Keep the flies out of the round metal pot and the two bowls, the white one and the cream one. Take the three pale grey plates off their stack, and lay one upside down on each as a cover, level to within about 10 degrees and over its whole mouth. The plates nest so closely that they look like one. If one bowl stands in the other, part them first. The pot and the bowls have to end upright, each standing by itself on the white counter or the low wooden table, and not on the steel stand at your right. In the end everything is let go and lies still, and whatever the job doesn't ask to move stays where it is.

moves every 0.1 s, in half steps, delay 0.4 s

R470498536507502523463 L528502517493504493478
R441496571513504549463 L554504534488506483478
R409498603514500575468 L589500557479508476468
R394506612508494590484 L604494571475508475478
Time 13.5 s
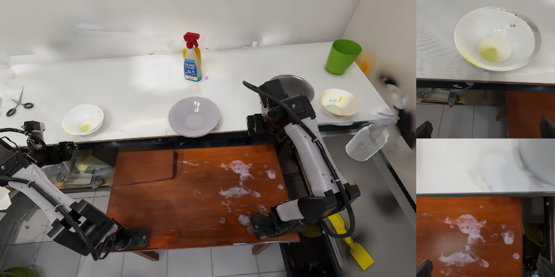C556 R545660368500588548600497506092 L361660356496557582600496508092

R391510603502484590493 L625492579472504479467
R393512586498476587500 L634496582468498483477
R421516545491480561500 L644498583471490491471
R445520512486486536500 L644500587474482499481
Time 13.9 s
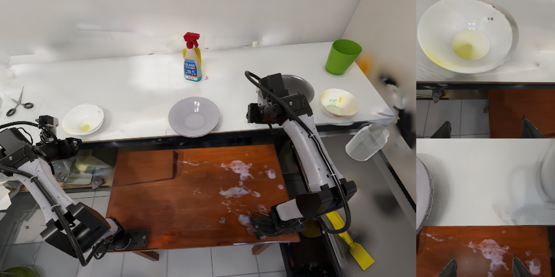C556 R533657387475575562596526508040 L376662364511565575599485499049

R471512495490492519500 L646502582483474506485
R484502498495496511500 L642502583491466513495
R490504497495498507500 L633502578506458517500
R494502497497500506500 L625496579518454518500
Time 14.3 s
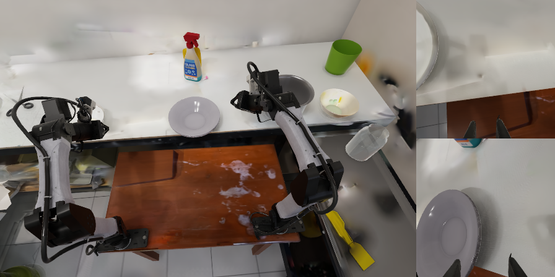C556 R520660399447562558582556516040 L405663378522576561597478492005

R496504498 L604498565524452517500
R496504498 L589496558530452515500
R496500498 L555500542523460511500
L529502529519470506500
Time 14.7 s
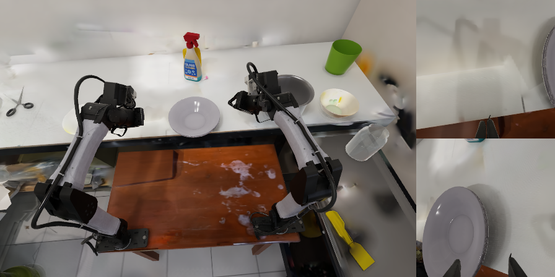C556 R519660399445560557580558516040 L435666390513580559599485498000

L510498521514478502514
L504496518510486501506
L503502512506490503500
L503502510504494504500
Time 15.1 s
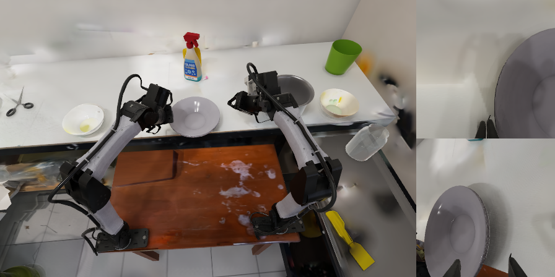C556 R518660398443560557579560515040 L451670395499575566599491511000

L501498510504496502500
L501498510
L501498508
L501498510
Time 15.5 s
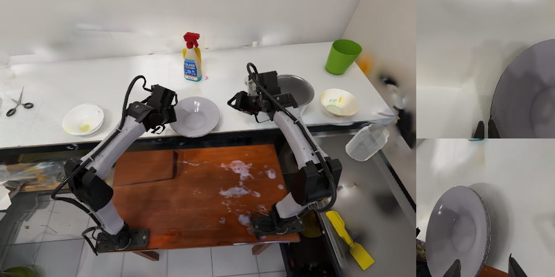C556 R518660398443560557578560515040 L451669396496573568598490516002

L501500508
L501498506
L500496502
L502494502
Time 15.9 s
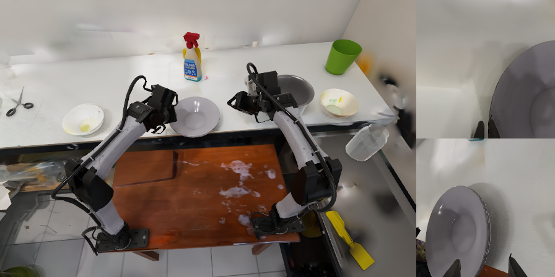C556 R518660398443560557578560515040 L451669397496573569598490517002

L502494500
L502494500
L500494500
L500494500
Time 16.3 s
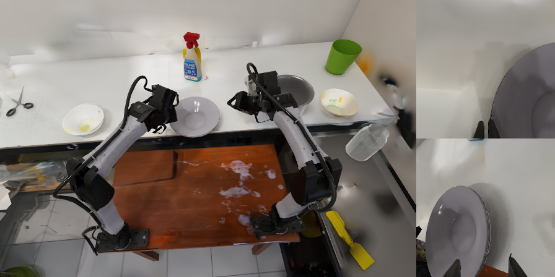C556 R518660398443560557578560515040 L450670397494572569598491518002

hold
hold
hold
hold
hold
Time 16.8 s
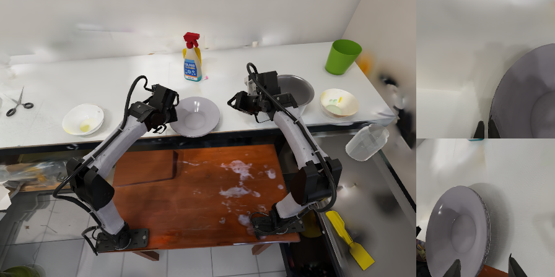C556 R518660398443560557578560515040 L451669397494572569598491517002

L506508503500498500500
L513516509502496498500
L513526507
L506536503
L498540498494498503500
L495540494492498505500
L495532494494498503500
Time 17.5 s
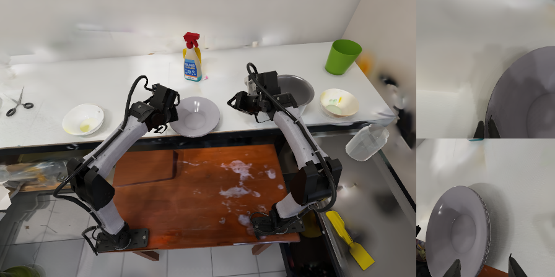C556 R518660398443560557578560515040 L453669399496570571598488518002

L495532494494498505500
L495534494492500505500
L495536494494500505500
L495540494494500505500
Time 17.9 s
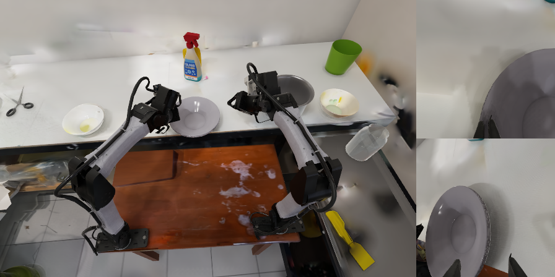C556 R518660398443560557578560515040 L453670399495569572597487518002

L495542492492500505500
L497536492494500503500
L499536492494500503500
L503538490492500503500
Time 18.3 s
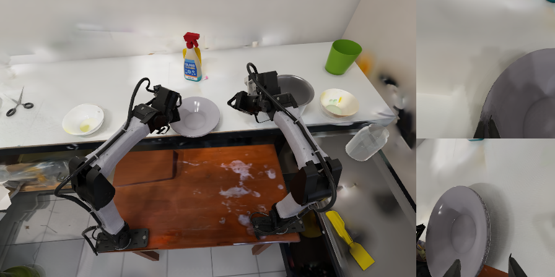C556 R518660398443560557578560515040 L453672399495570572597487519002

L507542487490502503500
L513544489490502503500
L517550488490502503500
L523554491488502503500
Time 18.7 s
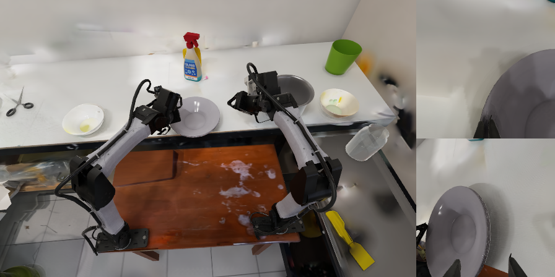C556 R518660398443560557578560515040 L453673400495568573597487519002

L523554493491500505500
L526550497491500505500
L526548499492498505500
L524544501492498505500
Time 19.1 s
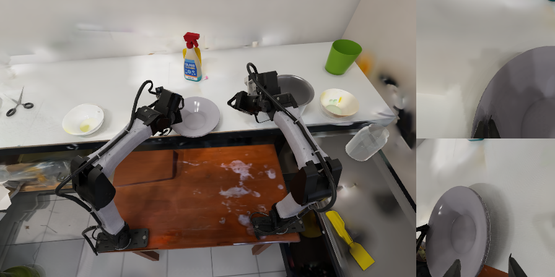C556 R518660398443560557578560515040 L456674399496569573597487518002

L524540501494498505500
L514532500494498505500
L506528497494498503500
L502514498494498503500
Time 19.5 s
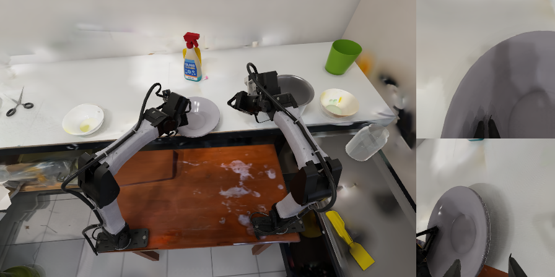C556 R518660398443560557578560515040 L461677399496570572598487518002

L500502498492498503500
L496480498494500503500
L494458499
L478446498
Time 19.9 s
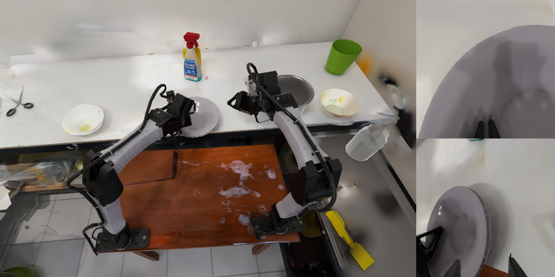C556 R518660398443560557578560515040 L463679400495570572597488519002

L464446498
L451464495
L439472495
L453478491
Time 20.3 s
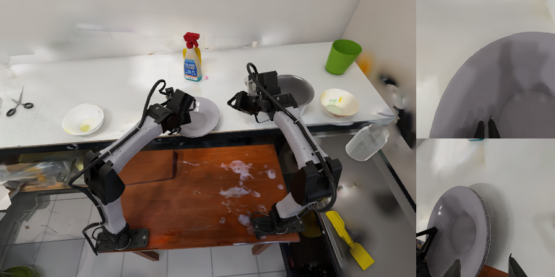C556 R518660398443560557578560515040 L463673399494571570598489519002

L470486485
L484500486496506502500
L489510487494504503500
L489508489494504503500
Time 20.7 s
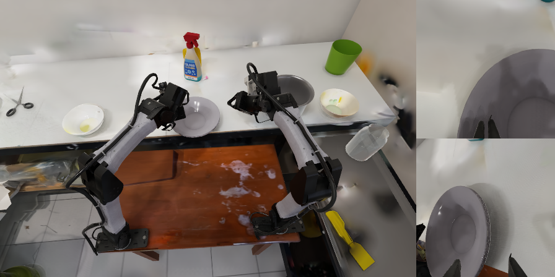C556 R518660398443560557578560515040 L457668400493571571597488521002

L489508489494504503500
L489504491
L491500493
L496498496
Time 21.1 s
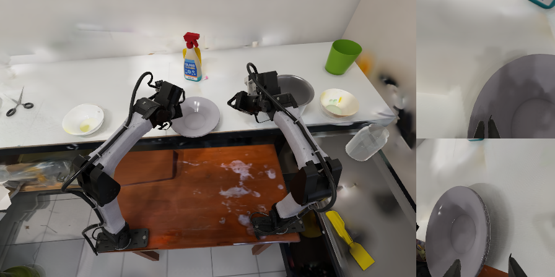C556 R518660398443560557578560515040 L455666399494570571597488520002

L498498496
hold
hold
hold
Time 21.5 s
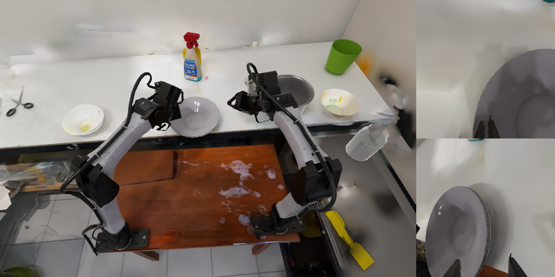C556 R518660398443560557578560515040 L454667398495571570598489519002

hold
L490496501
L480490500
L470484497500502502496
L469480495
L477484496
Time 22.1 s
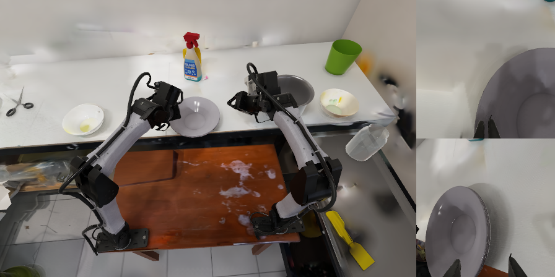C556 R518660398443560557578560515040 L454667398495572569598489519002

L486490498
L508510501
L527524503
L531526505500502502514
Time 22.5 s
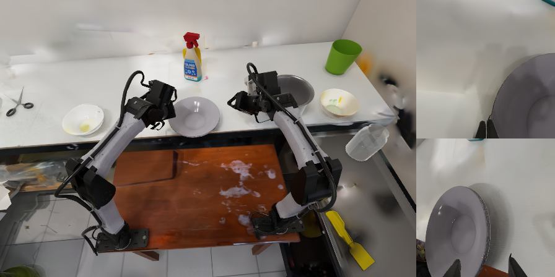C556 R518660398443560557578560515040 L448664398494571570598490519000

L531524507500502502506
L527520505
L519518508
L515518510
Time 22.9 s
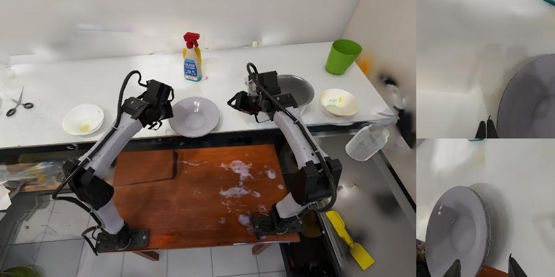C556 R518660398443560557578560515040 L448665398494572570598490518003

L513518511
L513518511
L513518511
L511518509
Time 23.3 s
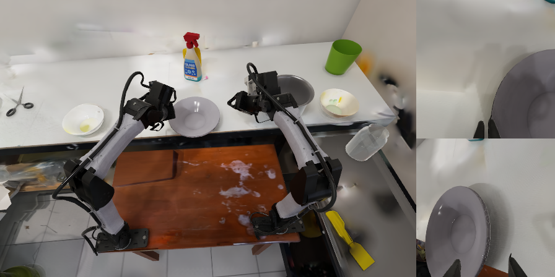C556 R518660398443560557578560515040 L450665397495572570598490517002

L509514505
L504506504
hold
hold
hold
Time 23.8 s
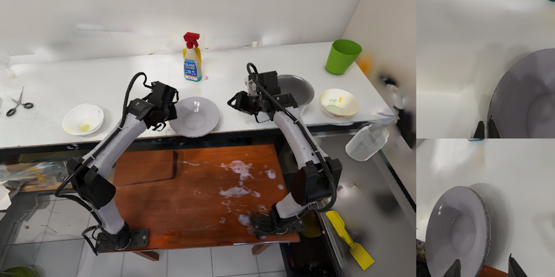C556 R518660398443560557578560515040 L451667398494572569598492517002

hold
L502514500502498498500
L504530502
L501538494
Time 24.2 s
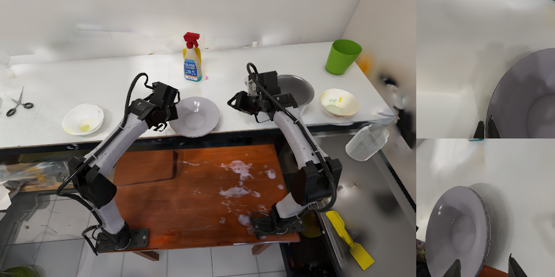C556 R518660398443560557578560515040 L451667398494572569598492518002

L499528492
L497512492
L495506491
L495506489
L495504489
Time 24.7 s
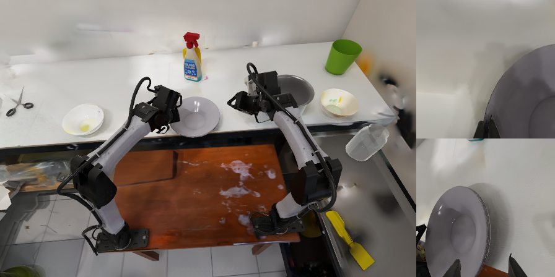C556 R518660398443560557578560515040 L452673399493571570598491519002

L495510489
L495514489
L495518489
L497522488494502499500
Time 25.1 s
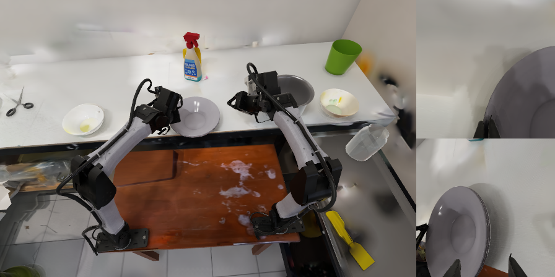C556 R518660398443560557578560515040 L452673400493570571598490519002

L499524490494502501500
L501526490492502501500
L505530489492502501500
L509532491492502501500
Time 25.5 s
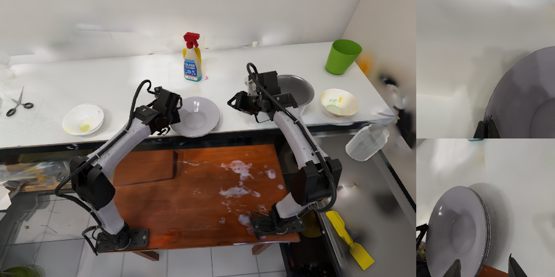C556 R518660398443560557578560515040 L452673400494569572598489519002

L515536490490502501500
L519540492490502501500
L527544493490504499500
L536548494488506499500
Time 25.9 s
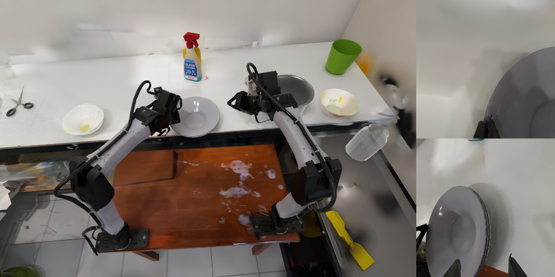C556 R518660398443560557578560515040 L452673400493568573597489519002

L546554495488506499500
L554558496486508500500
L560558497486508498500
L564558497485510496500
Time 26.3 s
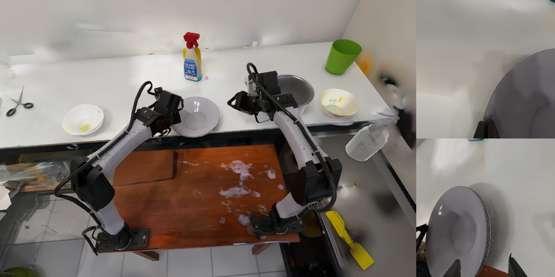C556 R518660398443560557578560515040 L453673400491567574597489522002

L550548494485510496500
L536538494488508497500
L526520495488508497500
L524506495488508497500
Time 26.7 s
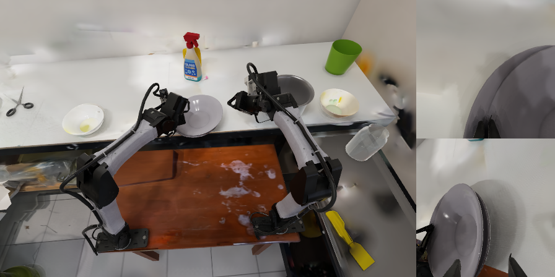C556 R518660398443560557578560515040 L457676400490567574597491522002

L519484494490508497500
L515464494491508495500
L498448496495506494500
L482432500499504494500
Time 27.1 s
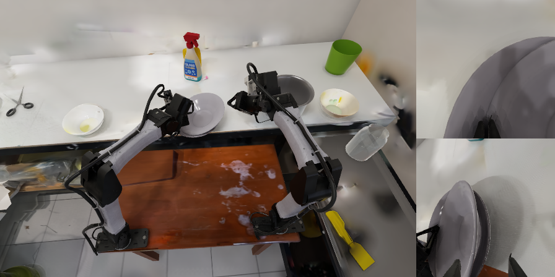C556 R518660398443560557578560515040 L459678400490568572597492522002

L464442500501504494500
L448450502503504494500
L456460499504504496500
L475462495504506496500
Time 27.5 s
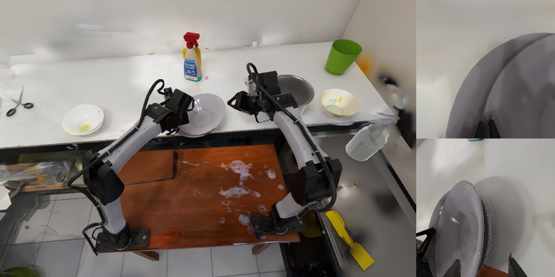C556 R518660398443560557578560515040 L460673398492572569598493520002

L493470495504508498500
L496478496504506498500
L494478497504506498500
L494478497504504498500
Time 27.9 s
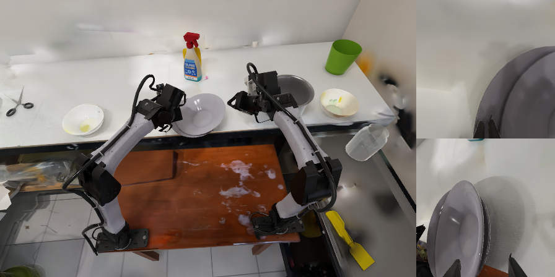C556 R518660398443560557578560515040 L454670399492572569597491521002

L494478497
L494482499
L496490500
L498496500
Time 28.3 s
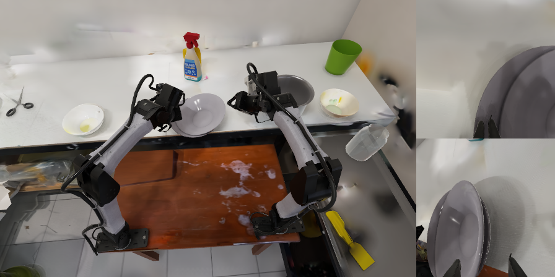C556 R518660398443560557578560515040 L454669398493572569598491519002

hold
hold
hold
R495504507510508503500
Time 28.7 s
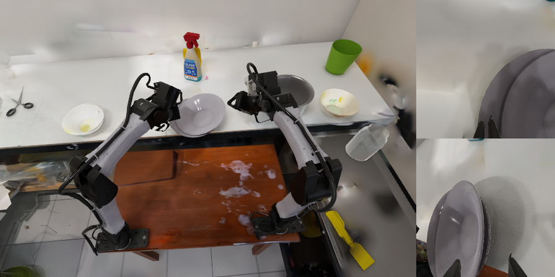C556 R518660398443560557578560515040 L453667398494571570598490518002

R489506513523518506500
R485520512525530509500
R483530510523538511500
R488542515517540512500
R490548521513542511500
R495544525509536507500
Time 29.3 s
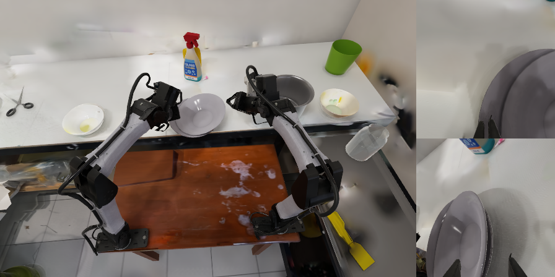C556 R517659401444550566577560520040 L453667398494571570598490518002

R494538523504528504500
R498532522500520502500
R494538521496514498500
R496540517492508497500
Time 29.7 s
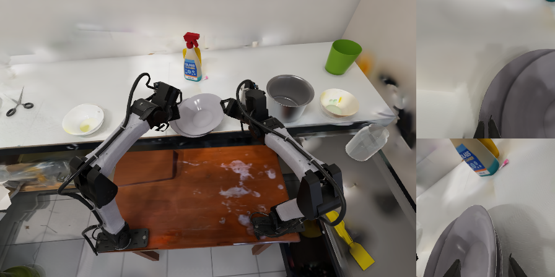C556 R510664403453533582575563518040 L453667398494571570598490518002

R495534513492506497500
R497528508494504499492
R495524509494502499492
R495526507494502499500
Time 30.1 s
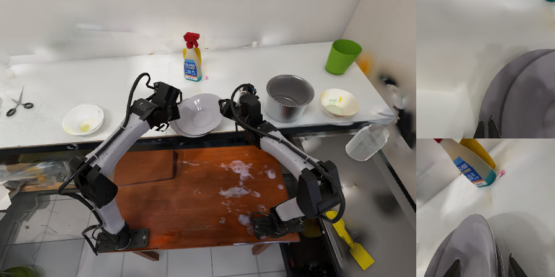C556 R510665405458530586576564514040 L453667398494571570598490518002

R495526507494502499500
R496518504
R498510502
R500506502500500500467
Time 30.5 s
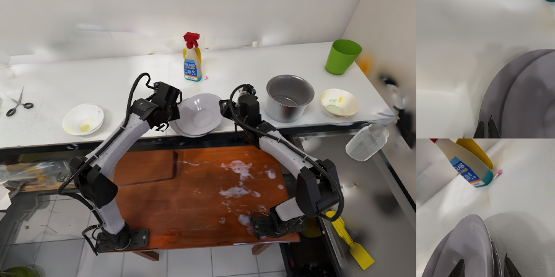C556 R510665406459531586576564513033 L453667398494571570598490518002

R498504502500500500467
R500506500500500498490
R500504500500500498493
R502502500500500498493
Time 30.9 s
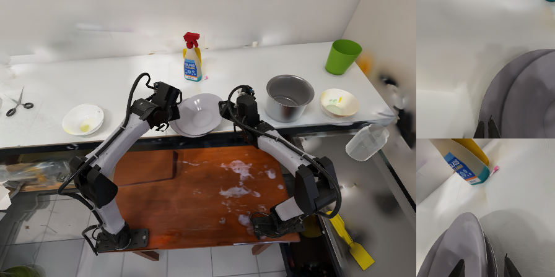C556 R509667407460532586576564511010 L453667398494571570598490518002

R502502500500500498493
R502488500
R502472500
R506454501
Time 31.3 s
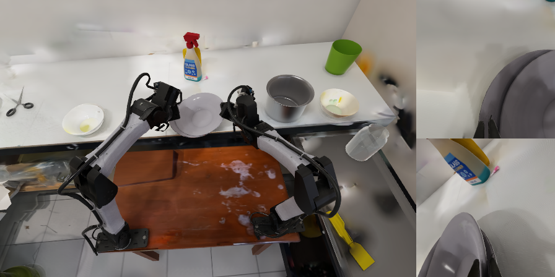C556 R509668407460532586575565511007 L453667398494571570598490518002

R508438503
R513420505506498501493
R517404506510498503493
R515408510515498506493
R509414511517500510493
R501420506515498512493
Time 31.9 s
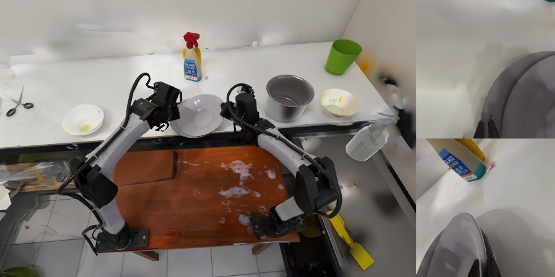C556 R510668406461539584578563507007 L453667398494571570598490518002

R498422504515498512493
R499422506516498514493
R499424506516498514493
R498432504513498513493
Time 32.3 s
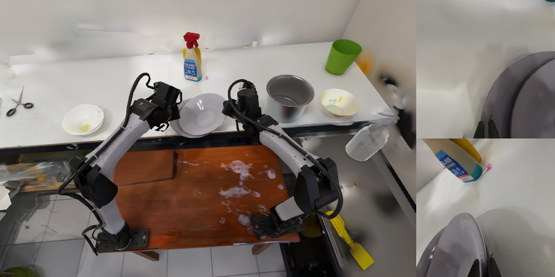C556 R512666406463541583580560506007 L453667398494571570598490518002

R498450500509498511493
R500466496507500507493
R500478496505500506493
R502482496
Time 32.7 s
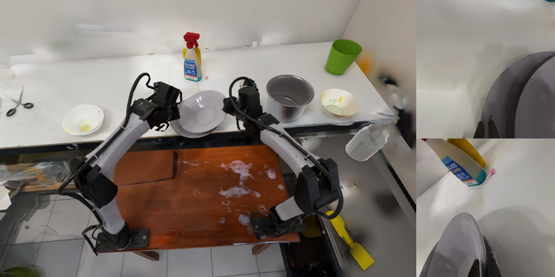C556 R512660407462537584579561509007 L453667398494571570598490518002

R502484496
R502490496
R502496498
hold
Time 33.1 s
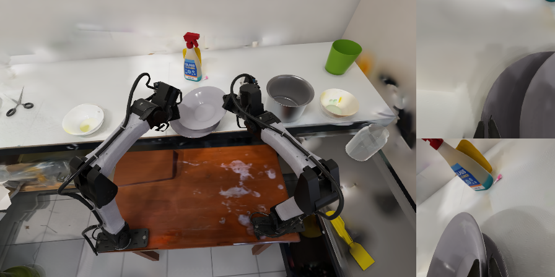C556 R511658407460535585577563511007 L453667398494571570598490518002

hold
hold
R506486503510496497493 L492496499
R513468507519494494493 L482490498
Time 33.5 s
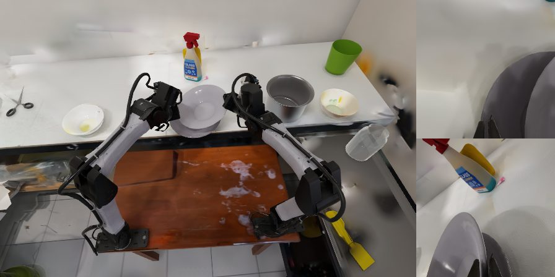C556 R512656407460533585576563511007 L453667398494571570598490518002

R521448506531490489493 L472486497498502500496
R525438503538486482493 L466486498
R528430503549484474493 L473496497496506502500
R530428501555482470493 L485504494494508505500
R534430496564484459493 L507522493494508505500
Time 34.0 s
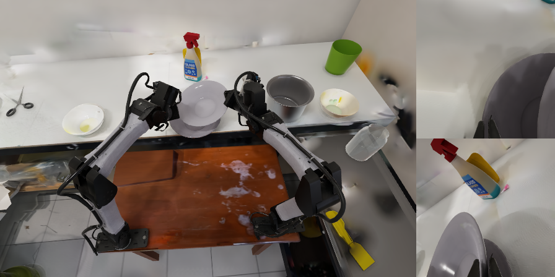C556 R514650409459524588576562518007 L451665398494570571597489519000

R536438494567488450493 L524536497492506505500
R540452494574496437493 L528542497492506505514
R544464495577504429493 L526544499492504505506
R550476494577516419493 L520546500491504505500
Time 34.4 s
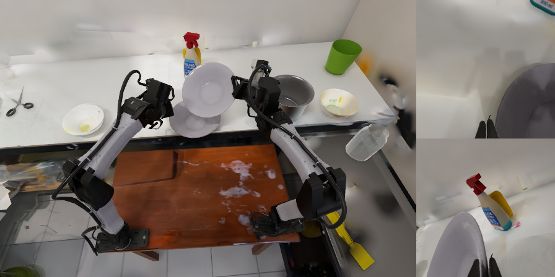C556 R521630410455496589579545542007 L448662398494569572597488519000

R554482496579524415493 L512544499491502505500
R560496499576536409493 L510544501491502505500
R567508507574546409493 L508544501491502505500
R574530516566554410493 L508542499491502505500
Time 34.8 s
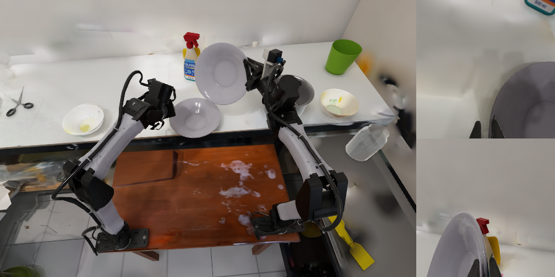C556 R530611407451466580586497552007 L450663398495569573598488518002

R583542523560560411493 L508542499491502505500
R592566534547562414493 L508534499491502505500
R599578537539564419493 L508526501492500503500
R603588537530562422493 L504516502
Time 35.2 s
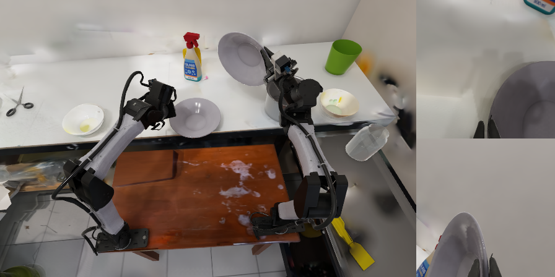C556 R542599401448448568580443518007 L450664398495569572598488518002

R606592534524562427493 L502506500
R610598532517560432493
R612602530513558436493 L500496498
R616608527506554441493 L500494500
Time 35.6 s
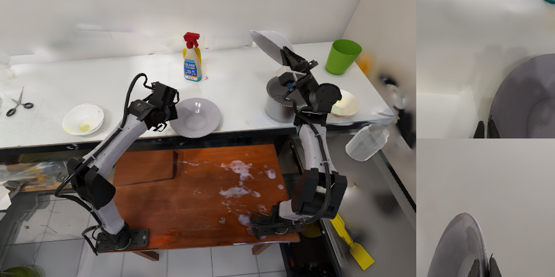C556 R558600399447450569550416477007 L451668399494571570598491518002

R616610525502550443493 L500494500
R615614523496548450493 L502494500
R615620521493546456493 L502494502
R613622520490542463493 L502494502
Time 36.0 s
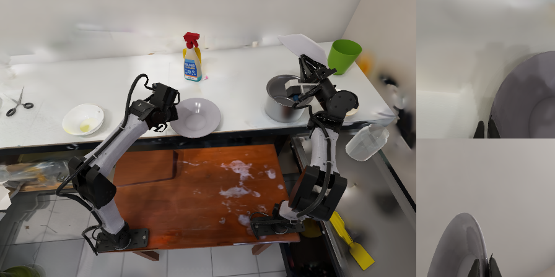C556 R574608398452459578512409459007 L451669398494572569598491518002

R611622518488540467493 L500494502
R602622517487536471493 L500496502
R594620516487534473493
R580616517489532477493
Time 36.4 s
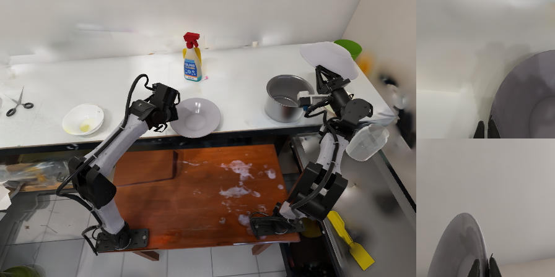C556 R590617397461468586482411459007 L451669398494572569598491518002

R572612516492530479493
R554604516492522485493
R542596515493518491493
R530578517493514495493
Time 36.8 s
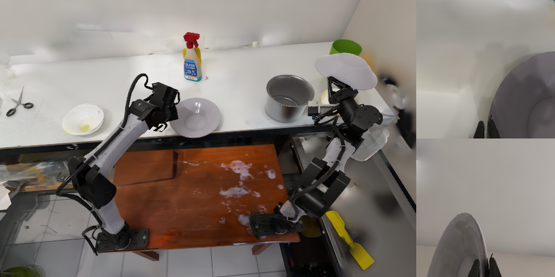C556 R602628396470476592465413466007 L451668398494572570598491518002

R526566515494512497493
R526556515494512499493
R526554513494512499493
R526554513494512501493
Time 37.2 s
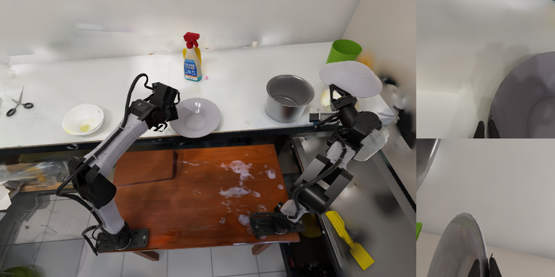C556 R606636396473478594458415468007 L451668398494572570598491518002

R526554513494512501493
R524546513494510501493
R517526508498508500493
R508506503
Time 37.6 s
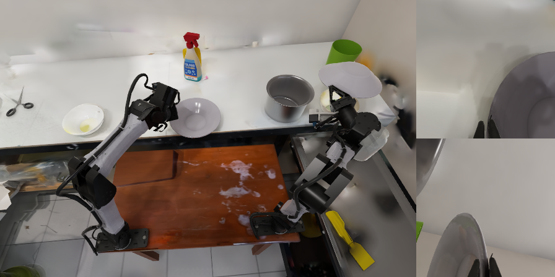C556 R606637397473478594457415468007 L451668398494572570598491518002

hold
hold
hold
hold
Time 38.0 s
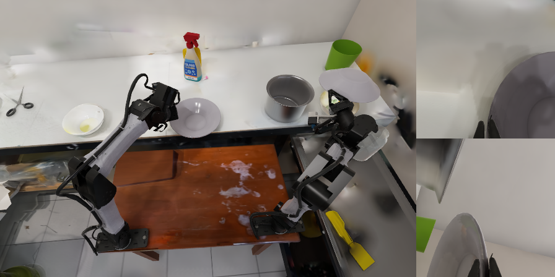C556 R609643398477481595457414472007 L451668398494572569598491518002

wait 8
R500524504500500496493 L506516497
R503546508501502492493 L509532495502498498500
R505566511501502492493 L507542493
R505574511499502492493 L500548486
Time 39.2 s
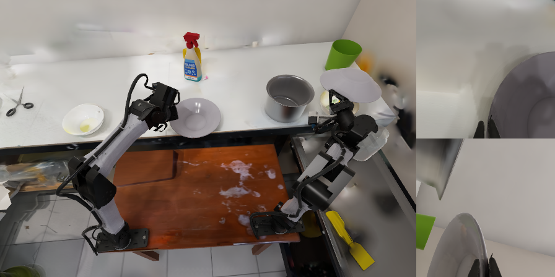C556 R609643398478480596456414472007 L451668398494572569598491518002

R503572510499502494493 L497526488
R501568506 L495512489
R500566504 L496504486
R500566504 L496504486
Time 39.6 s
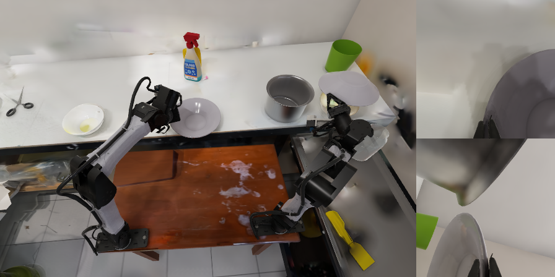C556 R610651399478479595453417471007 L453673399495572570598489518002

R500562504 L496510486
R500556504 L496514486
R500546502 L496518484
R500540502 L496522484
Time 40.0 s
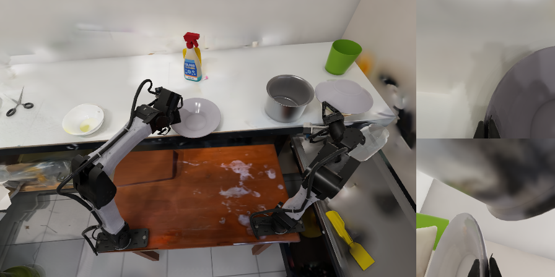C556 R610662399478479595452418471007 L453674399494571570598489519002

R498532502 L498524484
R498528502 L500526484
R498518502 L504528483494502503500
R498514502 L508532483494502501500
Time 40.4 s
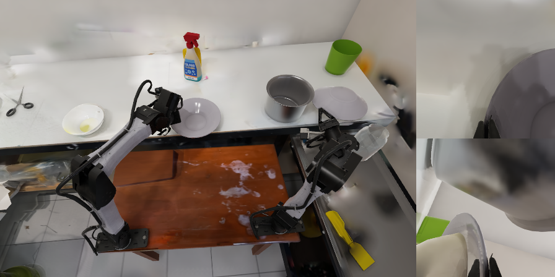C556 R610669399478479595452417471007 L453675400494570571597488519002

R498512502 L514536484494502501500
R498512504 L520540484492502501500
R498512504 L528542483492502501500
R500512502 L534548484490504501500
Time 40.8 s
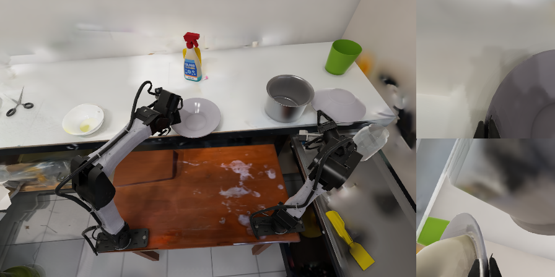C556 R610672399478479595451418471007 L453675400494569572597488520002

R500512502498502500514 L543552487490504501500
R500510502 L551556488488506501500
R500512502496500502506 L557558490488508499500
R498512502 L561562489486510498500
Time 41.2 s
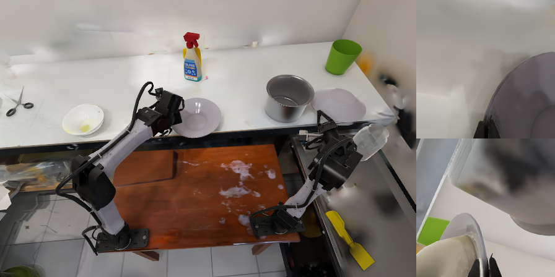C556 R610672399478479595450419471007 L454675400492568573597488522002

R498510502496498504500 L551560486486510498500
R498510500497498506500 L537550486486508498500
R491516495493498507500 L525530485488508499500
R485526488489498509500 L523516487488508499500
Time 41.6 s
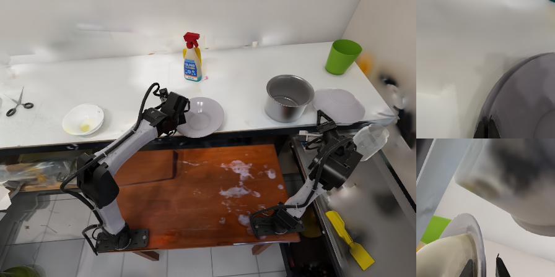C556 R610672399479479595448420471016 L458676400490567574597489522002

R471532477485496510500 L519494486488508499500
R462526468481496508500 L513474487490508499500
R454504463478488519500 L497454488496506496500
R447482462477482529500 L479442492
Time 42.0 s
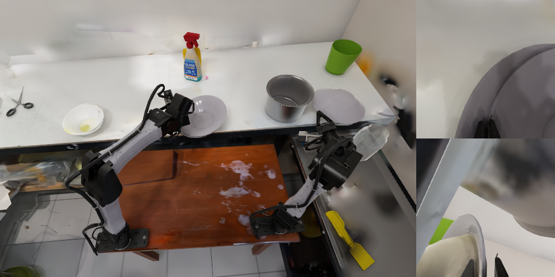C556 R610675399480481596450418473016 L460677400491568573597490522002

R437472463472476551506 L459454493
R431472461464474572506 L445458492
R423474460456476595506 L453462491
R419474461450478610500 L468470485
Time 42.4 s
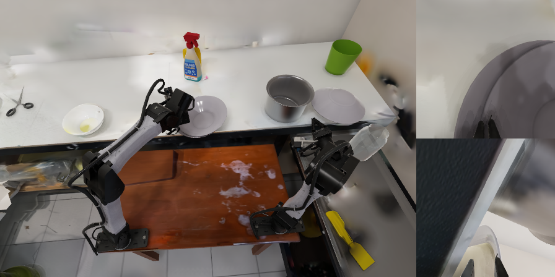C556 R605680394480493598460410485016 L461673398493572569598490520002

R415472463443484623505 L484486484
R410462470438488628500 L488496485
R407446480436494626505 L486498485
R406438486433500622500 L487498487
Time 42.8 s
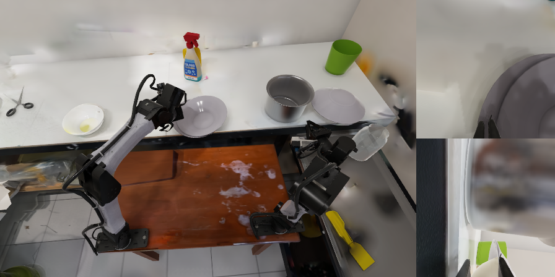C556 R596681388473508596505401510024 L456668399494571570597488520002

R403436497430504614505 L489494489
R404438503425508607500 L491492495
R403434513422512595506 L494494497
R401432517421514585500
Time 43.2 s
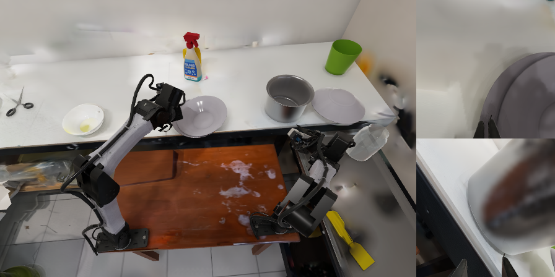C556 R583682384461522589557429542029 L455669398495572570597489519002

R400432525424518573500
R401442531422520563500
R401444533425524553500
R403444535430526544500
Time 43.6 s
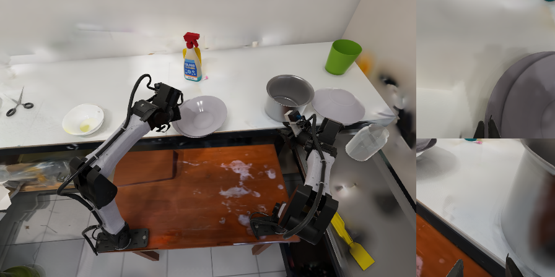C556 R562674384446536576580495560037 L454668397495571570598489518002

R407446534439530535500
R411448534445532530500
R419454531453534525500
R423458531460534521500
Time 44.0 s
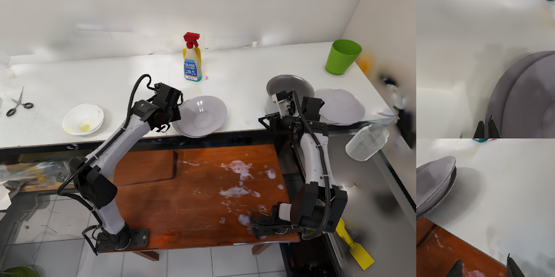C556 R544667388439549562579536550037 L454668397495571570598489518002

R435468527468532516500
R445474526474528515500
R464488520481522512500
R477498515489516509500
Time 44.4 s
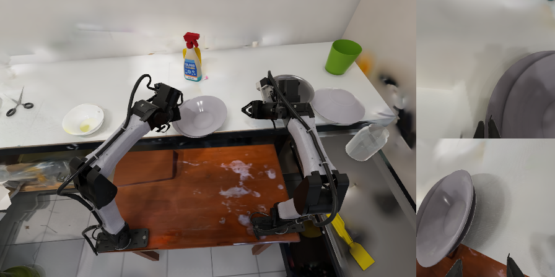C556 R528661394440557556579553531037 L454668397495571570598489518002

R489494509493510507500
R492490503495506507500
R494490501495504507500
R492486497497502506500
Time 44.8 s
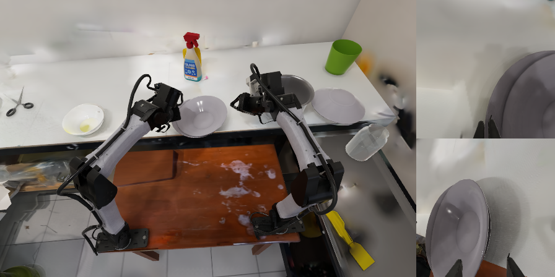C556 R520660397444561556580557518037 L454668397495571570598489518002

R492486497499502506500
R492486497499500506500
R494486497499500506500
R496486498
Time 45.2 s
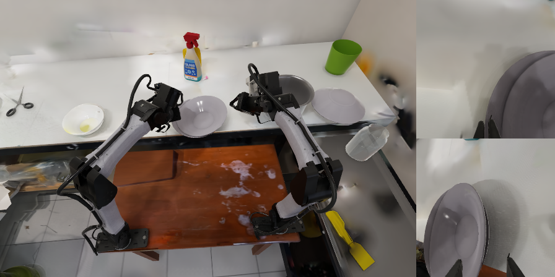C556 R520661398445561557580558516037 L454668397495571570598489518002

R496492496
R496498496
R498500496
hold
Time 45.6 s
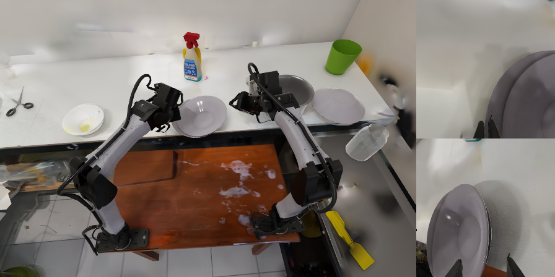C556 R520659398445560558579559515037 L454668397495571570598489518002

hold
hold
hold
hold
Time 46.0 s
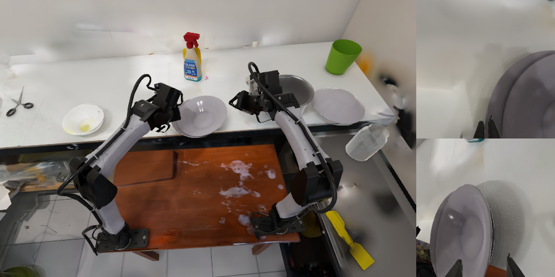C556 R519659398444560557579560515037 L454668397495571570598489518002

R504516500501500506500
R506532501502500514500
R500538498508510515500
R499534494511522513500
R494522497519534512500
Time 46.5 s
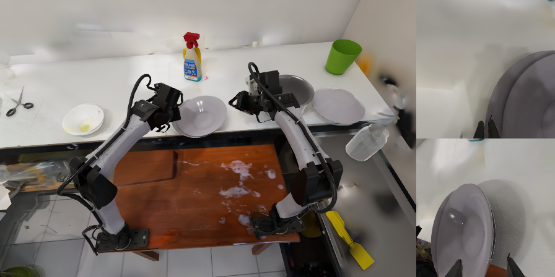C556 R519659398443559557578561516037 L454668397495571570598489518002

R490524503523542511500
R491538509517546510500
R496550517513548509500
R502546518509542507500
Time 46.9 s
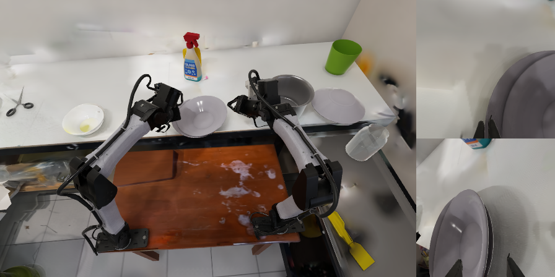C556 R516663400441547566573565519037 L454668397495571570598489518002

R506540519504536504500
R510538517500526500500
R506540515498518498500
R507536509496514496500
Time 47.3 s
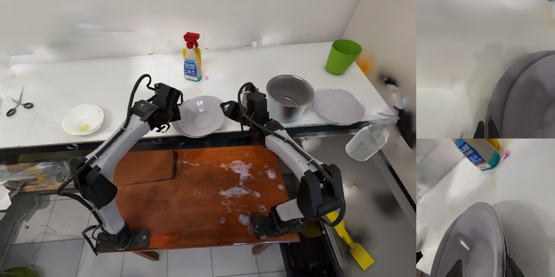C556 R510666402449533580571568517037 L454668397495571570598489518002

R507532505496510496500
R508528503496508498495
R508524501498508498495
R508524501498506498500
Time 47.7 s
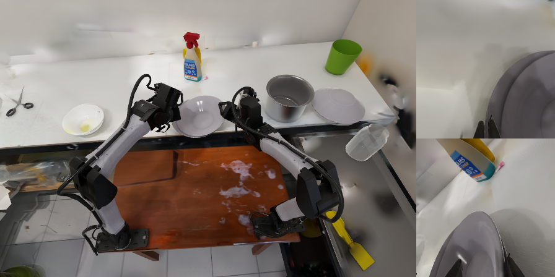C556 R509667404455531584571569513037 L454668397495571570598489518002

R508526499496506496500
R508522499496506496500
R506514499
R504510500498502498467
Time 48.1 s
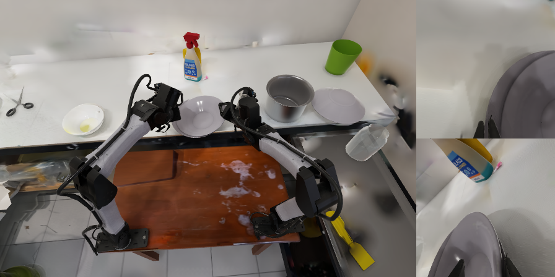C556 R509668405456531584571569512033 L454668397495571570598489518002

R500506500500500500467
R500502500500500500490
R498498500502498500495
R498496500502498500495
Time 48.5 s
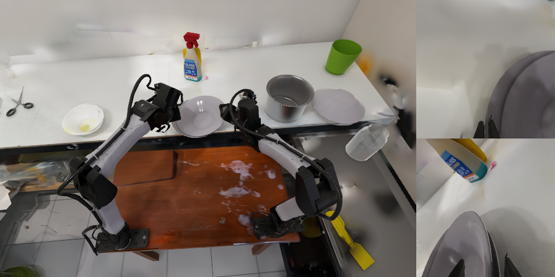C556 R510671405459533585572568509010 L454668397495571570598489518002

R498496500502498500495
R498482500
R500466500
R504448502
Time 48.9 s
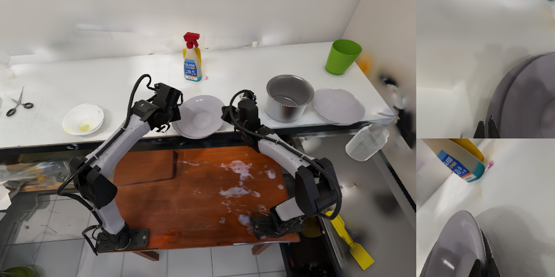C556 R510672405459533585572569508006 L454668397495571570598489518002

R508432503
R513416505506498501495
R517400506511498505495
R515404506515498506495
R509410507517500510495
R502416504517498512495
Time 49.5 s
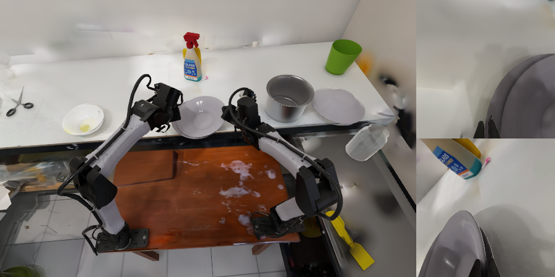C556 R511671404460539583575566504006 L454668397495571570598489518002

R502418504516498514495
R502418504516500514495
R502418504516500514495
R500426502515500512495
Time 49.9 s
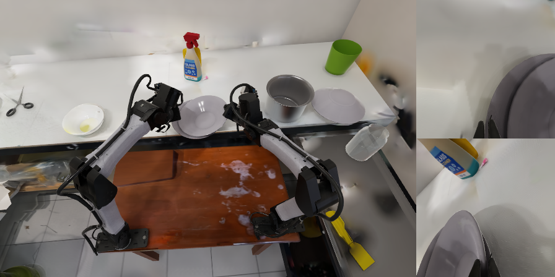C556 R513669405461541582577564504006 L454668397495571570598489518002

R502446498511500511495
R502468496507500507495
R500484500
R500496502
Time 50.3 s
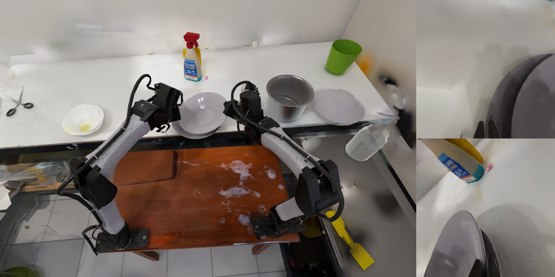C556 R513663406460537584575566507006 L454668397495571570598489518002

hold
hold
hold
hold
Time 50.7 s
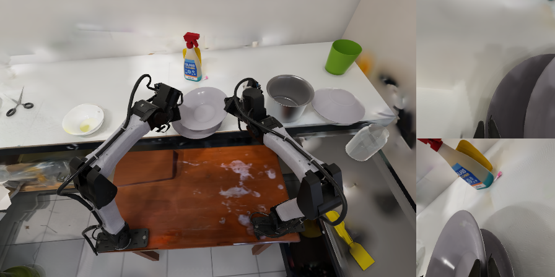C556 R513659405458533585573568509006 L454668397495571570598489518002

R508486499505496493495 L494504483503502473520
R518470498511490489495 L486508463506504449520
R524448495522484483495 L477506436511508422517
R523434489530478479495 L481492420520514407508
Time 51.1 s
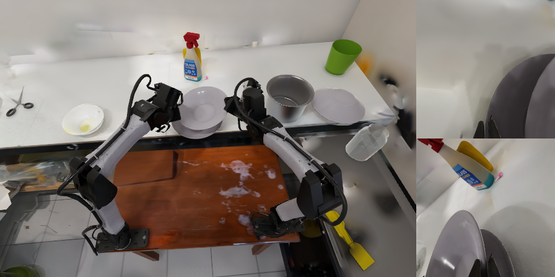C556 R513659405458533585572568509006 L454668397495571570598489518002

R514424484538474476495 L491496417522520409500
R510416483545470471495 L503510419519526419500
R506416481553470466495 L521522449506524449500
R506414481558470461495 L531524474497520472500
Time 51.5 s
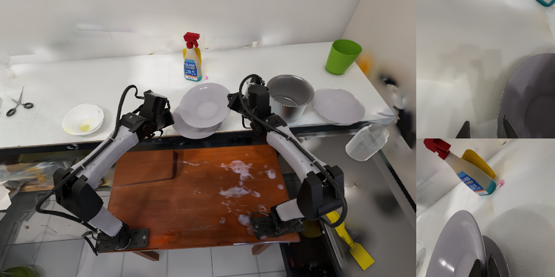C556 R517653406457528586575564517006 L448670392516562577589457516029

R506418479566474456495 L531510492496514486500
R508420477571478452495 L520506496497508492500
R509426475576484445495 L514510496498506496500
R511434477582490439495 L512508497500506496500
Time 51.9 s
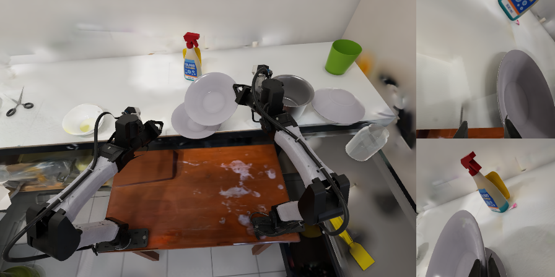C556 R520640405450513586578550538006 L446671384538545581572431505029

R518444480585498432495 L510508497
R522456483589508428495 L510508497
R528470485590520422495 L508508497
R533484490590530420495 L504504500
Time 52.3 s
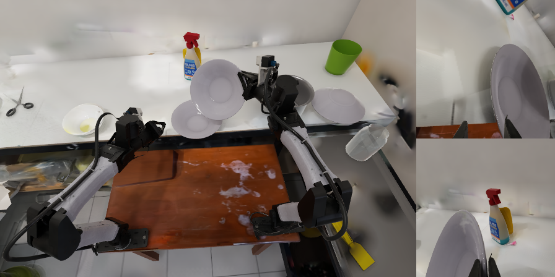C556 R524621403441486580580507560006 L448671384542544580569428503029

R544506499587542414495 L502504500
R551524506585554412495 L502502500
R562544513576566407495
R568556519572574405495
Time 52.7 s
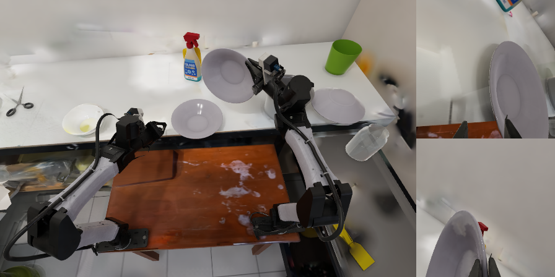C556 R528608399438468571577459549006 L449672384544544579569427502029

R579564519566580402495
R583570521559584399495
R583578521549584402495
R583582521544582405495
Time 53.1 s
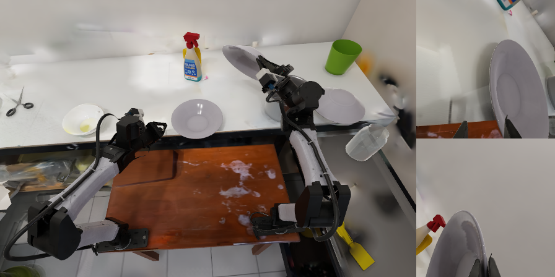C556 R538605397441460570554416497006 L450672384544544578569427502029

R575584522533574416495
R569584521526566425495
R546576517514548446495
R530570513508532465495
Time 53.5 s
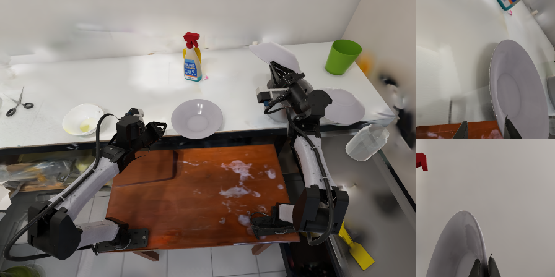C556 R549611398449463577512408463006 L450673384544544578569427502029

R517554510504522477495
R515544510500516486495
R515538510497516490495
R515536510497514490495
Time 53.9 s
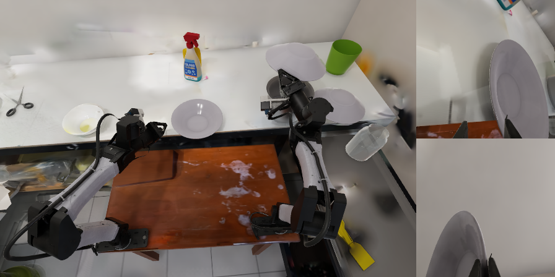C556 R557620399459466584472416453006 L450673384544544578569427502029

R515538510497514492495
R513538511495514492495
R511530511497512494495
R509516507499508494495
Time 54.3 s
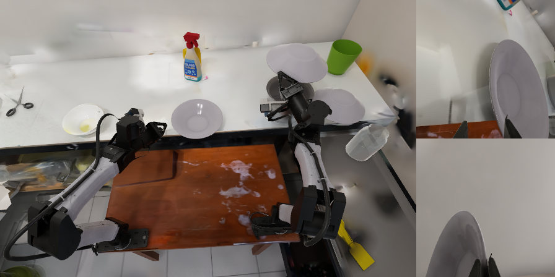C556 R557621399459465584469418451006 L450673384544544578569427502029

R502510504
R500506502
R498504502
R498504502
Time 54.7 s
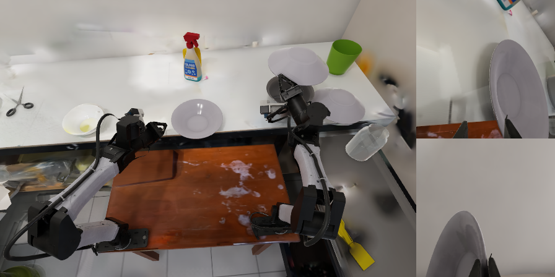C556 R559624400462468587465418454006 L450673384544544578569427502029

R498504502
hold
hold
hold
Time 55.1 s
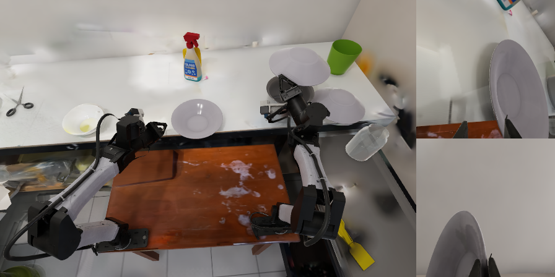C556 R559625400463468587463419454006 L450673384544544578569427502029

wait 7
R498526498 L505506506504486498500
R498548496498498498495 L510514513509472495500
R495566494 L510524521511456491500
R497566494498498496495 L505532528513444487500
R497564494 L498532534512440485500
R500564496499500494495 L492532535511442487500
R502566500 L490526533507450489500
R502564502 L491518531507460491500
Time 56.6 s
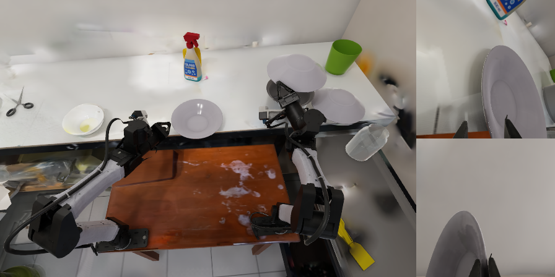C556 R558634399462469587463419455006 L455674387536534587564424503029

R504560502 L493508525505472493500
R504556502 L496500521504482496500
R504546500 L498498516500490498500
R504538500 L501496512
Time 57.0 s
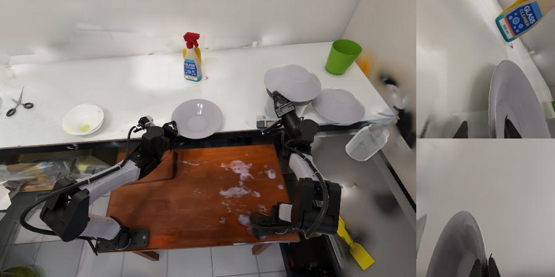C556 R558645398461469587463419455006 L457680392517527595558420512029

R504528500 L503496510
R504524502 L503496508
R504520502 L503496508
R504516502 L503496506
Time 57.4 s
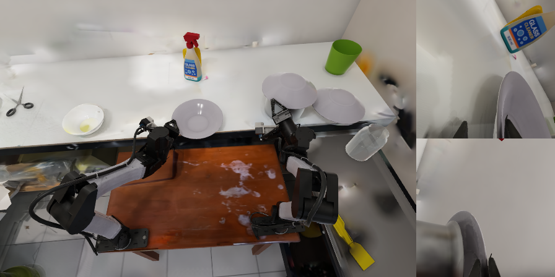C556 R558653398461470587463419455006 L456680394512525596556418514029

R504512502 L503496506
R504512502 L502496504
R504512502 L502496504502498500470
R504512502 L502496502502500500470
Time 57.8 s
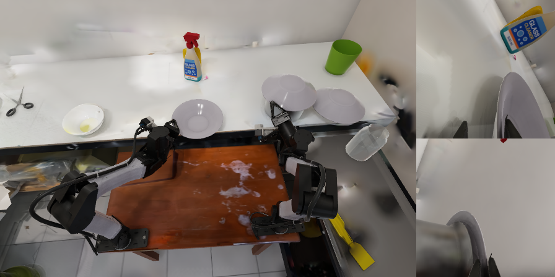C556 R558655398461469587461420454006 L456680394512525596556418515029

R504510502496500500514 L498504500500500502491
R502510502496500502505 L494510501
R500510502498500502507 L496508500
R498508502 L496508498
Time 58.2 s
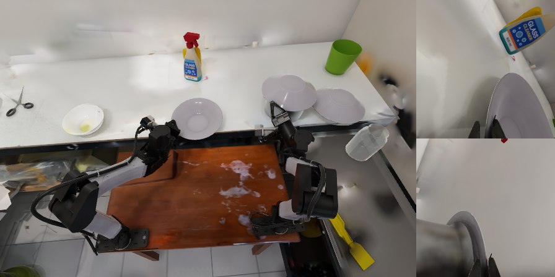C556 R558655398461469587461421454006 L457678395512524596555417514004

R498504500 L498494498
L496478498
R493510493494498503500 L494460497
R488518485490498503500 L489446495
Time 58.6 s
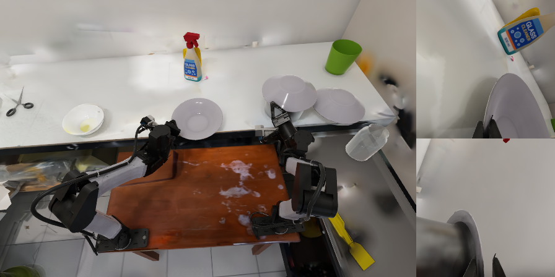C556 R558656398461469587460421454015 L457678395512524596555417514004

R479524470484496504500 L485428492
R471522459480496504500 L479412492508500497497
R464504450475498511532 L483414496511500493497
R462486444472500517532 L488420501515500490497
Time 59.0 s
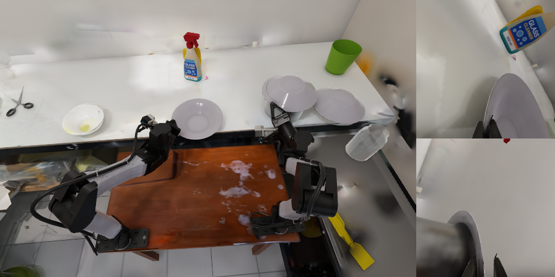C556 R558658397461471588461419456015 L457678395511529595557420518004

R466464431473506525528 L494424503517500488497
R474454426473512531514 L494424503515500488497
R486444429477514531506 L494424503515500488497
R497430436483516528500 L494424503517500486497
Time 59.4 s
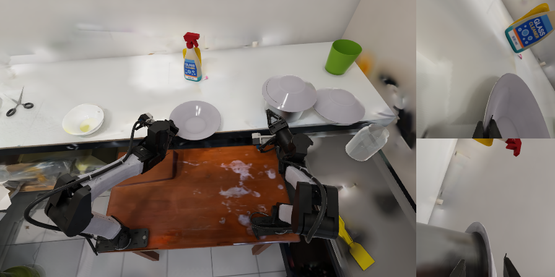C556 R553663390460486591465411471046 L455677393509533594560423521004

R504438461494514521500 L496428502517502486497
R504452481504510514500 L502436502514502484497
R506472497501508510500 L506452501511502487497
R504482498499504506500 L506476499505502491497
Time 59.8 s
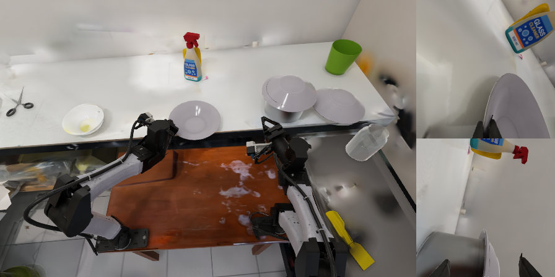C556 R548661377464501593476403492059 L454675394509532594561424521004

R500480498 L504498500
R498478496 L504506500
R498480496 L502506500
R500490498 L502506500
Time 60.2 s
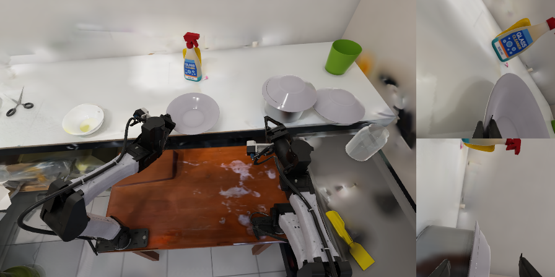C556 R549657375468498595480402492059 L454667394510525596558420515004

R500494498 L500506500
R500496498 L500506500
L500506500
L500506500
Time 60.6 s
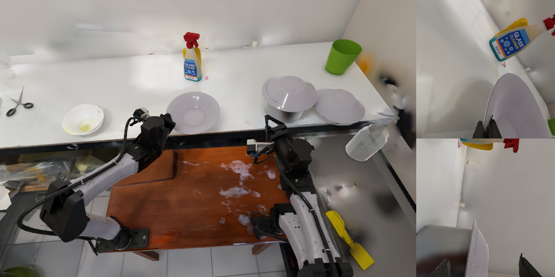C556 R549655375469497595481402491059 L454667394511526596557419515004

L500506500
L500506500
L500506500
L500506500
L500506500
L500506500
L500506500
L500506500
L500506500
L500506500
L500506500
L500506500
L500506500
L496496502502504504497
L492488503505508508497
L487474506510514515497
L482462504514520521497
L478444500521526528497
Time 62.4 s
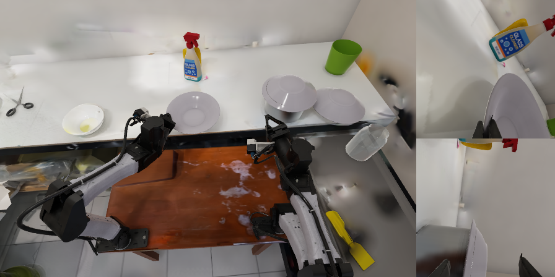C556 R549654375469497595482402491059 L454666394511525596556418515004

L477432494528530531497
L477422491534532538497
L479422490537534544497
L479426488540534554497
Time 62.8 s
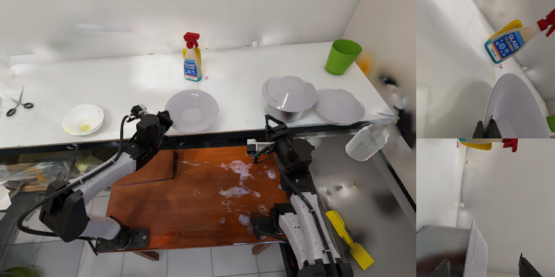C556 R549654375469497595482402491059 L451663397516521597562421507004

L476428485545532559497
L474428481552530567497
L473428477554526572497
L471432473559520580497
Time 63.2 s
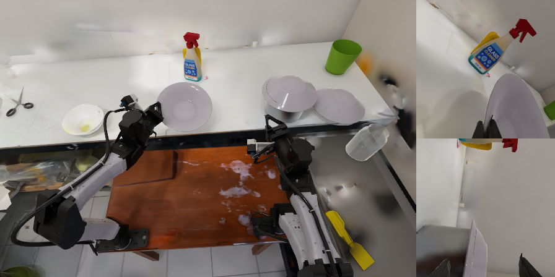C556 R549654375469497595482402491059 L445651398526507596573434485004

L471434471562516586497
L464438468567508593497
L460444468569502599497
L454452465570492607497
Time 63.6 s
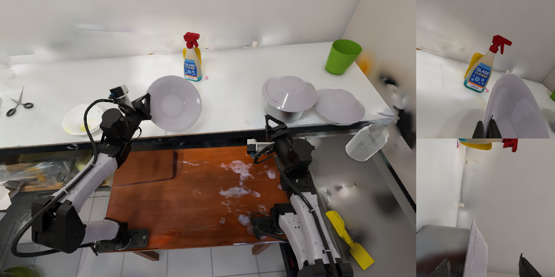C556 R549654375469497595482402491059 L438639398535490593586465463004

L452460465571484611497
L446470466571474617497
L440478468572468621497
L428496472566456625497
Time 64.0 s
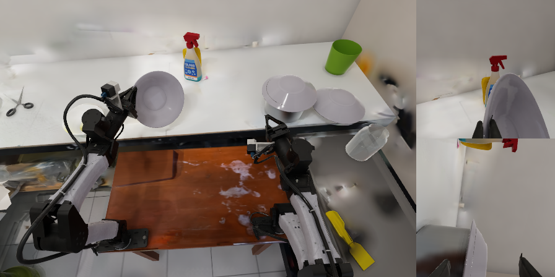C556 R549654375469497595482402491059 L428628395543476587590518461004

L423508474563450628497
L417524477555442631497
L411532480551438633497
L413540479543438632497
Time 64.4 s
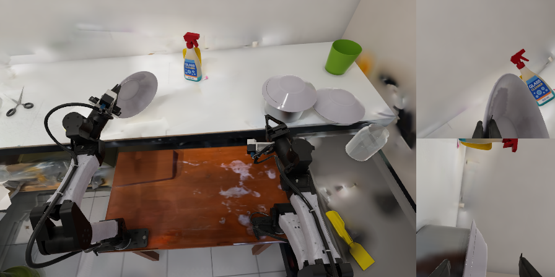C556 R549654375469497595481402491059 L416624392544471585569572489004

L413544481534438629497
L428546482527446616497
L438546483520452604497
L464542488512468575497
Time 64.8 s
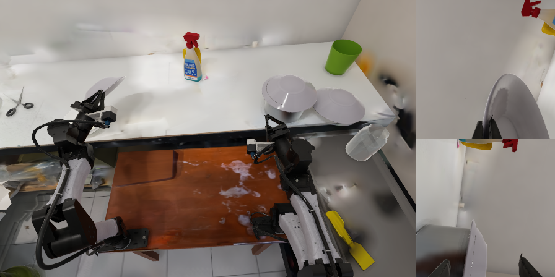C556 R549654375469497595481402491059 L400630390534476591516597520004

L485532490510480551497
L497516492510490533497
L497506494507492523497
L496502496504492518497
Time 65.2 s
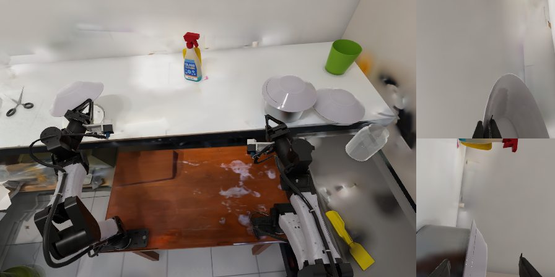C556 R549654375469497595481402491059 L389639388522481596467591526004

L496504496504494514497
L496504496504494514497
L494504499501494512497
L496502498501494510497
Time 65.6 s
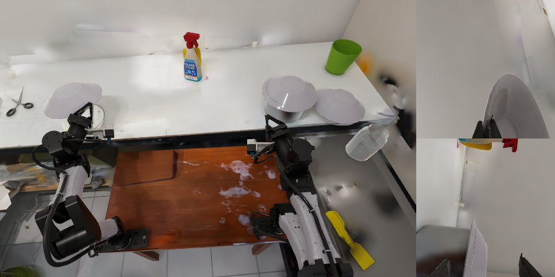C556 R549654375469497595481402491059 L390641388522480595459587528004

L496500498501496508497
L496500498500496504497
L496498498
hold
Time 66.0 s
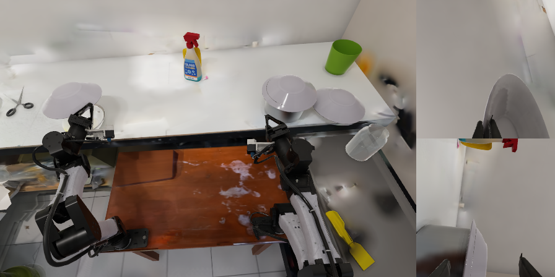C556 R549654375469497595481402491059 L390641388522480595456586528004

hold
hold
hold
hold
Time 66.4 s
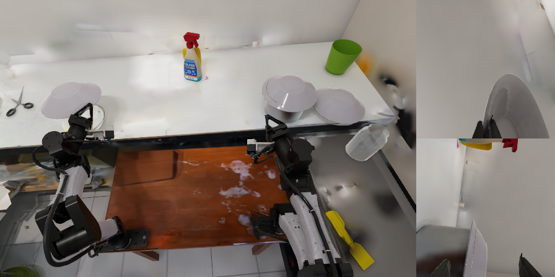C556 R549654375469497595481402491059 L389642388521481596453584527004

hold
hold
L498522500502502500497
L496546500
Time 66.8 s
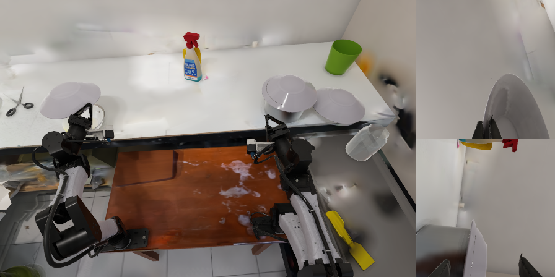C556 R549654375469497595481402491059 L389641387521480596453584527004

L494568505500504502497
L493588513494506499497
L496596515492506497497
L499592512492508497497
L503586510494508499497
L503584508494506497497
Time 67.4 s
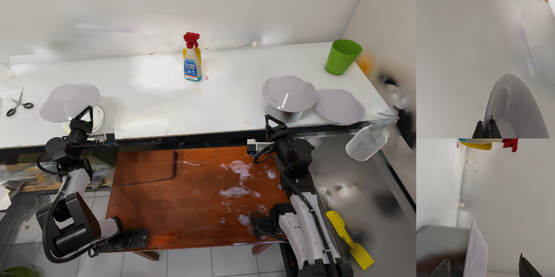C556 R549654375469497595481402491059 L388647386520476595450581531004

L505582506492506497497
L503578506492506497497
L505566506494506497497
L505560506494506497497
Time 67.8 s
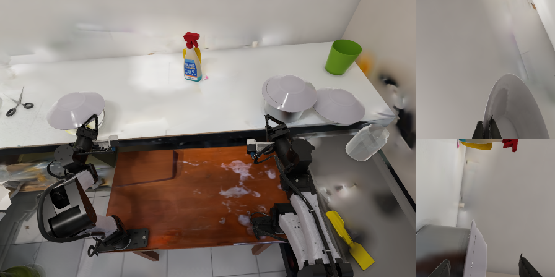C556 R549654375469497595481402491059 L387659387521476595450581532004

L505552506494504497497
L505546506494504497497
L504534504494504497497
L506526503494504497497
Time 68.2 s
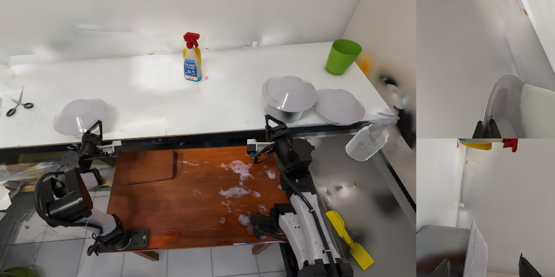C556 R549654375469497595481402491059 L387667387521477595450581531004

L506520503496504498497
L506518503496504498497
L506518503496504498497
L506518503496504498497
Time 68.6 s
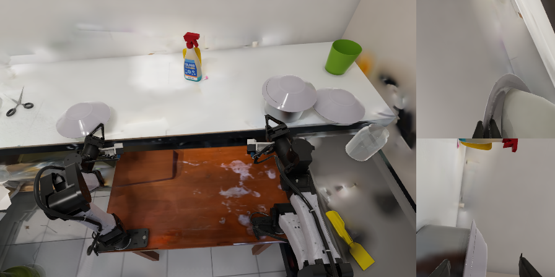C556 R549654375469497595481402491059 L387671387521478595451582530004

L506518503496504498514
L506512501498504498507
L506510501498504498509
L504516504496504496500
L502514502496504496500
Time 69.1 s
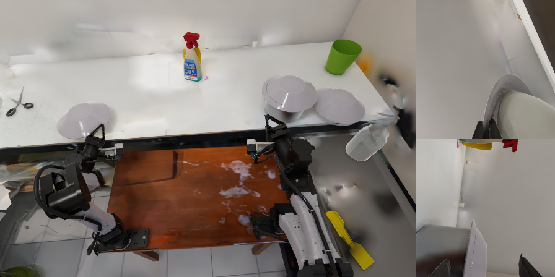C556 R549654375469497595481402491059 L387672388521478595451582530006

L502510500
L507514493494502497500
L515524486491502495500
L525534475485502494500
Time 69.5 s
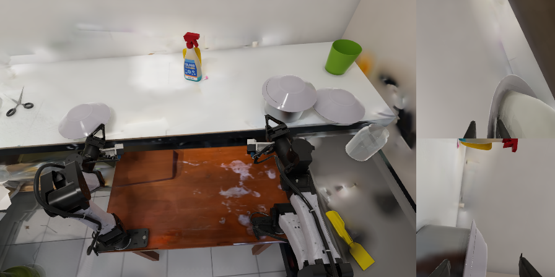C556 R549654375469497595481402491059 L387673388522478595451582530015

L532534466481502492500
L539512455476498485532
L543492449471496477532
L539476437471490471528
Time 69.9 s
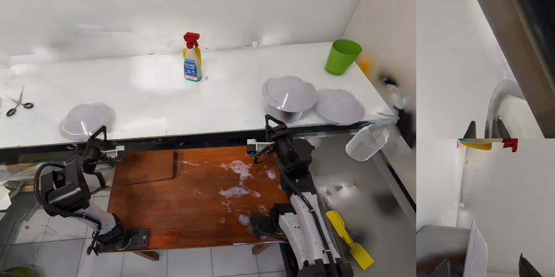C556 R549654375469497595481402491059 L388677386522483596453584526015

L533472432472482467513
L521458431481478472506
L511456434485474474500
L498468462494478483500
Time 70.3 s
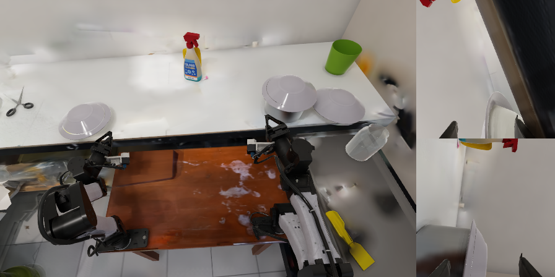C556 R549654375469497595481402491059 L397680378523500597464593508053

L489464487503484490500
L484476502503488494500
L488482501501492494500
L492482501502494496500
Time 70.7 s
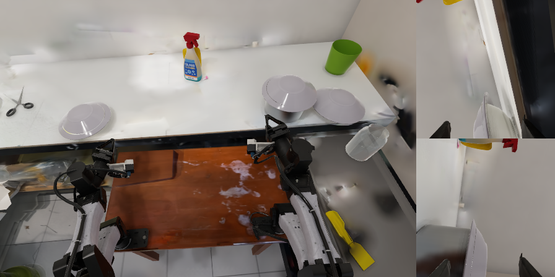C556 R549654375469497595481402491059 L402675366516509598475597495059

L492482501502494496500
L494482501
L498488500
L500494500
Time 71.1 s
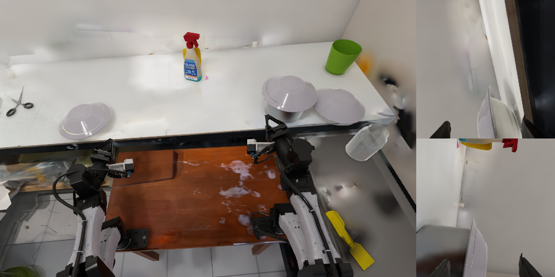C556 R549654375469497595481402491059 L401675366513509599477597494059

hold
hold
hold
hold
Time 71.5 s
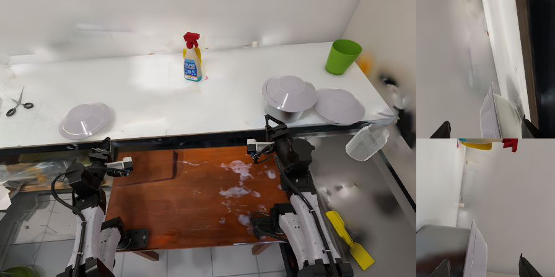C556 R549654375469497595481402491059 L400672366511508599479598495059

hold
hold
hold
hold
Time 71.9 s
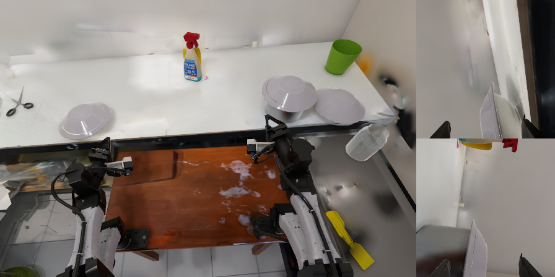C556 R549654375469497595481402491059 L400672366511508599479598495059

hold
hold
hold
hold
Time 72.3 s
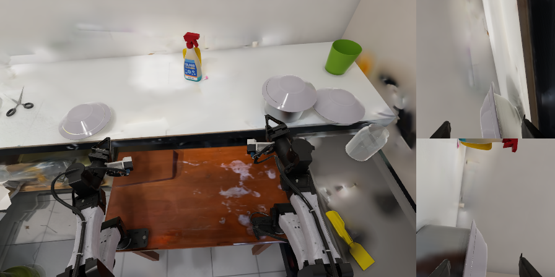C556 R549654375469497595481402491059 L400672366511508599479598495059

hold
hold
hold
hold
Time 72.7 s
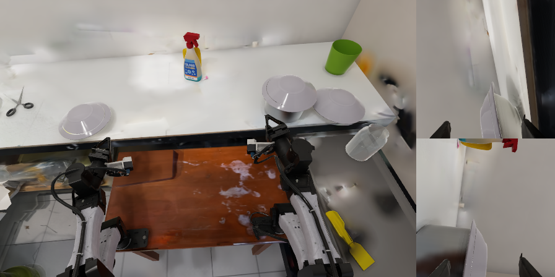C556 R549654375469497595481402491059 L400672366511508599479598495059

done
